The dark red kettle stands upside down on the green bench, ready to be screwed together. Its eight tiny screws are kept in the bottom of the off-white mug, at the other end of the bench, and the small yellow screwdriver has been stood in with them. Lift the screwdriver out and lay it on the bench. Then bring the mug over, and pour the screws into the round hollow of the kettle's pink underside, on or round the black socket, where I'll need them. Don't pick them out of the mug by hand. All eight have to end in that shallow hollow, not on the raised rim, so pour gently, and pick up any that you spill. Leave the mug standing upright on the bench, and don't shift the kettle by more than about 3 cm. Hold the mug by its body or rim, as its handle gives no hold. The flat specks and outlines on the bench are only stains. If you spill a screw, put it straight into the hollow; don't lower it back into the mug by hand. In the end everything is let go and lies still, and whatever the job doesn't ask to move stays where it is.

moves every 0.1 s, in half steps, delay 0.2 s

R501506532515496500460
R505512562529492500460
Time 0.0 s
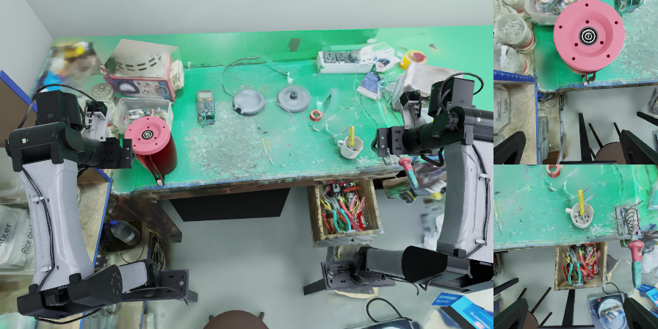C561 R597649346497589545600502503092 L421646334499590544600499504092

R506530583539488501475
R505530591549486502494
R507528593554486501500
R506522595556484501500
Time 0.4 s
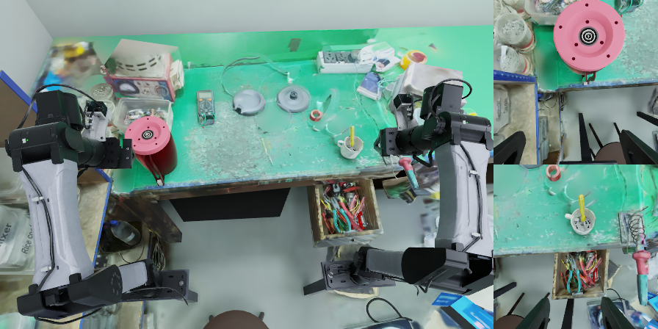C561 R597657352495587549600502506049 L421646334499590544600499504092

R506518597556484501500
R508516596556484501500
R507512593556484499500
R507512591554484499500
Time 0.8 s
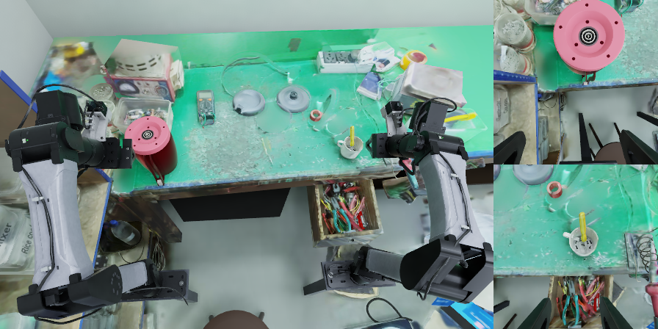C561 R599671363490578562599504511047 L421646334499590544600499504092

R507514591552484498500
R508520590550484500500
R507524583546486501500
R507522579546486501500
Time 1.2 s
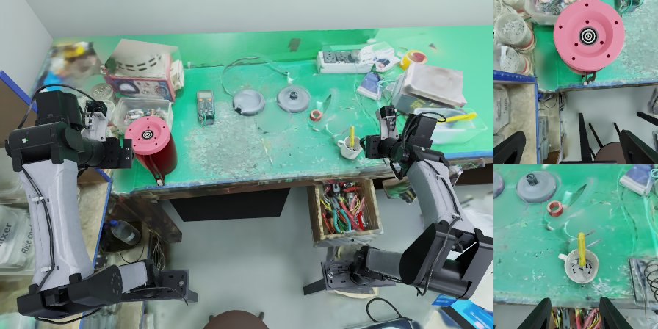C561 R600681373486566574599503516047 L421646334499590544600499504092

R507526564535488502500
R505532549527490501500
R503512534521492500500
R501492525519492499500
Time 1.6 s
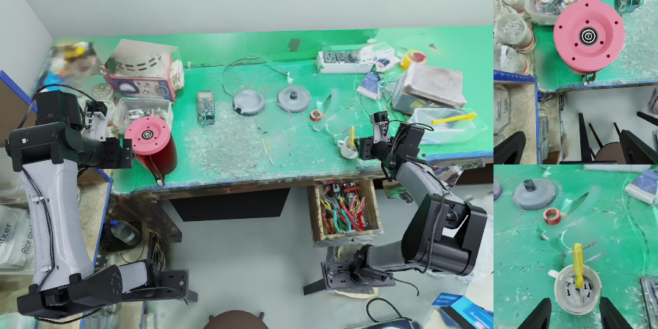C561 R600691380482559579598503519047 L421646334499590544600499504092

R501476519517494499500
R502476515515494500500
R501482511511496499500
R501484511511496499500
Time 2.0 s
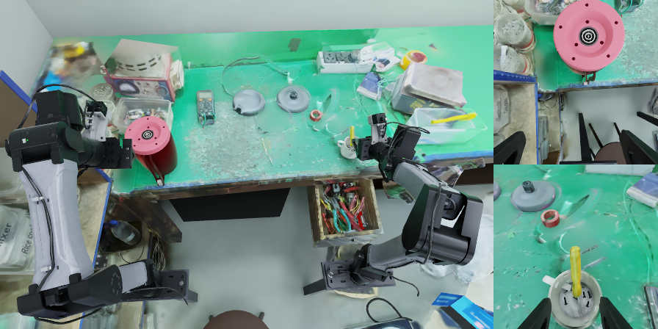C561 R600693382481556581598503521047 L421646334499590544600499504092

R500488508509496498500
R500492506506496500500
R499498502
hold
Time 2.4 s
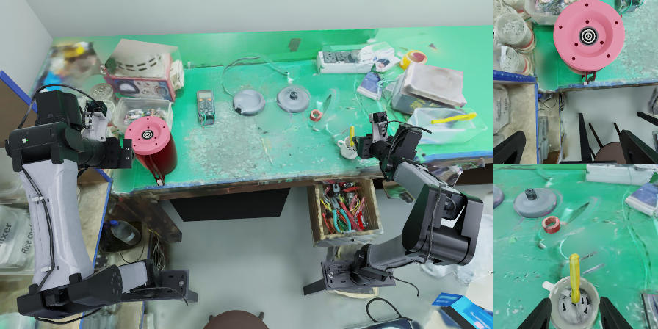C561 R601691384480553583597502522047 L421646334499590544600499504092

R499504498
R499506498
R499506498
R501504498
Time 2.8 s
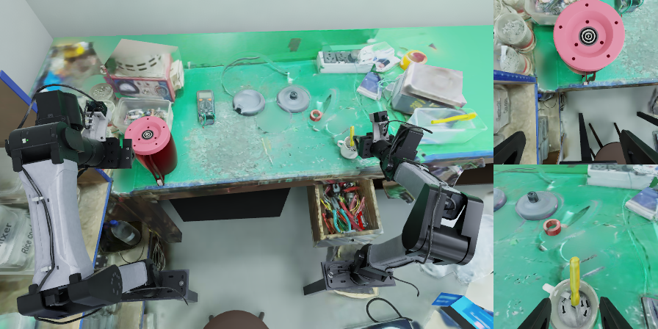C561 R601690384479551583597501523047 L421646334499590544600499504092

hold
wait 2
R498512522502502501500
R496520545506502500500
R490536564
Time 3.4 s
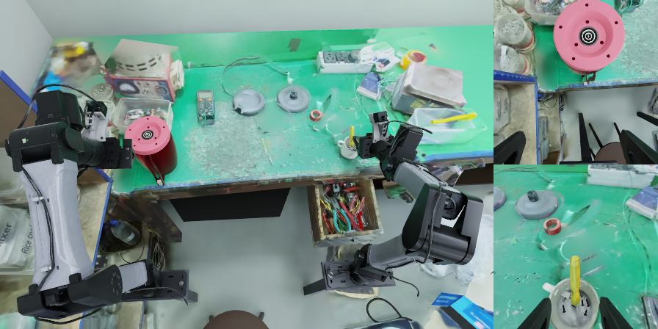C561 R601691384479552583597502523047 L421646334499590544600499504092

R486532577504504499500
R485512575507504498500
R490496570507504498500
R496496543504506499500
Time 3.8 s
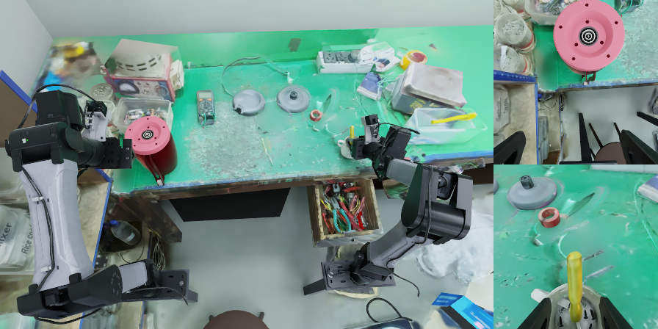C561 R599701390477554581597503525047 L421646334499590544600499504092

R502492528502506499500
R503490518501508498500
R504490516501508498500
R504490516501508498500
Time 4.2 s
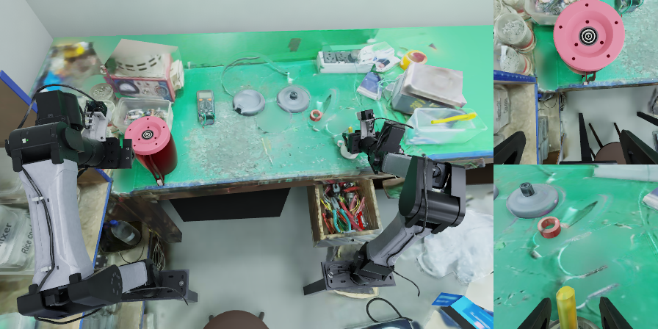C561 R597702395476552582596503527047 L421646334499590544600499504092

R504490516501508498500
R504492514501506498500
R504492509
R503496505
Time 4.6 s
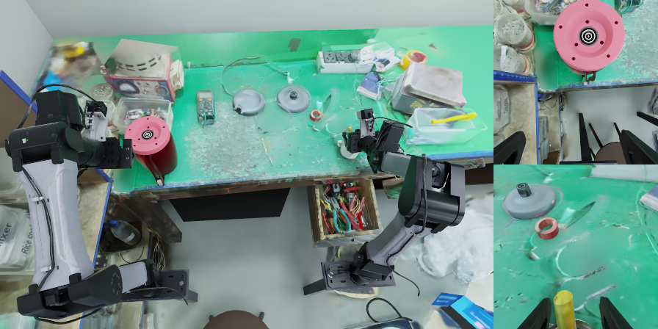C561 R598701397479552583597502524047 L421646334499590544600499504092

hold
hold
R497502497
R497502497
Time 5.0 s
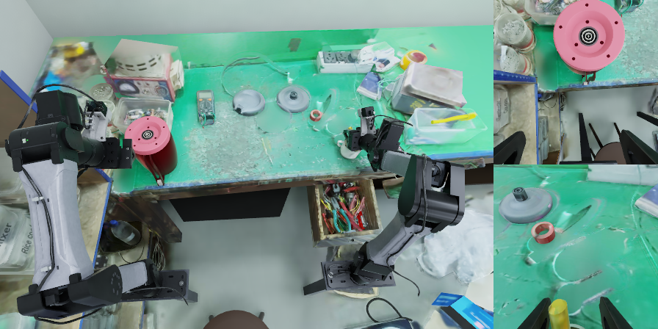C561 R598701397480551583597501523047 L421646334499590544600499504092

R497502497
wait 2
R501502498498500499460
R501502498500500500460
R500500500500500500475
R501500498500500500488
R501500498500500500488
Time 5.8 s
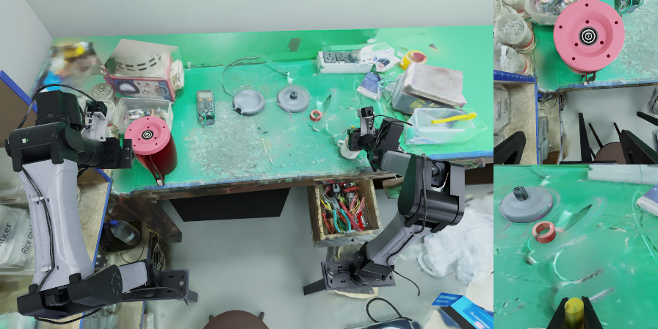C561 R598701397479552583597502523013 L421646334499590544600499504092

R501502498500500500488
R499490498493500502490
R497476497487500502490
R494438507489500503490
R491400516494500500490
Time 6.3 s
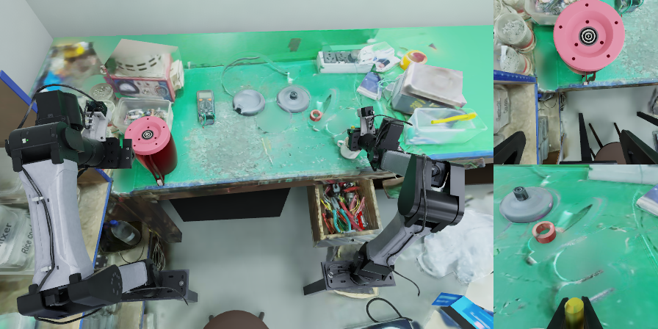C561 R598701397479553582597502523013 L421646334499590544600499504092

R491376524506500500490
R492368527515500498490
R497410512511500499490
R498452501
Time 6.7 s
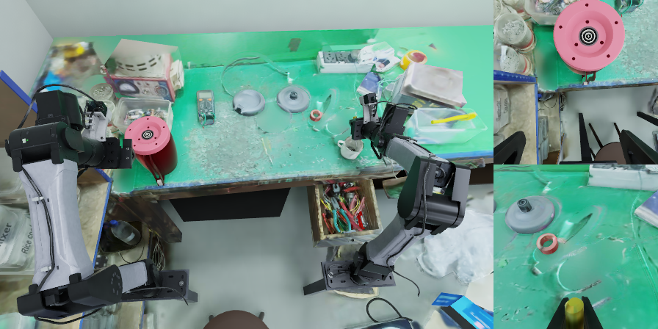C561 R597687403479554581597503524013 L421646334499590544600499504092

R498474493
R497476495
R499470498506500500490
R498468499509500498490
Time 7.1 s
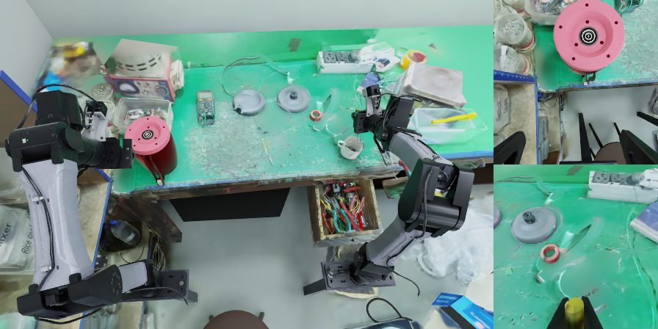C561 R597685403478555581597503524013 L421646334499590544600499504092

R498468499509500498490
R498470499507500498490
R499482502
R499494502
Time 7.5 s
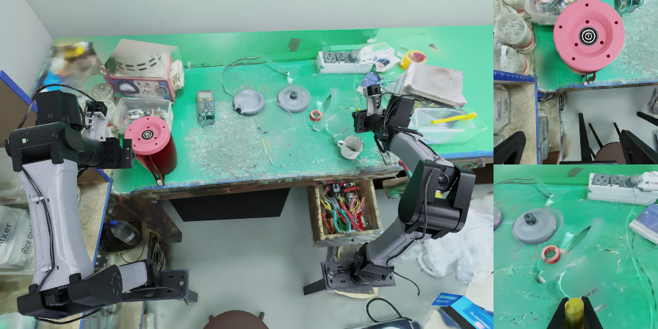C561 R597682403479553582597502524008 L421646334499590544600499504092

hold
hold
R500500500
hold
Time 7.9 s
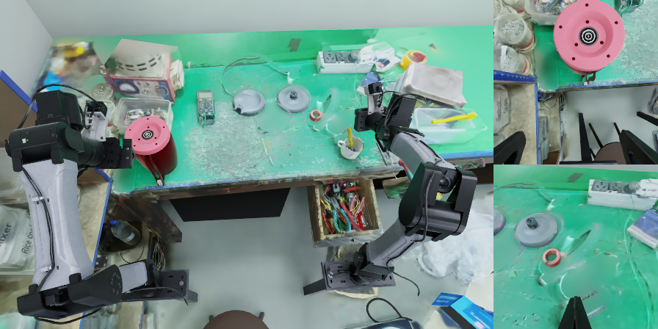C561 R597680403479552583597502524000 L421646334499590544600499504092

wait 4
R498522472490490497540
R497540445481480495540
R507558410472472490534
R511568382467464491511
R519566391470472496505
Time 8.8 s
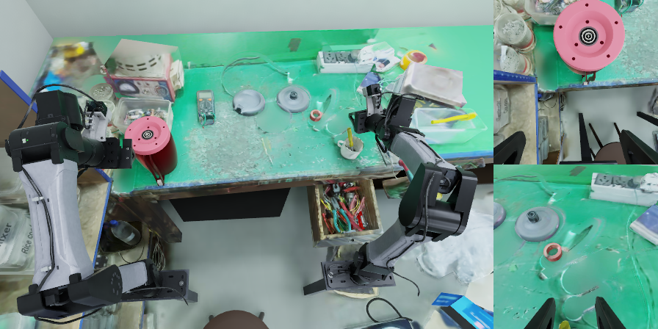C561 R596683399477558578596500529045 L421646334499590544600499504092

R515560411475480499500
R498546441482484503500
R489534457488486505500
R486524469492490506500
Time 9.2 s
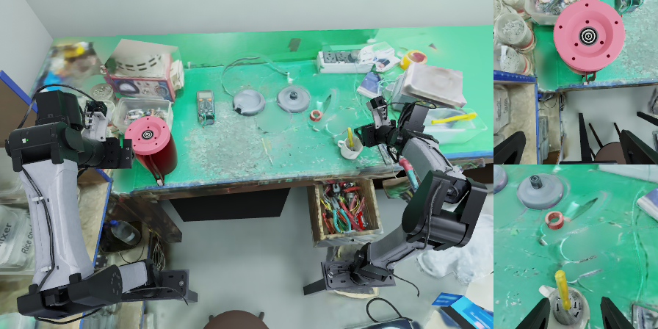C561 R602688388475567570594499535050 L421646334499590544600499504092

R489520472494492507500
R491520474496494507500
R490518476496494507500
R493516481496494507500
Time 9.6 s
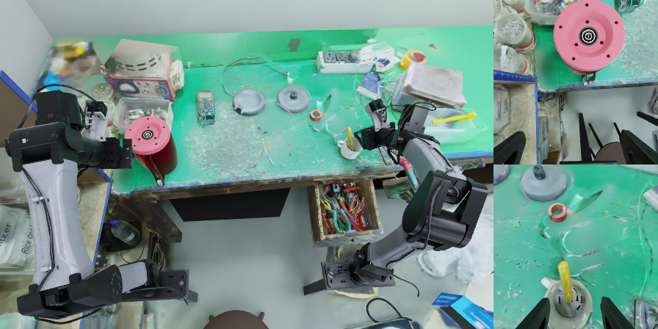C561 R601689386473568568593499537050 L421646334499590544600499504092

R494508490499496504500
R497504495
R497504497
hold
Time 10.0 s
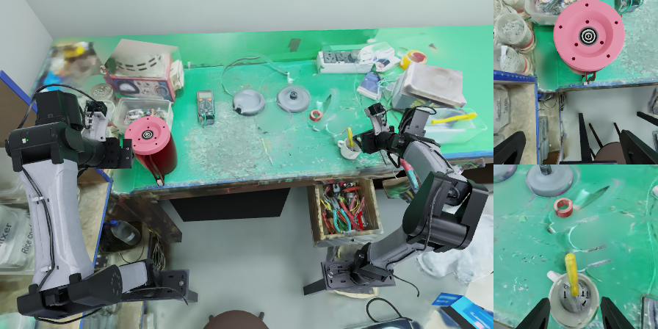C561 R600691384470568567592502539050 L421646334499590544600499504092

hold
hold
R495508519506490500500
R487518538510478501500
R482536555510480501500
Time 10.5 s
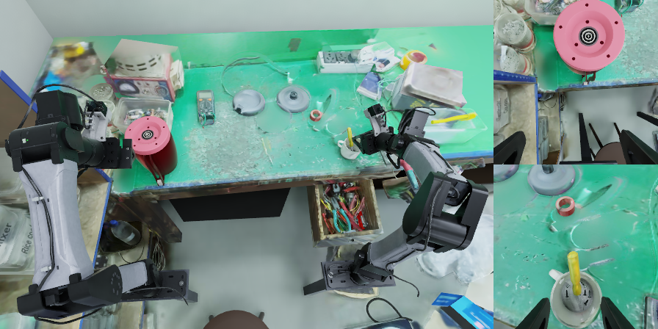C561 R600691383469568567592502540050 L421646334499590544600499504092

R482552572506486500500
R481546567504492499500
R478530562507494498500
R484510549509496498500
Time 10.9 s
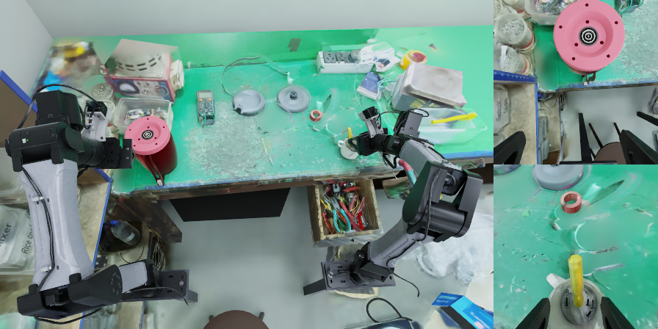C561 R597700387463568563588505547050 L421646334499590544600499504092

R495502540509500498500
R500498535507502498500
R501498534505502497500
R499500531
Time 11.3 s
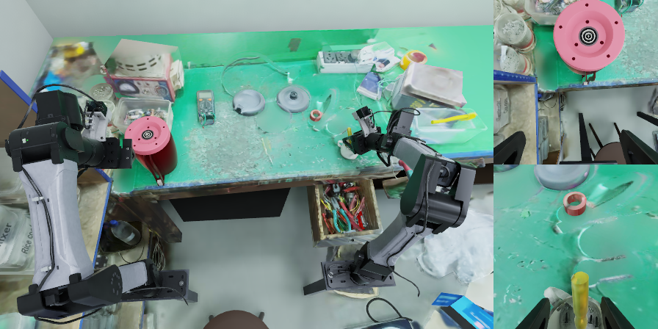C561 R595701390462567563587504549050 L421646334499590544600499504092

R500502529
R502504523
R502506513
R504504507
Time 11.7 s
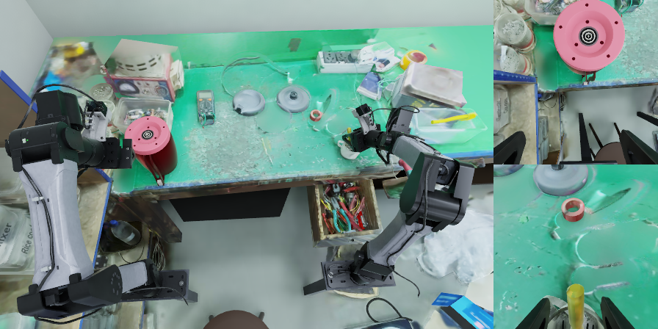C561 R595701393461566564587503549050 L421646334499590544600499504092

R505500505
R503500503
hold
hold
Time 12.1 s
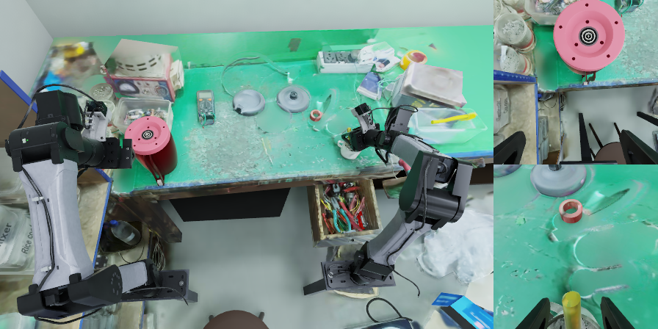C561 R595701394462566565587502548050 L421646334499590544600499504092

hold
hold
R499502498500498500460
R501502498500498500460
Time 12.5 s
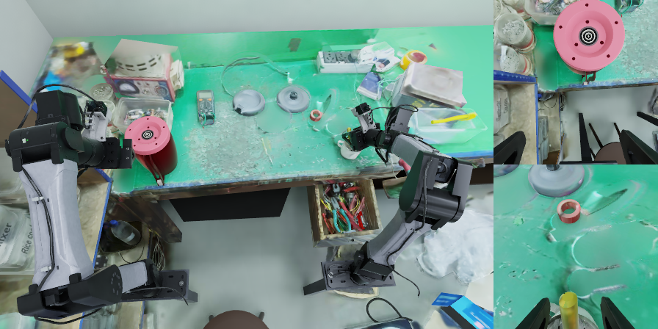C561 R595701394463566565588502548050 L421646334499590544600499504092

R501502498500498500471
R501502498500498500486
R501502498500500500487
R501502498500500500487
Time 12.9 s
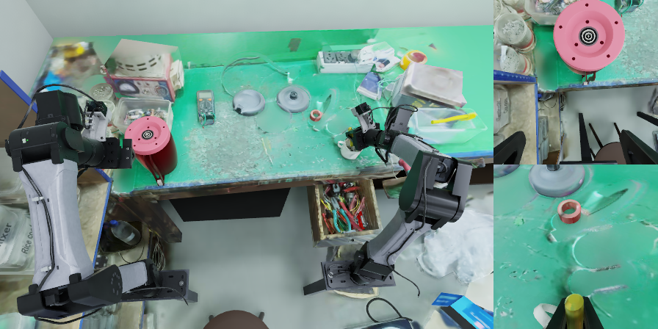C561 R595701394463566565588502548014 L421646334499590544600499504092

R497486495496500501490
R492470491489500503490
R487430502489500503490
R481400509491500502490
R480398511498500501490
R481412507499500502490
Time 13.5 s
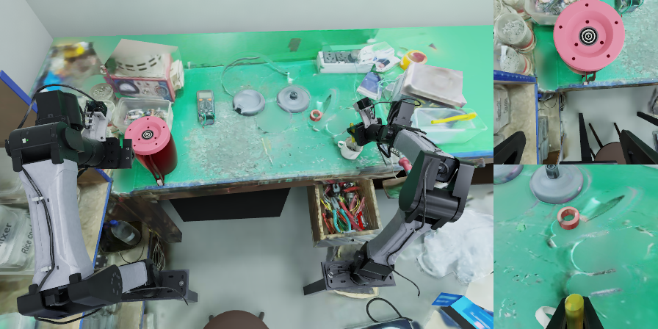C561 R595692398463566565587502549014 L421646334499590544600499504092

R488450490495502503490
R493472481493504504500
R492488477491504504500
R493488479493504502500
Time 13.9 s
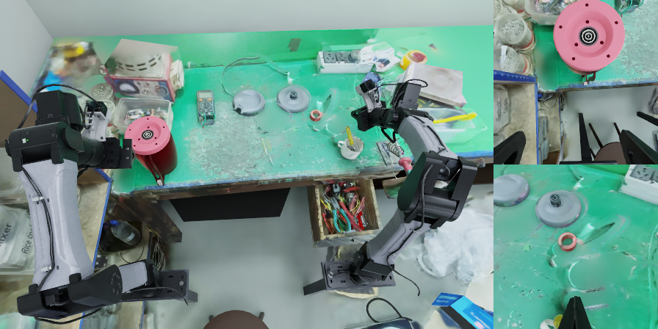C561 R594682401462564566587500550000 L421646334499590544600499504092

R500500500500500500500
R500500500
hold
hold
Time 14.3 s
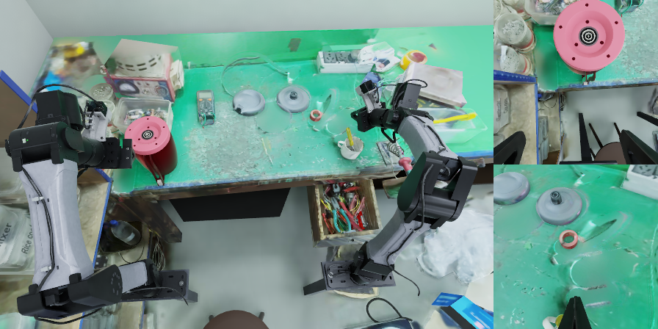C561 R594683401462565565587501550000 L421646334499590544600499504092

R502506478502486501540
R504512455506474502540
R518528422505464505528
R533540393502460509505
R537530400502470509500
R525512418502478509500
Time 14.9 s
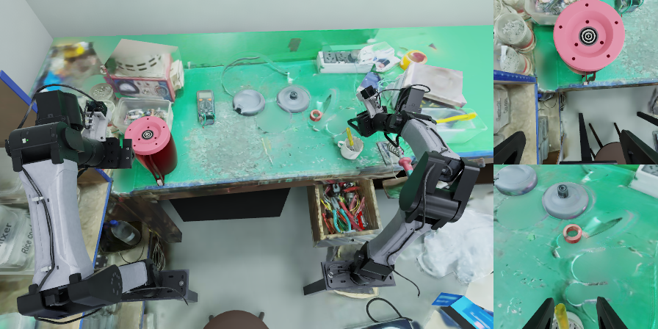C561 R597687396457565562582500557043 L421646334499590544600499504092

R499496446504482507500
R484488462502486509500
R478488469502490509500
R479488471499492510500
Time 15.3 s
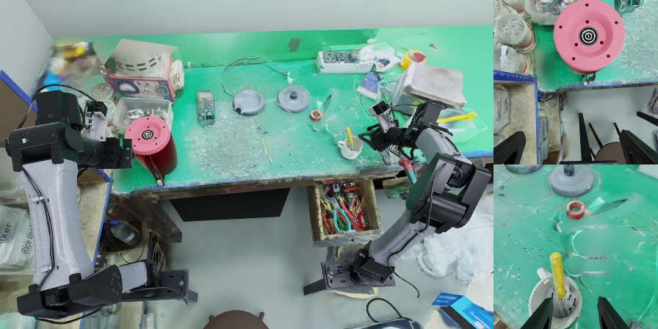C561 R604691388452565559577499564044 L421646334499590544600499504092

R481488472499494510500
R483488472499494510500
R488490478498496508500
R494494486
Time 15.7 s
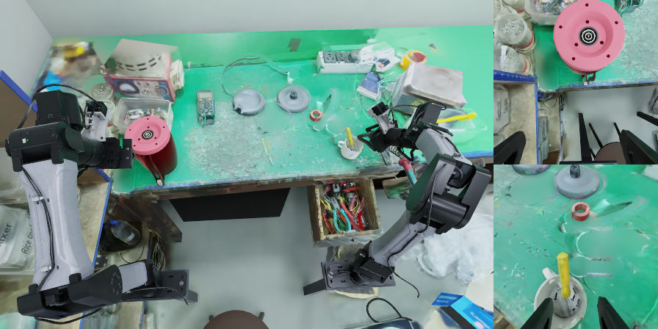C561 R603691386450564558576500565044 L421646334499590544600499504092

R496502493
R499504496
hold
hold
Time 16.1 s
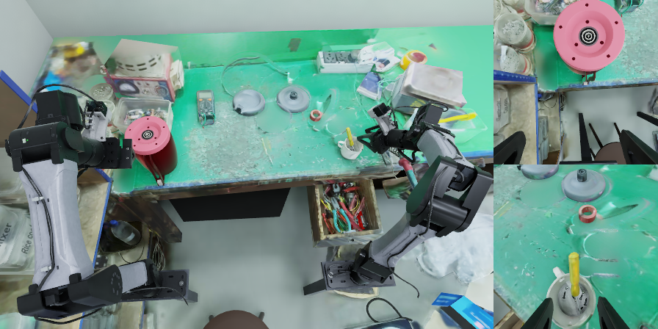C561 R601689384447562557575503566044 L421646334499590544600499504092

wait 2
R493514519502500499500
R485528537505500495500
R471544552505500497500
R464558562
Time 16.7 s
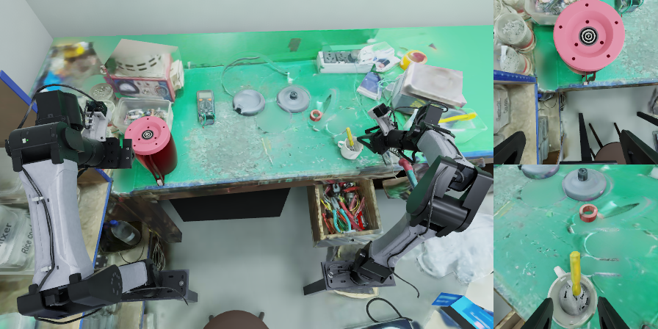C561 R601690384447562558575503566044 L421646334499590544600499504092

R461568556498500499500
R471568544494502498500
R488550534497504495500
R499536527498506493500
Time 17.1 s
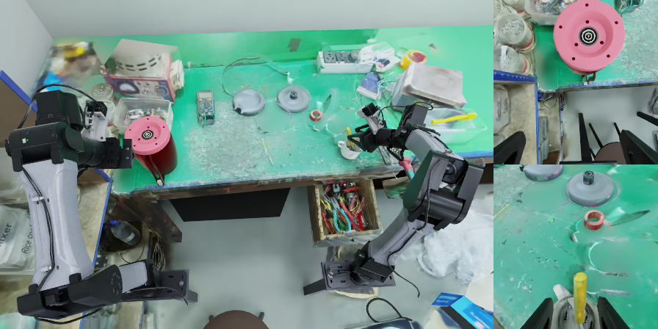C561 R595695389444561556572503569044 L421646334499590544600499504092

R504530522500506494500
R505530520497506495500
R503530520497506495500
R503530518497506495500
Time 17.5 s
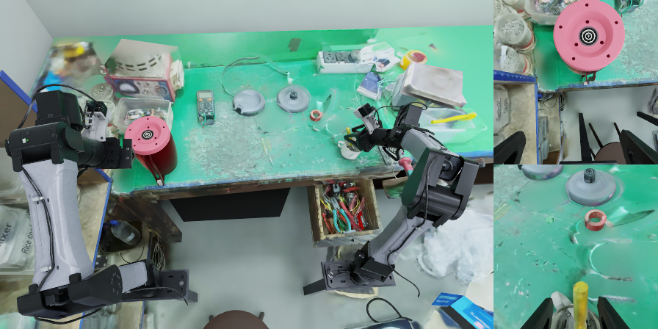C561 R594697390444561556572503569044 L421646334499590544600499504092

R502524515497504495500
R503516511
R502506507
R503500505
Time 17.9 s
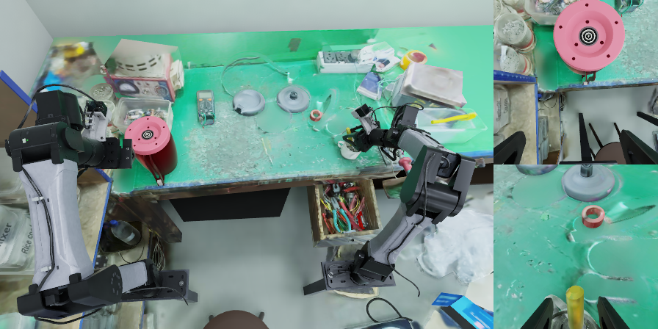C561 R594700392446563556574503567044 L421646334499590544600499504092

R501496502
R499496502
R499496502
R499496502
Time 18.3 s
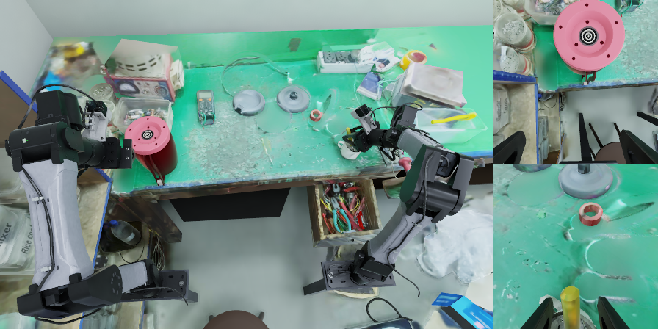C561 R594701392447563557574502567044 L421646334499590544600499504092

R499496502
hold
R499496502
R500496500
hold
R500496500502500501495
R499496502502500501495
R499496502502500501492
R500496500502500501492
R500496500502500501492
R500496500502500501492
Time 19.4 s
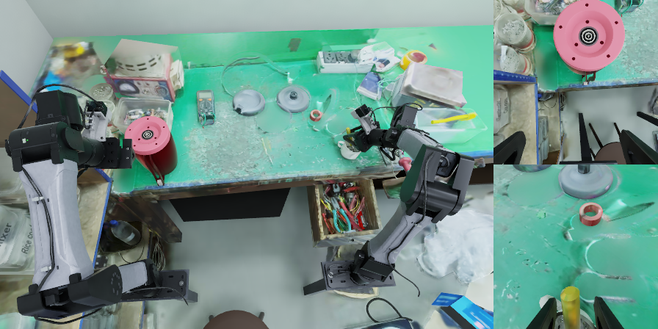C561 R594701392447563557574502567035 L421646334499590544600499504092

R500498500502500501492
R500498500500500500492
R498498499500500500492
R498498499500500500492
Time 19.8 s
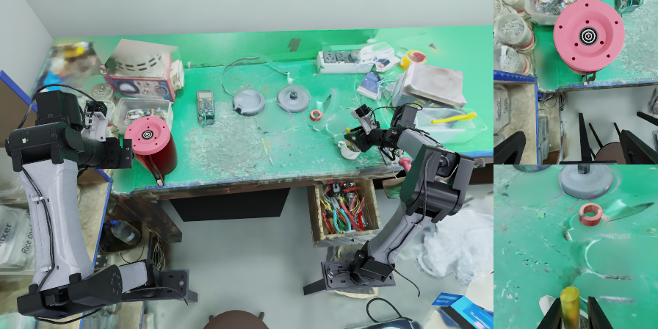C561 R594701393447563557574502567022 L421646334499590544600499504092

R498498499500500500492
R500498500500500500493
R500498500500500500494
R500498500500500500495
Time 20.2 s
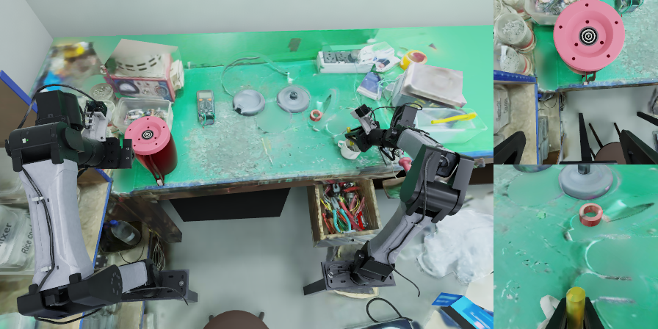C561 R594701393447563557574502567014 L421646334499590544600499504092

R500498500500500500495
R500498500500500500506
hold
hold
hold
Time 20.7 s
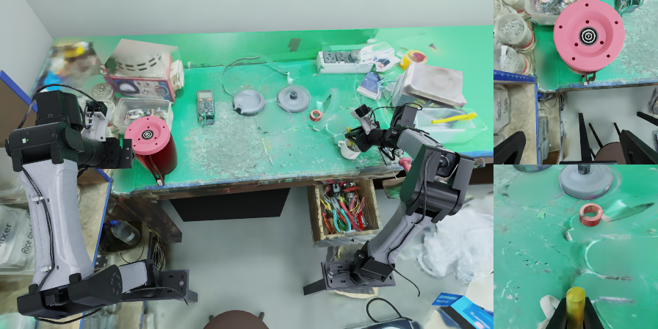C561 R594701393447563557574502567014 L421646334499590544600499504092

R496486499498500501500
R492472498493500502500
R487450502493500502500
R482430505493502502500
R480422505493502502500
R480418503494502500500
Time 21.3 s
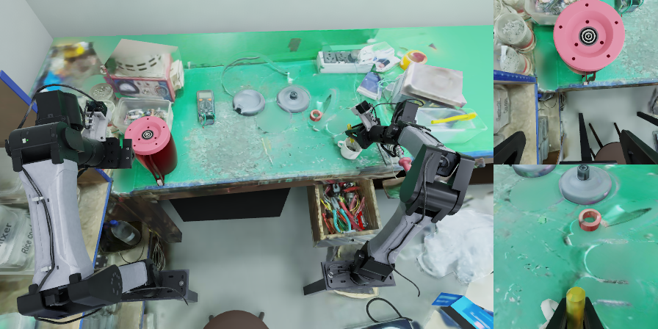C561 R593697394446563556574503567014 L421646334499590544600499504092

R489422503498502499500
R493430502501502498500
R497456495
R496474491
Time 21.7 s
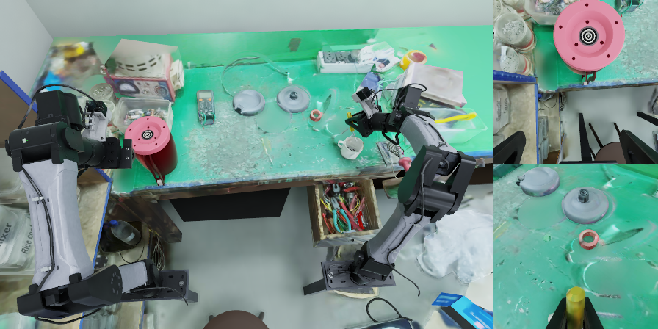C561 R590686398445562557573502568014 L421646334499590544600499504092

R498484487
R499484489
R501484490
R500482492
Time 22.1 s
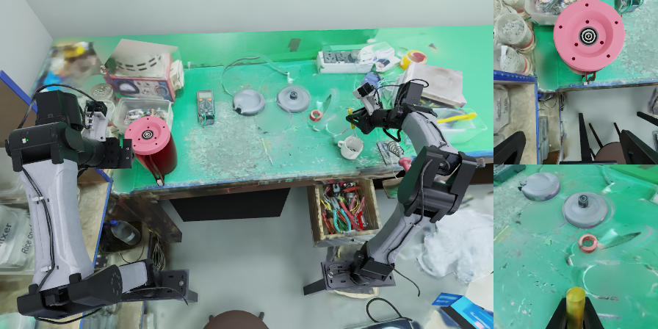C561 R590683398445562556573503568014 L421646334499590544600499504092

R500482494
R501484496
R501492498
hold
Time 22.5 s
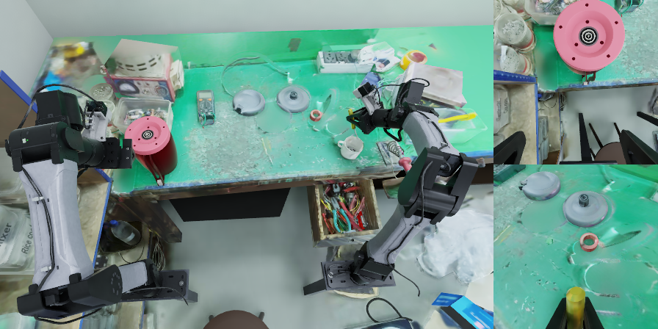C561 R590681397446563556574503567014 L421646334499590544600499504092

R502504501
R500504500
hold
hold
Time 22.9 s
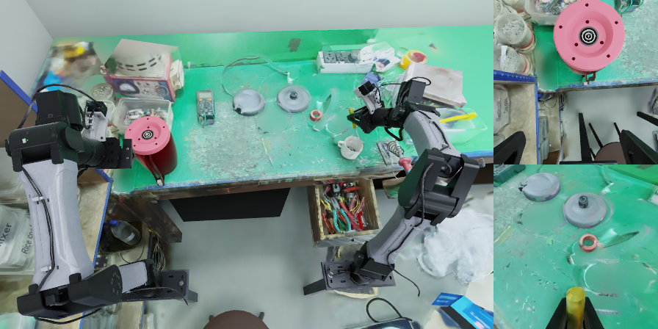C561 R590681397447563557574502567014 L421646334499590544600499504092

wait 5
R490524485481502486500
R482542468461504470500
R453552453443502453500
R433558443430500440500
R425570441422498438500
R431582437416500437500
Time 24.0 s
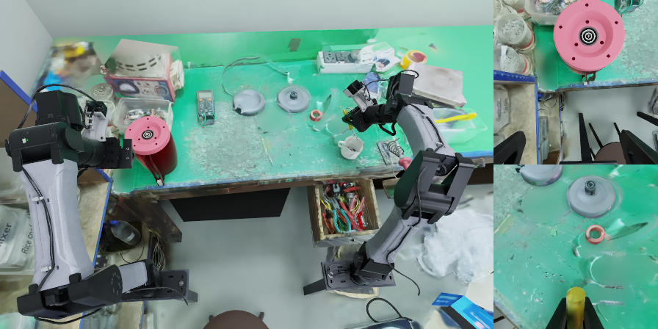C561 R583681395456576548573500568014 L421646334499590544600499504092

R440592448424502439500
R444590457433504442500
R444620470449504452500
R444648478461504462500
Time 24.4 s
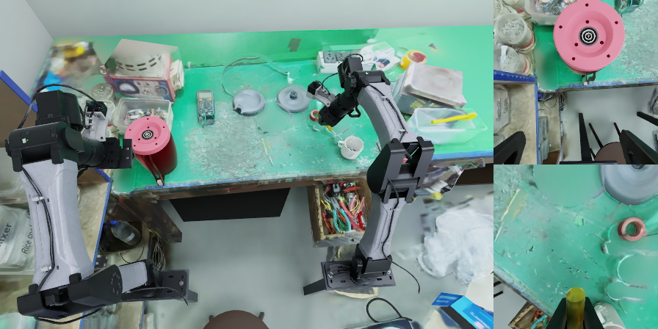C561 R563687393481596520568499573014 L421646334499590544600499504092

R466656474467502470500
R482646484477502479500
R503618488484504485500
R512602493489504488500
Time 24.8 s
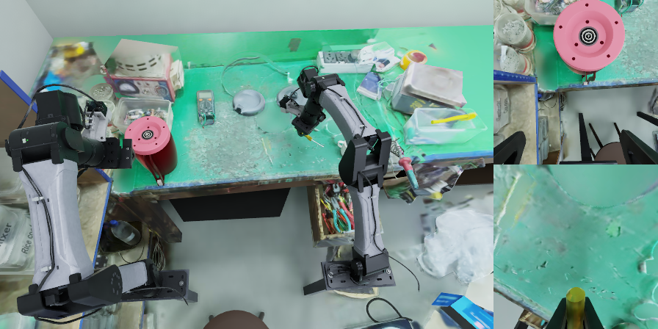C561 R551704390493600505566501575014 L421646334499590544600499504092

R519588493490502491500
R518584487488502490500
R518570487488502490500
R517558490490502491500
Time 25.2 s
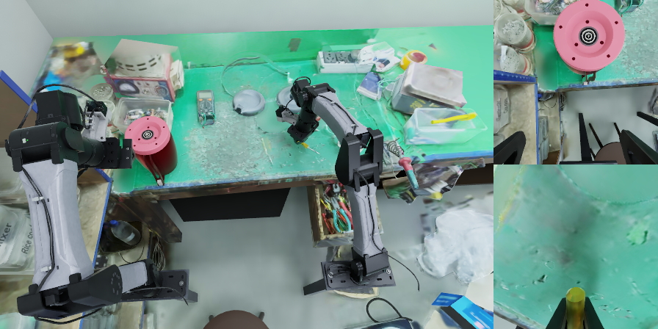C561 R551711389495600503567501574014 L421646334499590544600499504092

R517552490490502491500
R518552488488502492500
R518552487488502492500
R518552487488502492500
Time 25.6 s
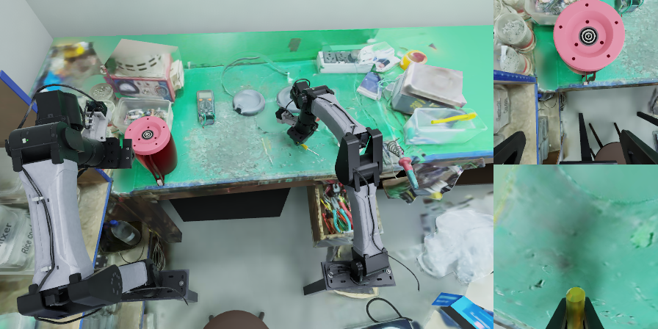C561 R551712389495600503567501574014 L421646334499590544600499504092

R516546488490500493500
R511528491493500494500
R507510498
R504502499
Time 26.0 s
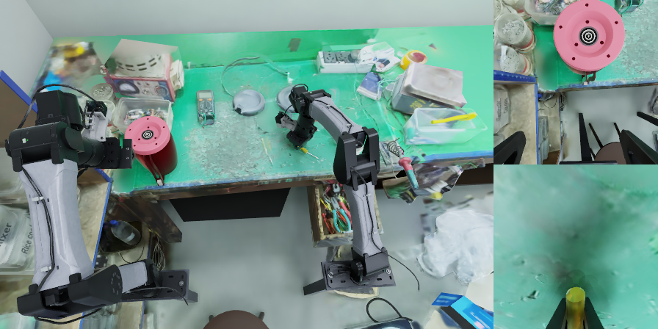C561 R552719388498600499567502574014 L421646334499590544600499504092

hold
R504502499
R504502499
R504502499
hold
R504502499
R504502499
R504502499
hold
R504502499501500498523
R504502499501500498523
R502502499501500498513
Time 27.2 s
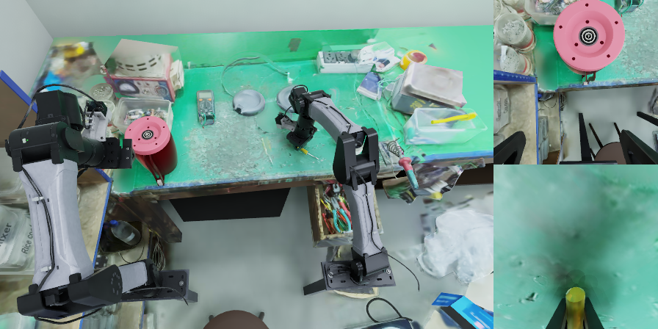C561 R552719388498600499567502574018 L421646334499590544600499504092

hold
R502502499
R503502497
R506480485492500498500
R510458474487500496500
R511414482492500500500
R506372493499500504500
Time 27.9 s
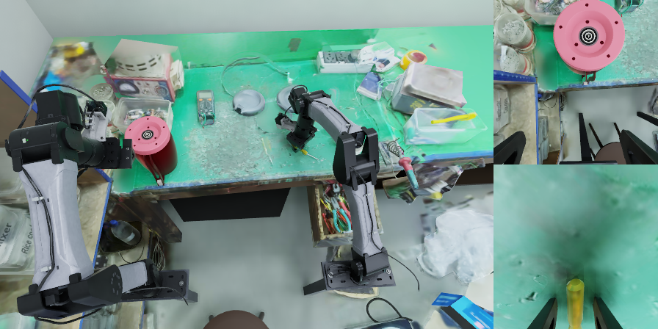C561 R553718387500600498567502574036 L421646334499590544600499504092

R527370501511502512500
R553386496518506518500
R586414475519508522500
R597412480528508527500
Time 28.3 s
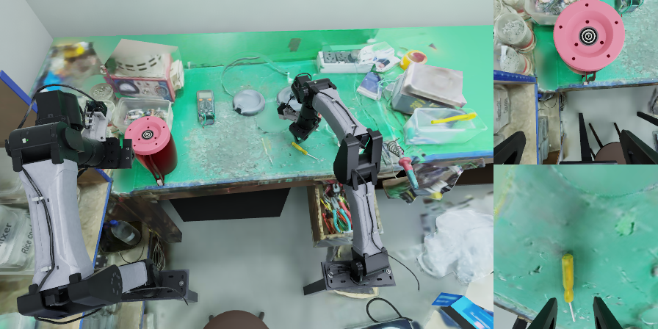C561 R557706388500600500568500573036 L421646334499590544600499504092

R602406485539508532500
R601410487542508535500
R599420482540508534500
R594426483538508534500
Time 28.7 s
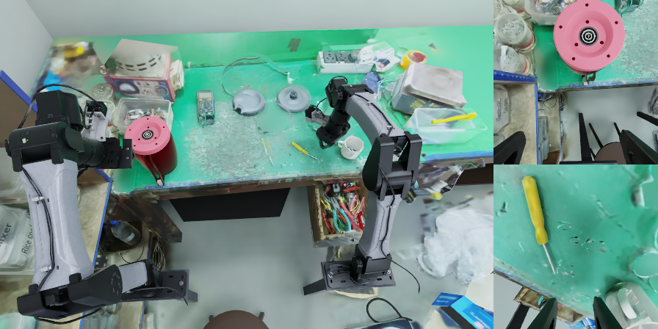C561 R579700380494600506576500565036 L421646334499590544600499504092

R567434490534506528500
R543440496529502523500
R507446506524496517500
R484450512523492515500
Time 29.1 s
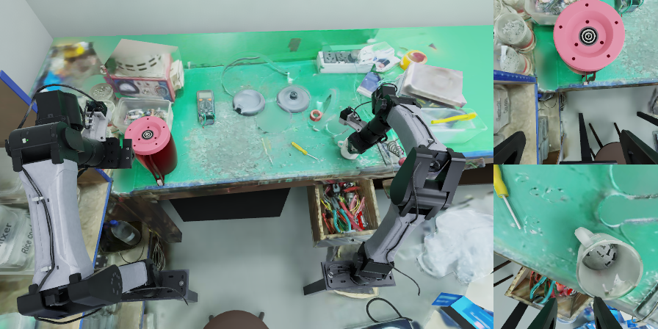C561 R597697373488598514583502556036 L421646334499590544600499504092

R473450515521492514500
R473448515520492512500
R475446516520492512500
R477446516520492512500
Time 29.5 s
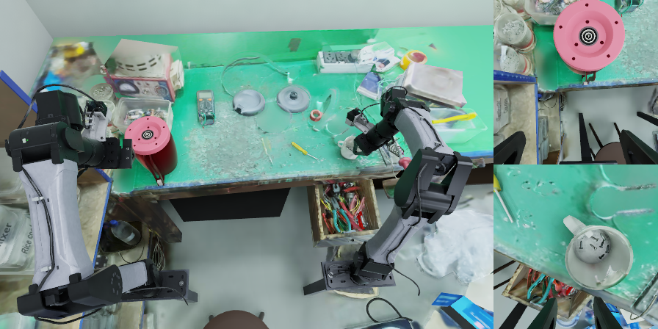C561 R600698373486598516583503556036 L421646334499590544600499504092

R479452515518494511500
R484466514512496508500
R490480512509498507500
R495490511
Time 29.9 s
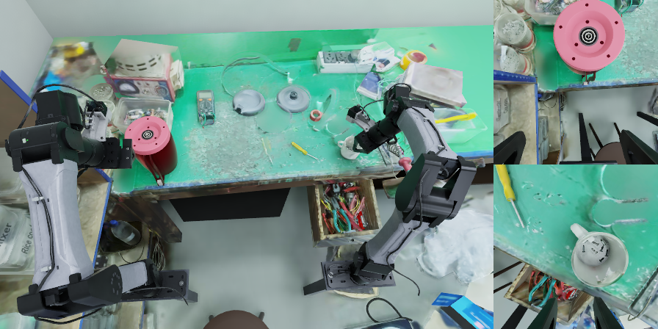C561 R597692373482596522582503558036 L421646334499590544600499504092

R498494508
R500496506
R503498505
hold
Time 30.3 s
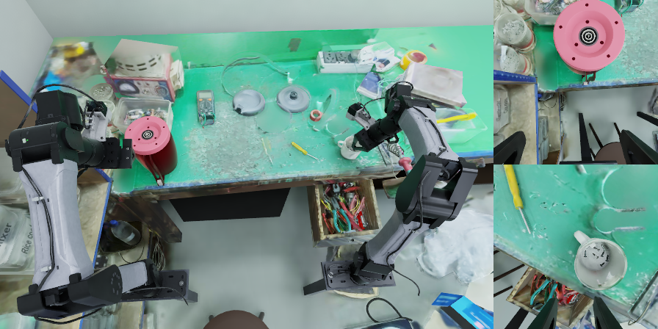C561 R596691374480595524581503558036 L421646334499590544600499504092

hold
R502504499
R502504499
R502504499
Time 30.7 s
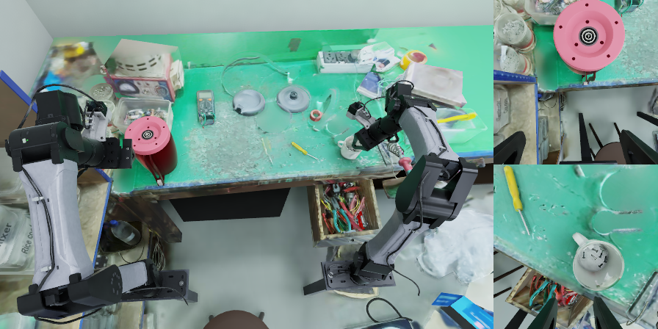C561 R596690375480595524581502558036 L421646334499590544600499504092

R501504498
R501504498
R501504498
R501504498
R496526515502500499500
R491548533505500497500
R484580535
R478610527
R481616509487502501500
R485602500485502500500
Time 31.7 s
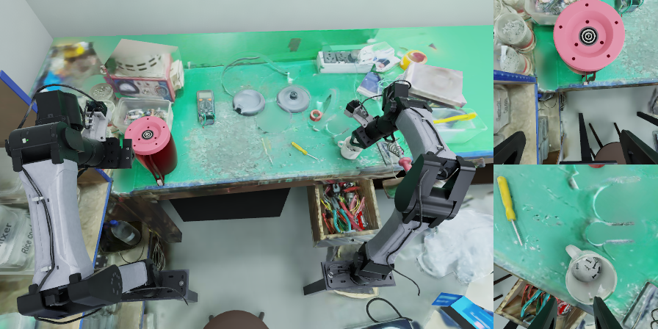C561 R595696380480594529580499560036 L421646334499590544600499504092

R492566498490504499500
R495544495492504498500
R498536493492504498500
R499536489490504497500
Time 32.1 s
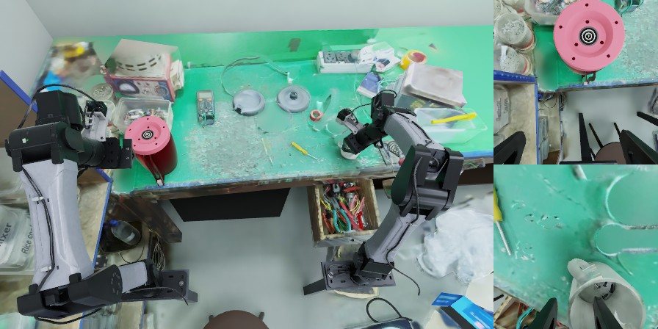C561 R593704381479594527580500560036 L421646334499590544600499504092

R498536485488504499500
R499536483488502499500
R498534485488502499500
R501524490492502498500
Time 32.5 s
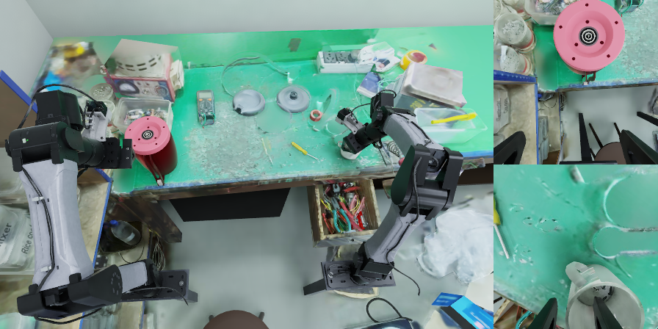C561 R593705381479594527580500560036 L421646334499590544600499504092

R502512494
hold
hold
R501496502
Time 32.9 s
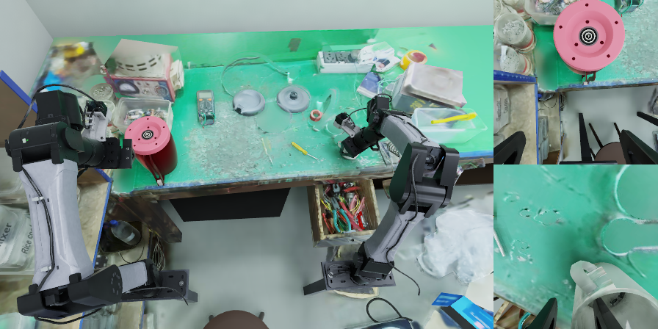C561 R593709379480595523581503559036 L421646334499590544600499504092

R499496502
R499496502
hold
R499496502
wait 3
R499496502500500500493
R500496500500500500493
R500496500500500500486
R500496500500500500486
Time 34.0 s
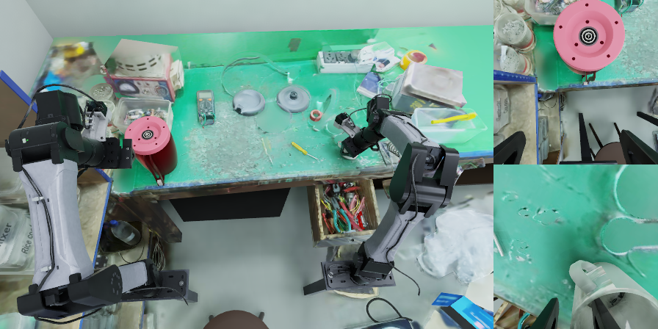C561 R593709379480595523581502559031 L421646334499590544600499504092

R500496500500500500486
R500496500500500500489
R500496500500500500492
R500498500500500500494
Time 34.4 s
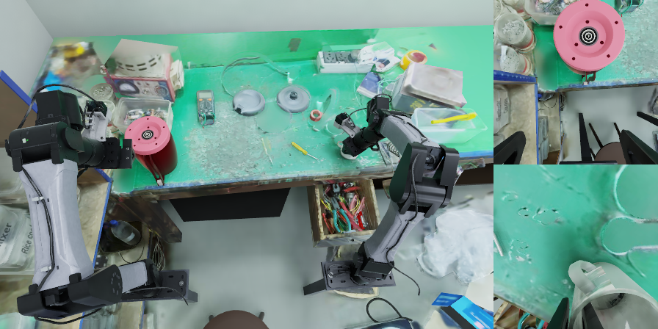C561 R593709379481595523581502559011 L421646334499590544600499504092

R500496500500500500495
R499496502500500500495
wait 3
R499496502
R499496502
R501498502
R501498502
hold
R500476492498498501492
R497456482491498502492
R476432483495488503492
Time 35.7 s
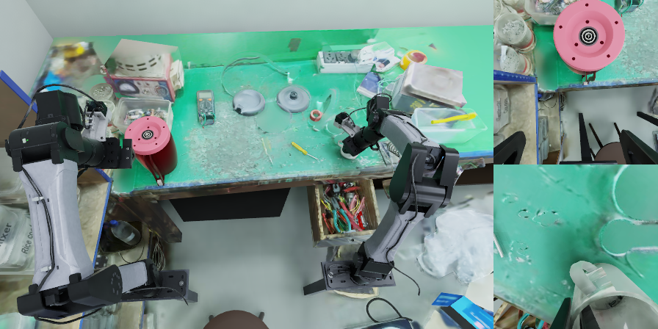C561 R593708380481595524581502559009 L421646334499590544600499504092

R454418485499480502492
R404438481501460502492
R365456476504446501492
R343472468503436503492
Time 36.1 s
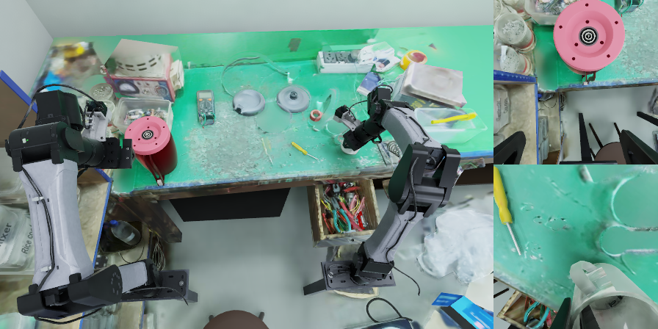C561 R589701380480596521578503562009 L421646334499590544600499504092

R340478465501434502492
R345478468503434505492
R348484471500436506492
R349500469496434505492
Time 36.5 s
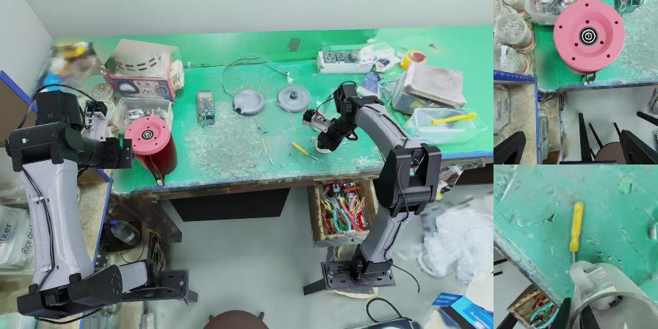C561 R564697377475596514555501584009 L421646334499590544600499504092

R348516463489434503492
R349522459487434502492
R350518457487434502492
R362516467491440504492
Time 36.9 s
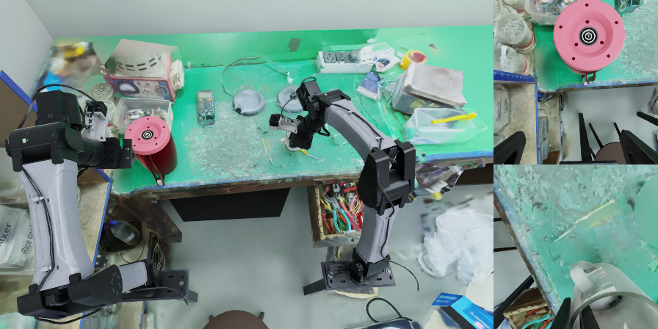C561 R538695375471595508524499597009 L421646334499590544600499504092

R372518476495446505492
R415542484495464505492
R453564489495478505492
R487570486491490502492
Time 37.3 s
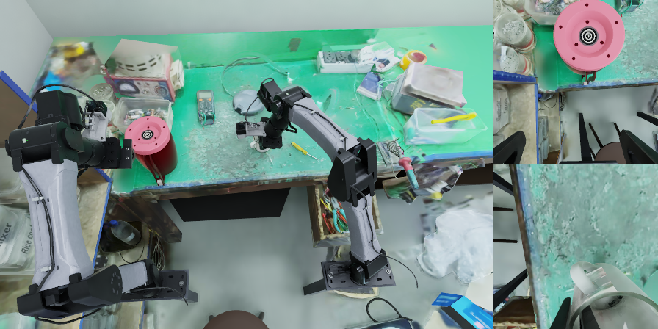C561 R511696373469595501492497600009 L421646334499590544600499504092

R500570492491494502492
R500562494493496504492
R499556496493496504492
R499544496495496505492
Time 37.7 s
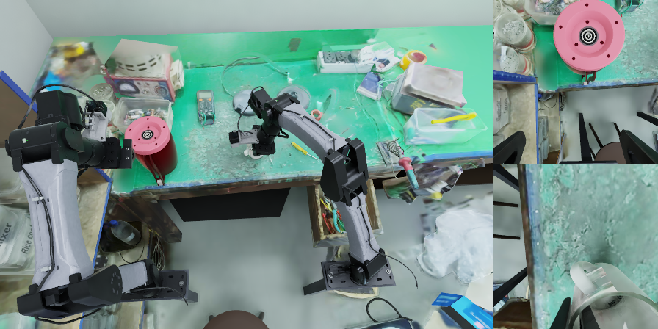C561 R511703370471596496489501599009 L421646334499590544600499504092

R499532498495496505492
R499528498495496505492
R499526498495496505492
R499526498495496505492
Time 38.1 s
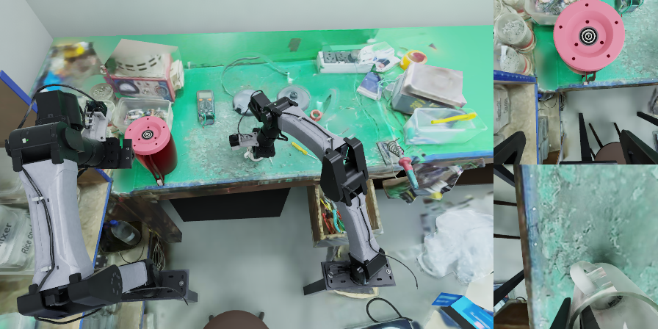C561 R511705370472596496489501599009 L421646334499590544600499504092

R499526498495496505492
R501524498495496505492
R501520498
R502512501
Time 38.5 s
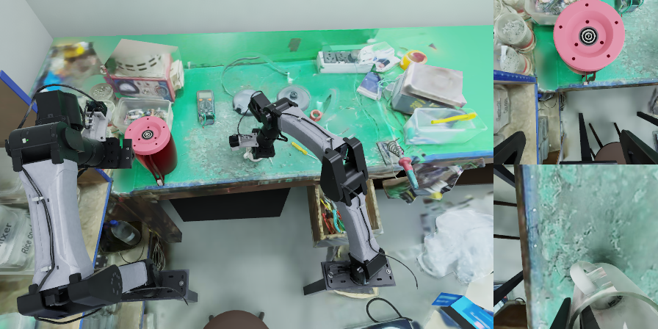C561 R510707369471595494487502599009 L421646334499590544600499504092

hold
hold
hold
hold
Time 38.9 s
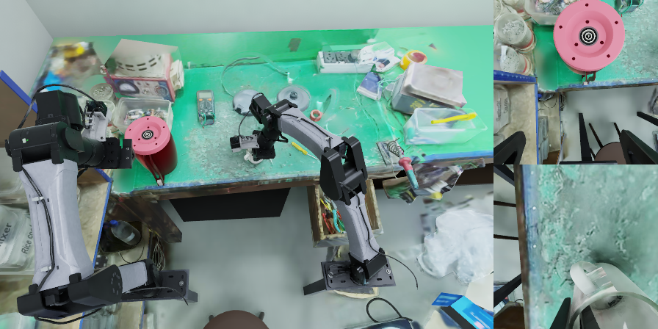C561 R511709369470595493487503599009 L421646334499590544600499504092

R500500500500500500530 L517506521513502499500
R500500500500500500530 L534510543526504497500
R501500498500500500521 L569530557537510494500
R504500495 L595534567548516491500
R516478488495502495500 L611538569551518490500
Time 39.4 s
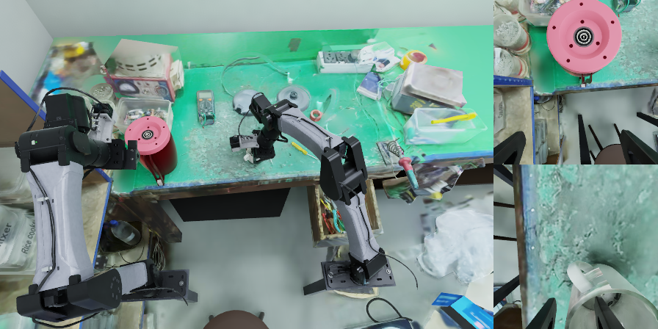C561 R510709370468595494486502599038 L426651337502588547600498500092

R526452482491502493500 L612534574553518488500
R532408488498508499500 L607530576553516488500
R539368494503514503500 L604530573554514486500
R544368483509524511500 L601522570554512486500
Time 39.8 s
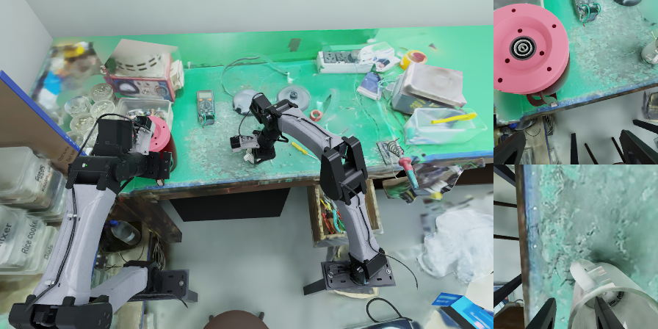C561 R511707370469595492487504599038 L446665342515580558598494482092

R543370473515534519500 L599514568552512484500
R551398446515544521500 L595506567553512482500
R547424445514550523500 L593506566551512481500
R552444442514556523500 L592514564547512482500
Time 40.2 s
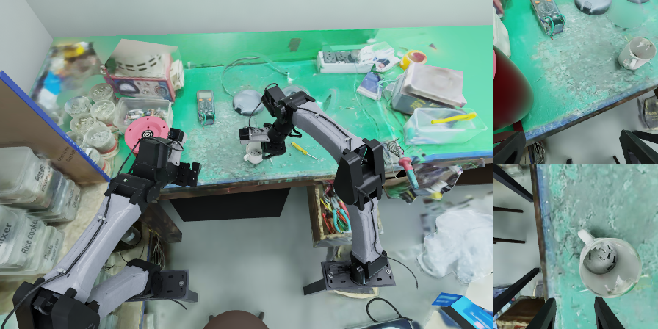C561 R519695366466594497497502600038 L460676346525571566595494471092

R556450441514562525500 L591516559544514483500
R565448433516564525500 L588510556544512483500
R567444432518564526500 L587504554545512482500
R557448446519552520500 L587500552545512482500
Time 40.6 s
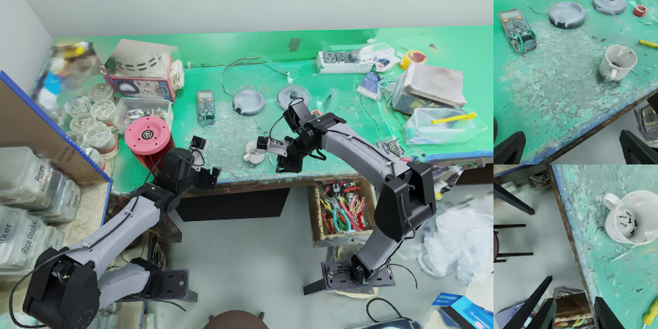C561 R530691350461592507521502598038 L474686352535560572591495460092

R547458459516540515500 L586500549543514481500
R528470489514528508500 L585506545542514483500
R517482507510520503500 L584512541540516484500
R509484519510516501500 L573522529530514490500
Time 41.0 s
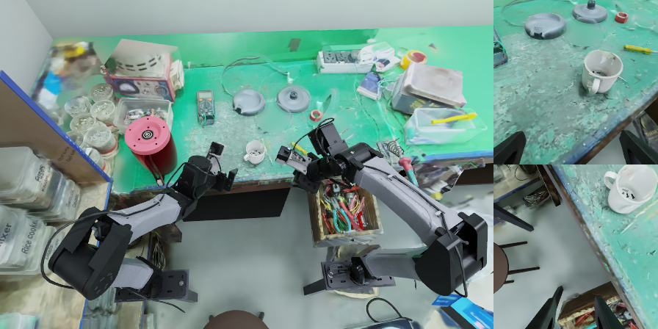C561 R538685337454587519540501592038 L487695357544550574587495451092

R509484521511514499500 L559528521523512494500
R509486519511512499500 L539502517521508493500
R510486517511510499500 L526478518521504491500
R508486515509508498500 L518460518519502491500
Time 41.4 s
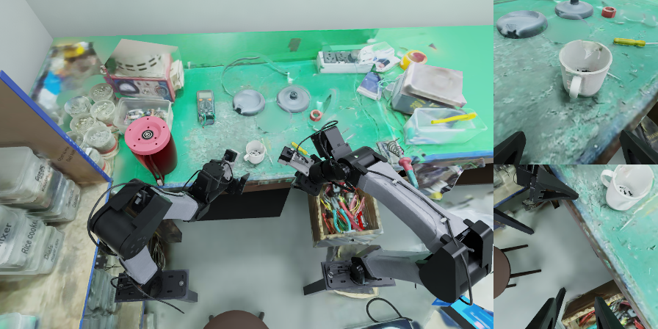C561 R539685337455586522544501590038 L497708359550547573583497444092

R506488510506506500500 L516462515517500492500
R503490505 L513470512514500496500
R501492504 L513472512514500496500
R499494502 L511476512512500495500
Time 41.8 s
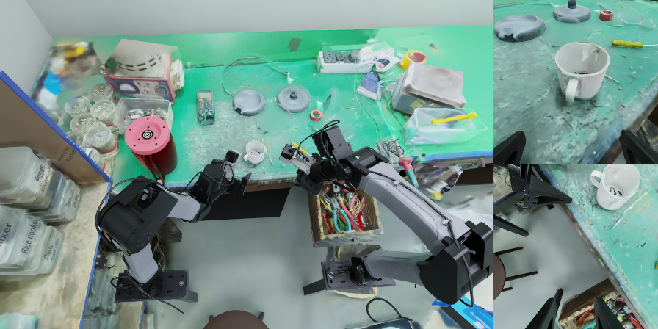C561 R540684339456586526547498588038 L498706360551543574583498444092

L507482510509500496500
L504490507
L501498504
hold
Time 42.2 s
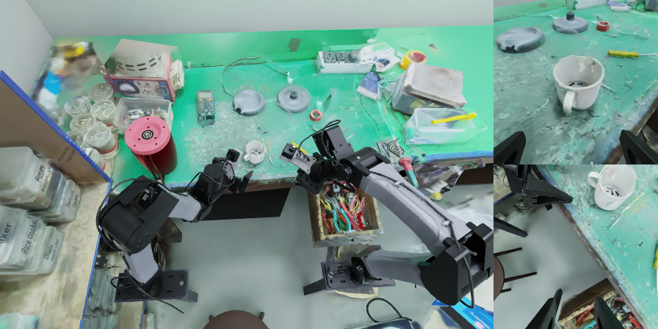C561 R540684339456586526548497588038 L499703361553538576582499443092

hold
hold
hold
hold
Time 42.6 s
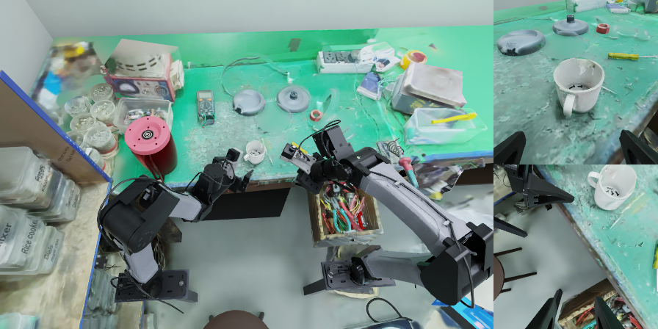C561 R540684339456586526548497588038 L499703361553538576582499443092

hold
L517492519511500491500
L535482539524498482500
L549500554526498482500
L554510557523500484500
L551514560516500488500
L546516563508500494500
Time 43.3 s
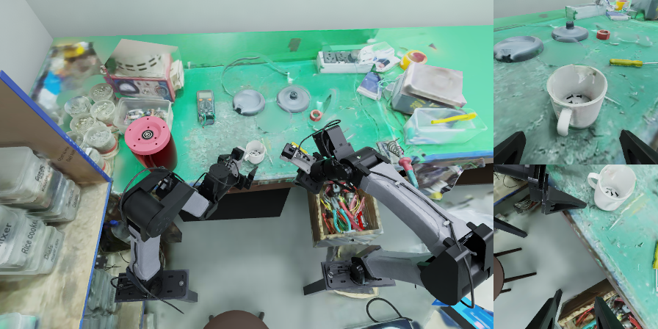C561 R540683339456586527548497588038 L505707367554531578582500443092

L537506552505500495500
L528502541
L511510520
L502516507
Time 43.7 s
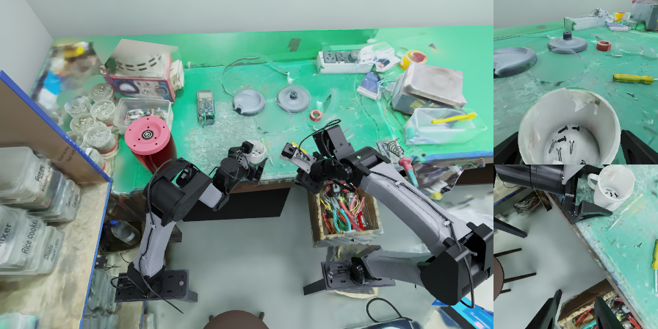C561 R540683339456586527548497588038 L513708378556522580582500443092

L496522499493500504500
L495524496493500504500
L495526496493500504500
L495524496493500504500
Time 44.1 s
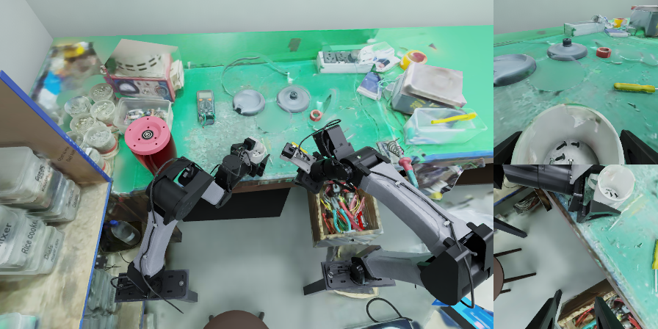C561 R540683339456586527548497588038 L514707379556520580582500443092

L495522496493500504500
L497516497495500503500
L497512497
L499508498
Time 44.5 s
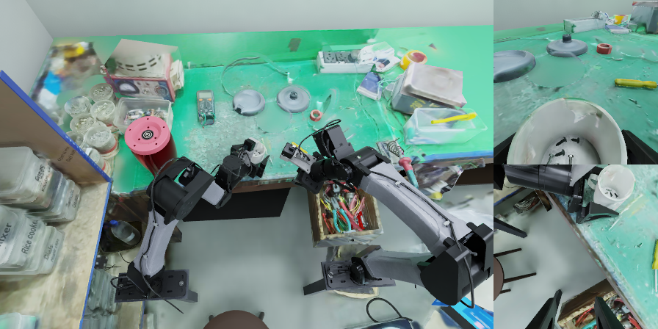C561 R540683339456586527548497588038 L514709379555523580582500443092

L499504498
hold
hold
hold
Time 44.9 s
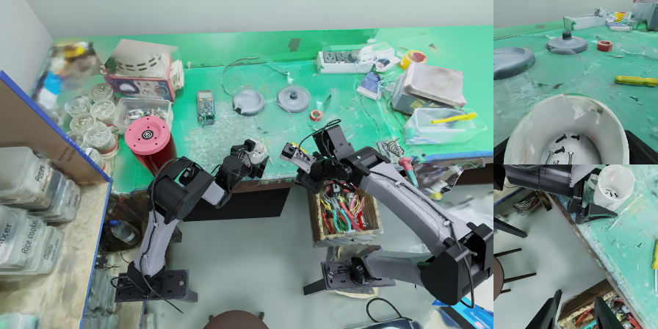C561 R540683339456586527548497588038 L514710379555524580582500443092

L498502499500500500460
L498502499500500500460
L498502499500500500460
L501502498500500500460
L501502498500500500460
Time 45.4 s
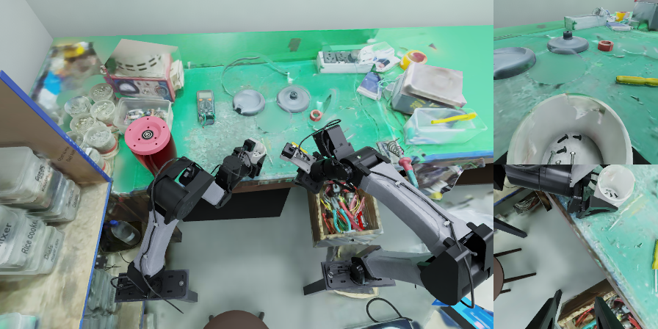C561 R540683339456586527548497588038 L514710379555524580583500444068

L501502498500500500460
L494488498493498502490
L488476497486494504490
L462442493474478497490
L437406488464464488490
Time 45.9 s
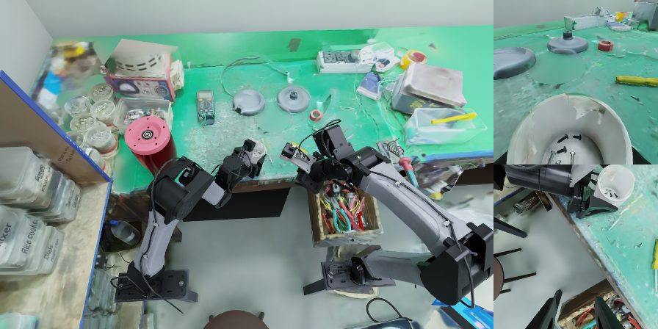C561 R540683339456586527548497588038 L514710379555525580583500444068

L411378483463448477490
L402358485465440469490
L400364486468438468490
L399382484467438470490
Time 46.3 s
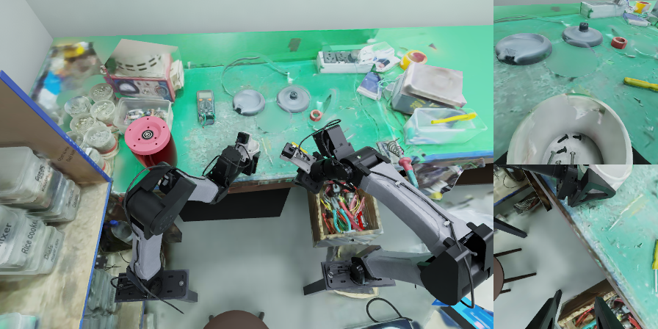C561 R540683339456586527548497588038 L505697376542538582591487460068

L402392487469440470490
L405384490473442471490
L407372490478442469490
L408366486480442469490
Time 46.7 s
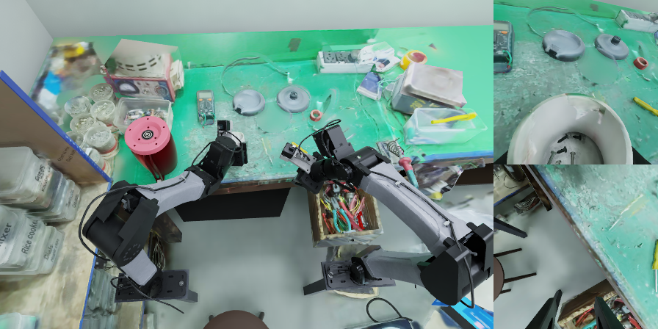C561 R540683339456586527548497588038 L492685373524551582596472489068

L402374480478442469490
L394384472476440468490
L375400464472436467490
L363412457469434464490
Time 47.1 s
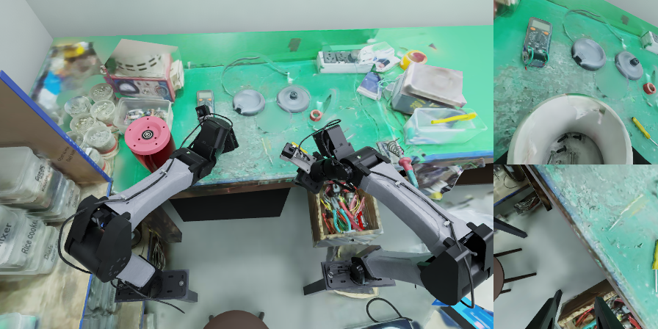C561 R540683339456586527548497588038 L481671373510561579590461518068

L349422455469432462490
L343428451470432460490
L372430461482446468490
L403430475493460475490
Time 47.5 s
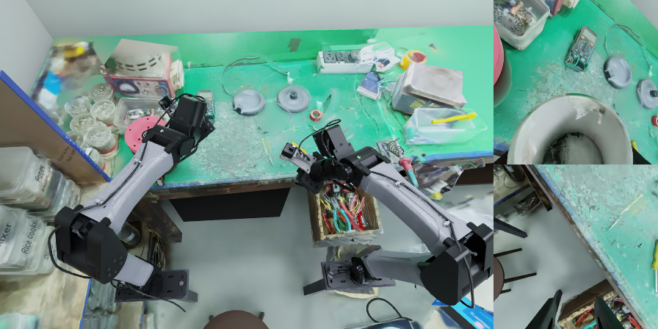C561 R540683339456586527548497588038 L461664372496572569575456550068

L452442480501478484490
L482454484503490488490
L498464487504496493490
L497464489506496493490
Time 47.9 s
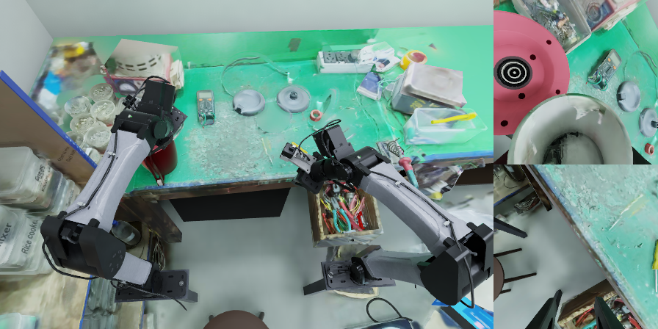C561 R540683339456586527548497588038 L446659370490578562558454568068

L496460493510496494490
L497458495510496494490
L495460496509496496490
L495464496509498496490
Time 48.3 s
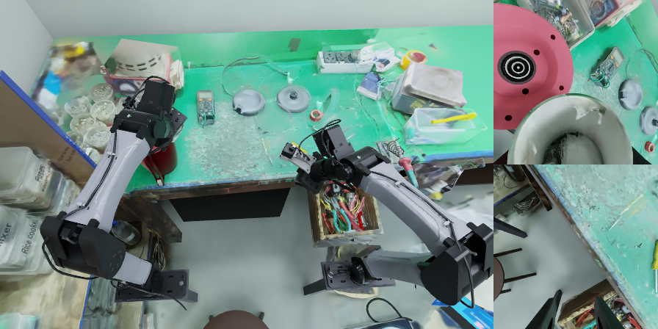C561 R540683339456586527548497588038 L446659369490579561557454569068

L495476495507498498490
L495486495
L499492498
hold
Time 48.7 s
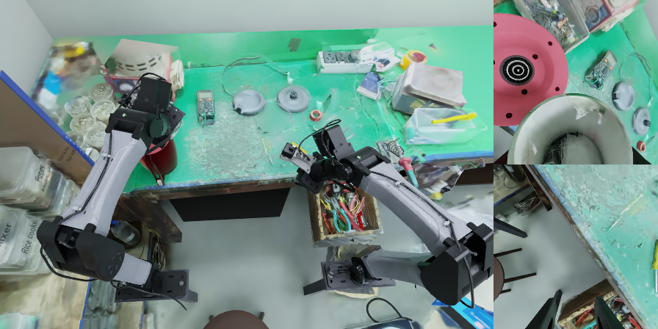C561 R540683339456586527548497588038 L446655369491577564555451567068

hold
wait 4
L506506502497498482490
L512512501493496465490
L509516505488490447490
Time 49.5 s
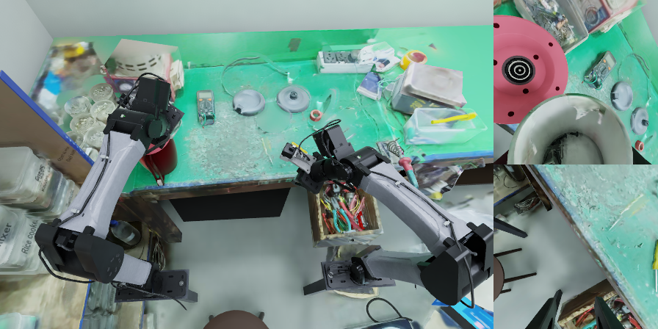C561 R540683339456586527548497588038 L445654369491577564554450567068

L510520509485488435490
L511520513483486429490
L512526518482488426490
L513530518482488424490
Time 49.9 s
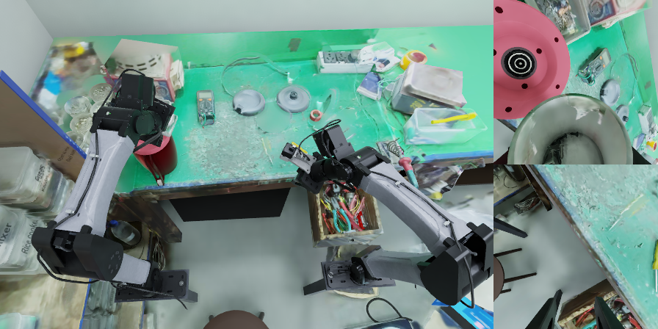C561 R540683339456586527548497588038 L443653369504578563536440572068

L513524518484490425490
L512516518488490424490
L510510522490492424490
L509510521493496429490
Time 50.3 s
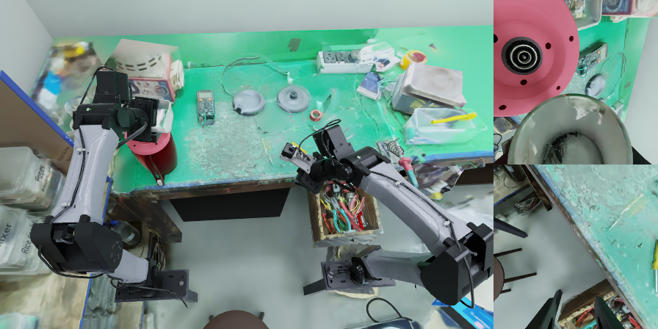C561 R540683339456586527548497588038 L439654371524576560506437577068

L509514519494500434490
L510518515494506440490
L511522512495508445490
L512526510495510453490
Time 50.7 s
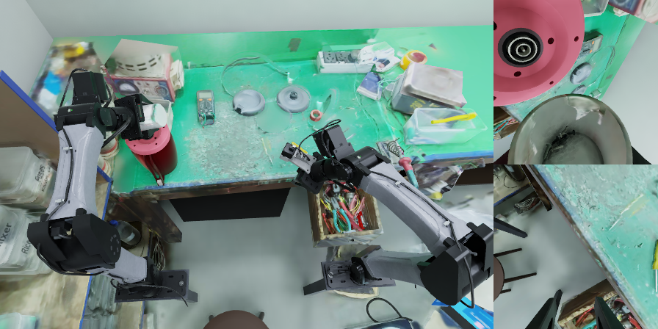C561 R540683339456586527548497588038 L435651372543566562479440577068

L512528508495510459490
L512526510496508463490
L510528509495508467490
L510530507494508471490
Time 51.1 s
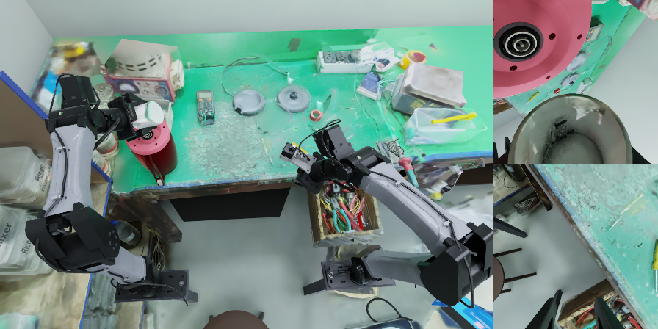C561 R540683339456586527548497588038 L433651373552558563470444577068

L510530507494508476490
L513530506494508477490
L513530506494508477490
L511532505494508477490
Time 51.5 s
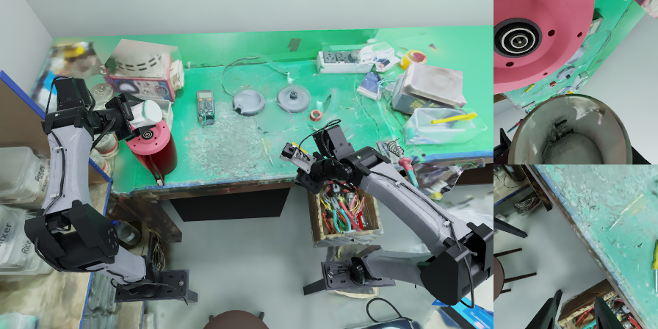C561 R540683339456586527548497588038 L432650373556553563465446577068

L509532507494508477490
L509534507493508479490
L509534507493508479490
L511534505492508483490
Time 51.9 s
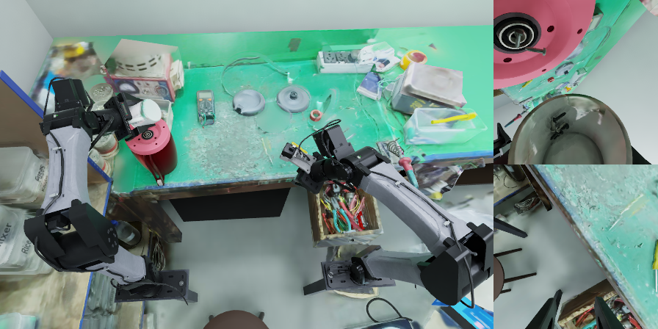C561 R540683339456586527548497588038 L432649373559551563462448577068

L511534505492508483490
L511536505494508486490
L512534503494508486490
L510530503494506490490
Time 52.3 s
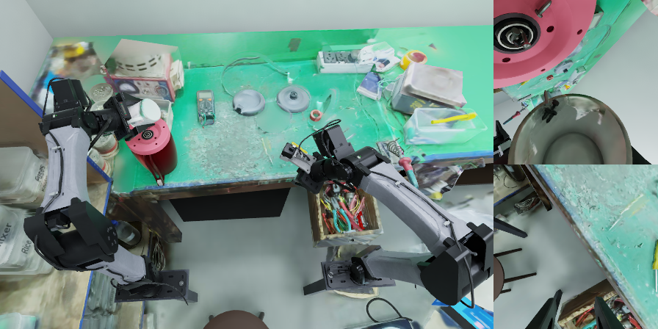C561 R540683339456586527548497588038 L432650373560549563462449577068

L508516502496504493490
L504502501
L504498499
hold
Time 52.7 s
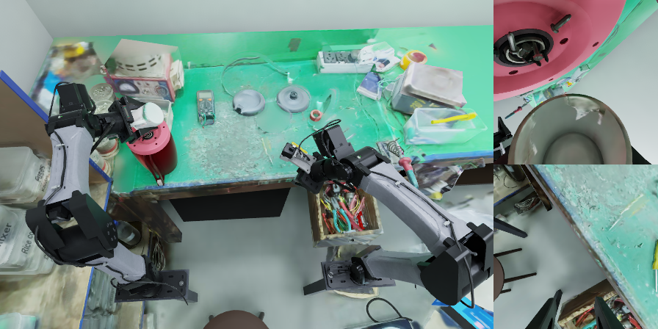C561 R540683339456586527548497588038 L433654374564548560461453579068

hold
hold
hold
L497506495496498520490
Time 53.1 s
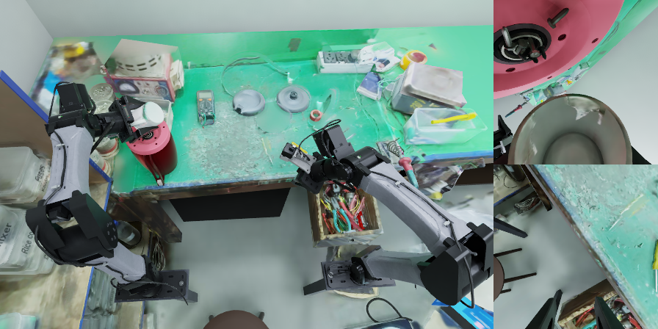C561 R540683339456586527548497588038 L433654374565547560461453579068

L494508492492496537490
L496506491494498565490
L503492490499504585490
L509482496508508596490
L506478500513510599490
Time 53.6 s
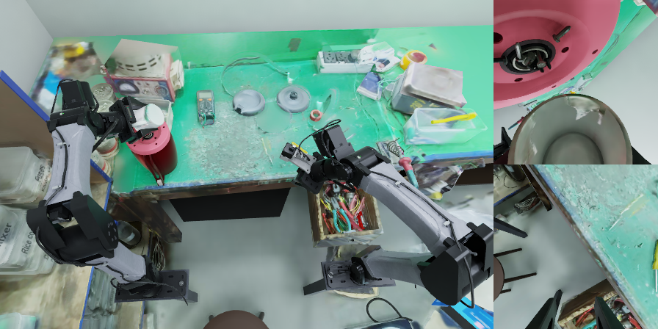C561 R540683339456586527548497588038 L434655374554561559471448580068

L512476510528514598490
L519466520542518595490
L527460529553524592490
L532458534562528588490
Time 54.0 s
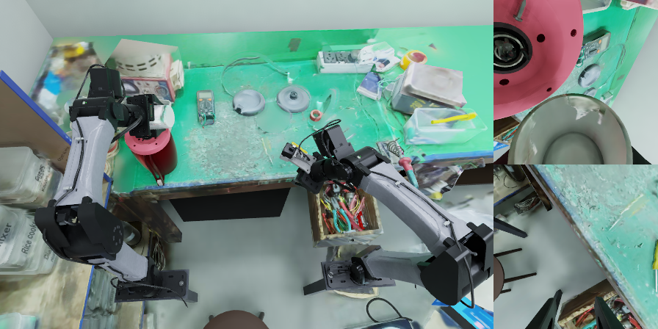C561 R540683339456586527548497588038 L442657376533575558504438578068

L532458540567528586490
L532454547570528584490
L536450550574528583490
L537446552576528582490
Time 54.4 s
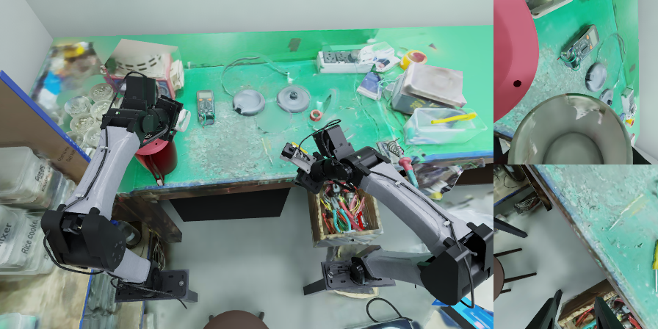C561 R540683339456586527548497588038 L453660377522572566538432562068

L536454548576526576490
L534458547575524571490
L531466544573520565490
L531468544571518558490
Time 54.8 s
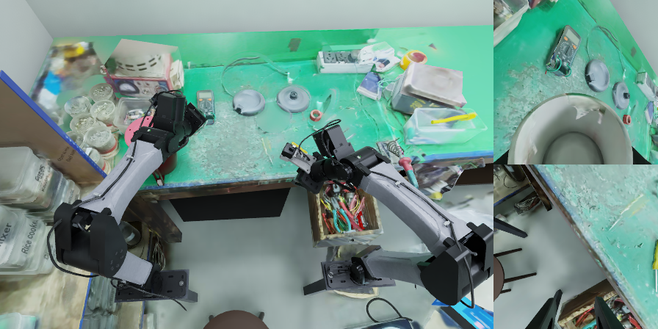C561 R540683339456586527548497588038 L464669381516561578574441531068

L531478546568516553490
L531494546562514551490
L531512544559512550490
L531516538557512547490
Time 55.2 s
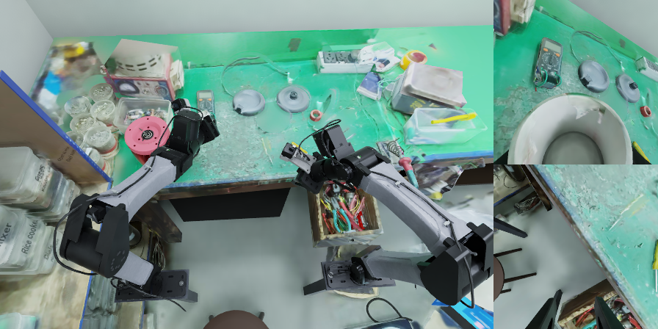C561 R540683339456586527548497588038 L471675383516548586588454509068

L531510536558512546490
L531504536560512544490
L533508537559512542490
L534516533557510541490
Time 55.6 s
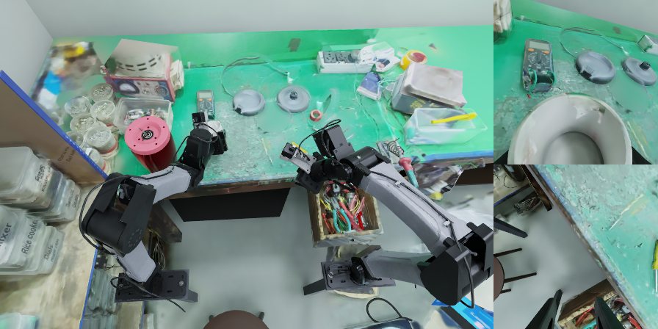C561 R540683339456586527548497588038 L477690386519539590596475491068

L522524525546504530490
L512528518536500521490
L500510515528494510490
L494498515524492505490
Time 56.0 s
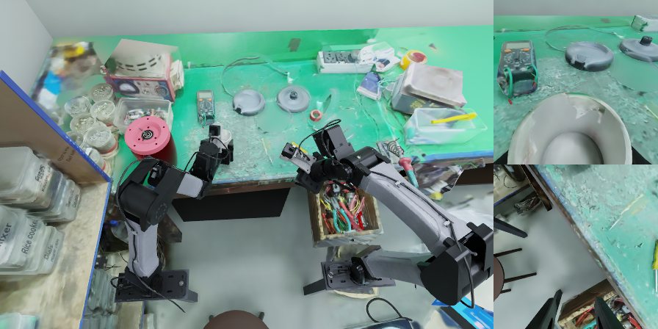C561 R540683339456586527548497588038 L483707388524532592597496477068

L492492512520490504490
L491504510513490504490
L491504508511490505490
L490502507507490506490
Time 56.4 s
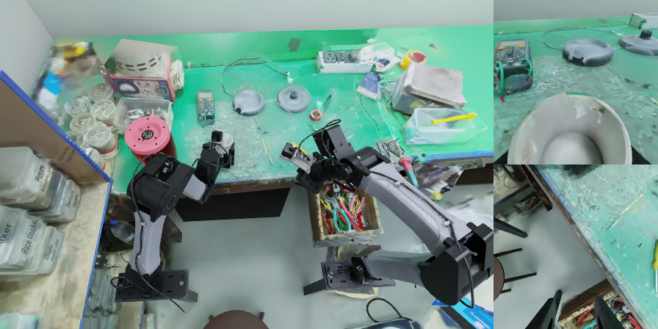C561 R540683339456586527548497588038 L483709389524527593597497476068

L490502506504490507490
L490502506504490507490
L490502506504490507490
L490502506504490507490
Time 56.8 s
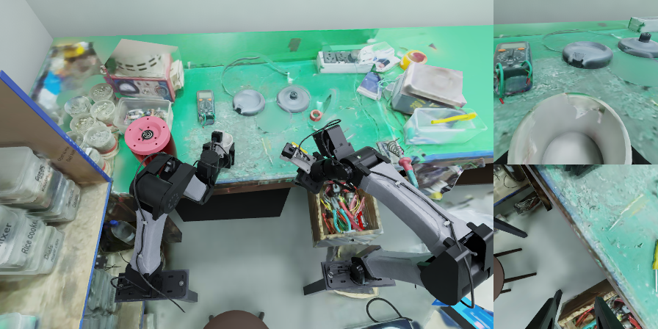C561 R540683339456586527548497588038 L483709389524525594597497476068

L488502505505490505490
L488502505503490505490
L490502506501492502490
L490502506499494502490
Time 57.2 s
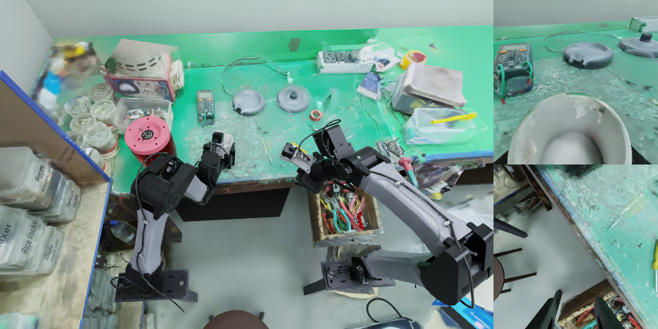C561 R540683339456586527548497588038 L483710389523524594597499477068

L492502506
L493502504
L495500505
L495502503
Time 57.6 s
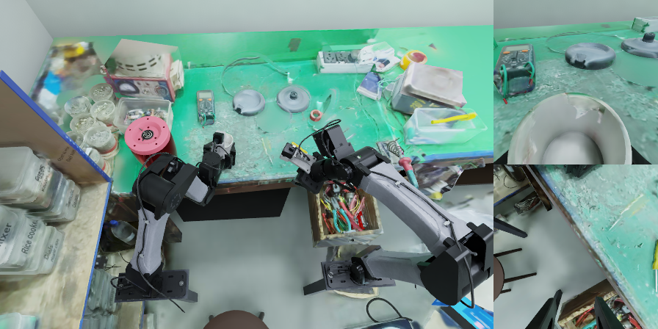C561 R540683339456586527548497588038 L483710389521523595598500479068

L497502503
hold
hold
L498502501498500499525
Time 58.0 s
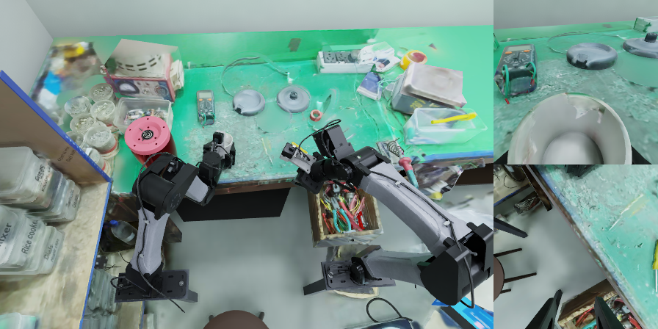C561 R540683339456586527548497588038 L483710389520523595598500480068

L500502500500500500525
L500500500500500500521
L507500498
L509498496
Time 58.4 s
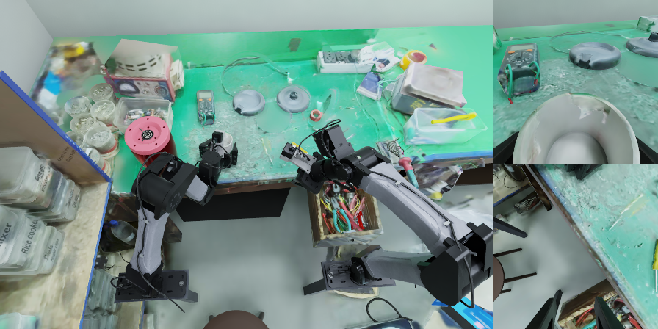C561 R540683339456586527548497588038 L482710390518524595598501481091

L509498496
L503494474496504501500
L495492451493502502500
L486480425482502505500
L484456410476500506500
L491420421476500504500
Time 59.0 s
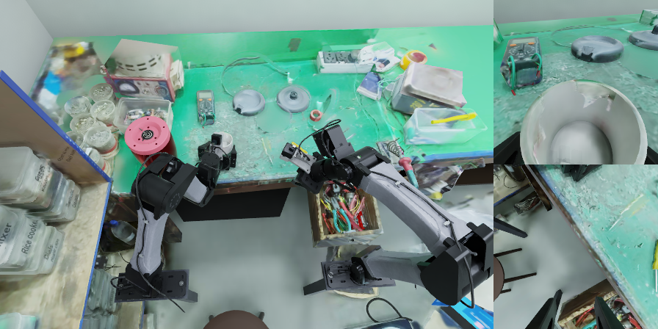C561 R540683339456586527548497588038 L480713386518529594598502481091

L491416429477498500500
L492430441482498499500
L491444445484498498500
L492478456485500500500
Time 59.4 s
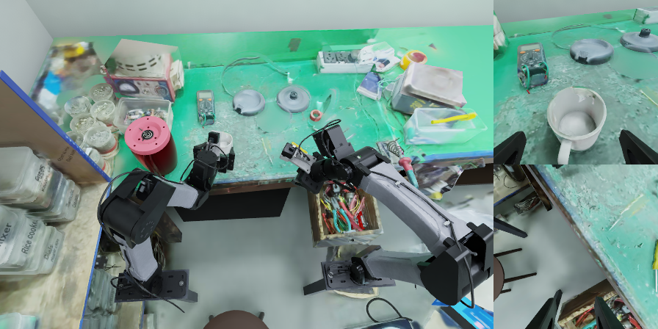C561 R540683339456586527548497588038 L480695377518534592598502480091

L493496467488500499500
L494508477490498497500
L497506480495498496500
L499498483
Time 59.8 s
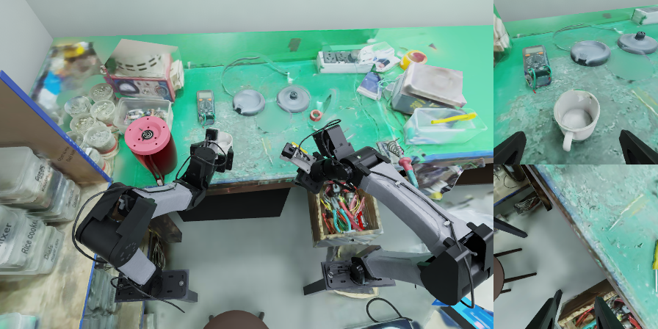C561 R540683339456586527548497588038 L479692373518539590598502480091

L498494485
L499492487
L498490491
L499492496
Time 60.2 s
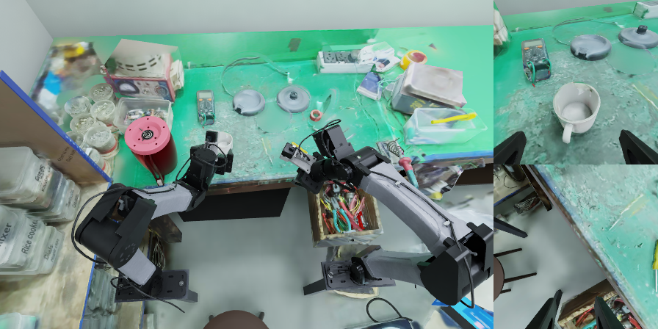C561 R540683339456586527548497588038 L479694372518541590598501480091

hold
hold
hold
hold
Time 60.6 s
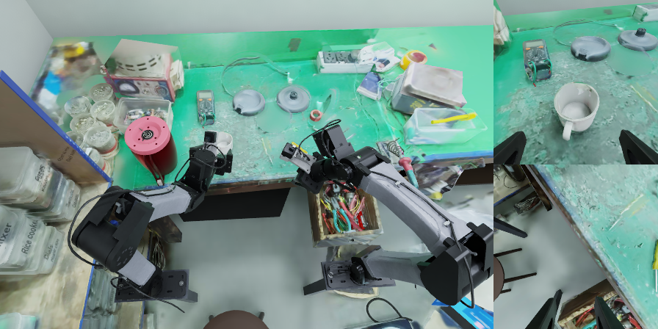C561 R540683339456586527548497588038 L478693371518540590598500481091

hold
hold
hold
hold
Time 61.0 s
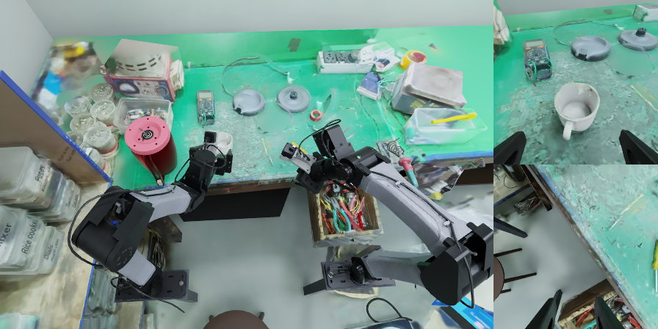C561 R540683339456586527548497588038 L478693371518540590598500481091

hold
hold
hold
hold
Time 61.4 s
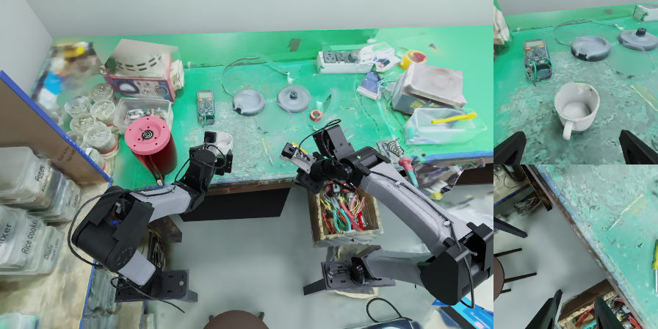C561 R540683339456586527548497588038 L478693371518540590598500481091

hold
hold
hold
hold
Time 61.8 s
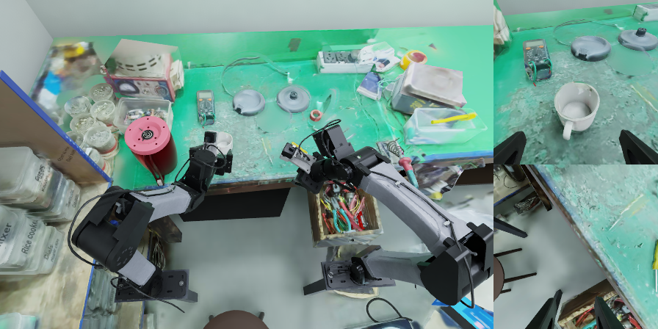C561 R540683339456586527548497588038 L478693371518540590598500481091

done
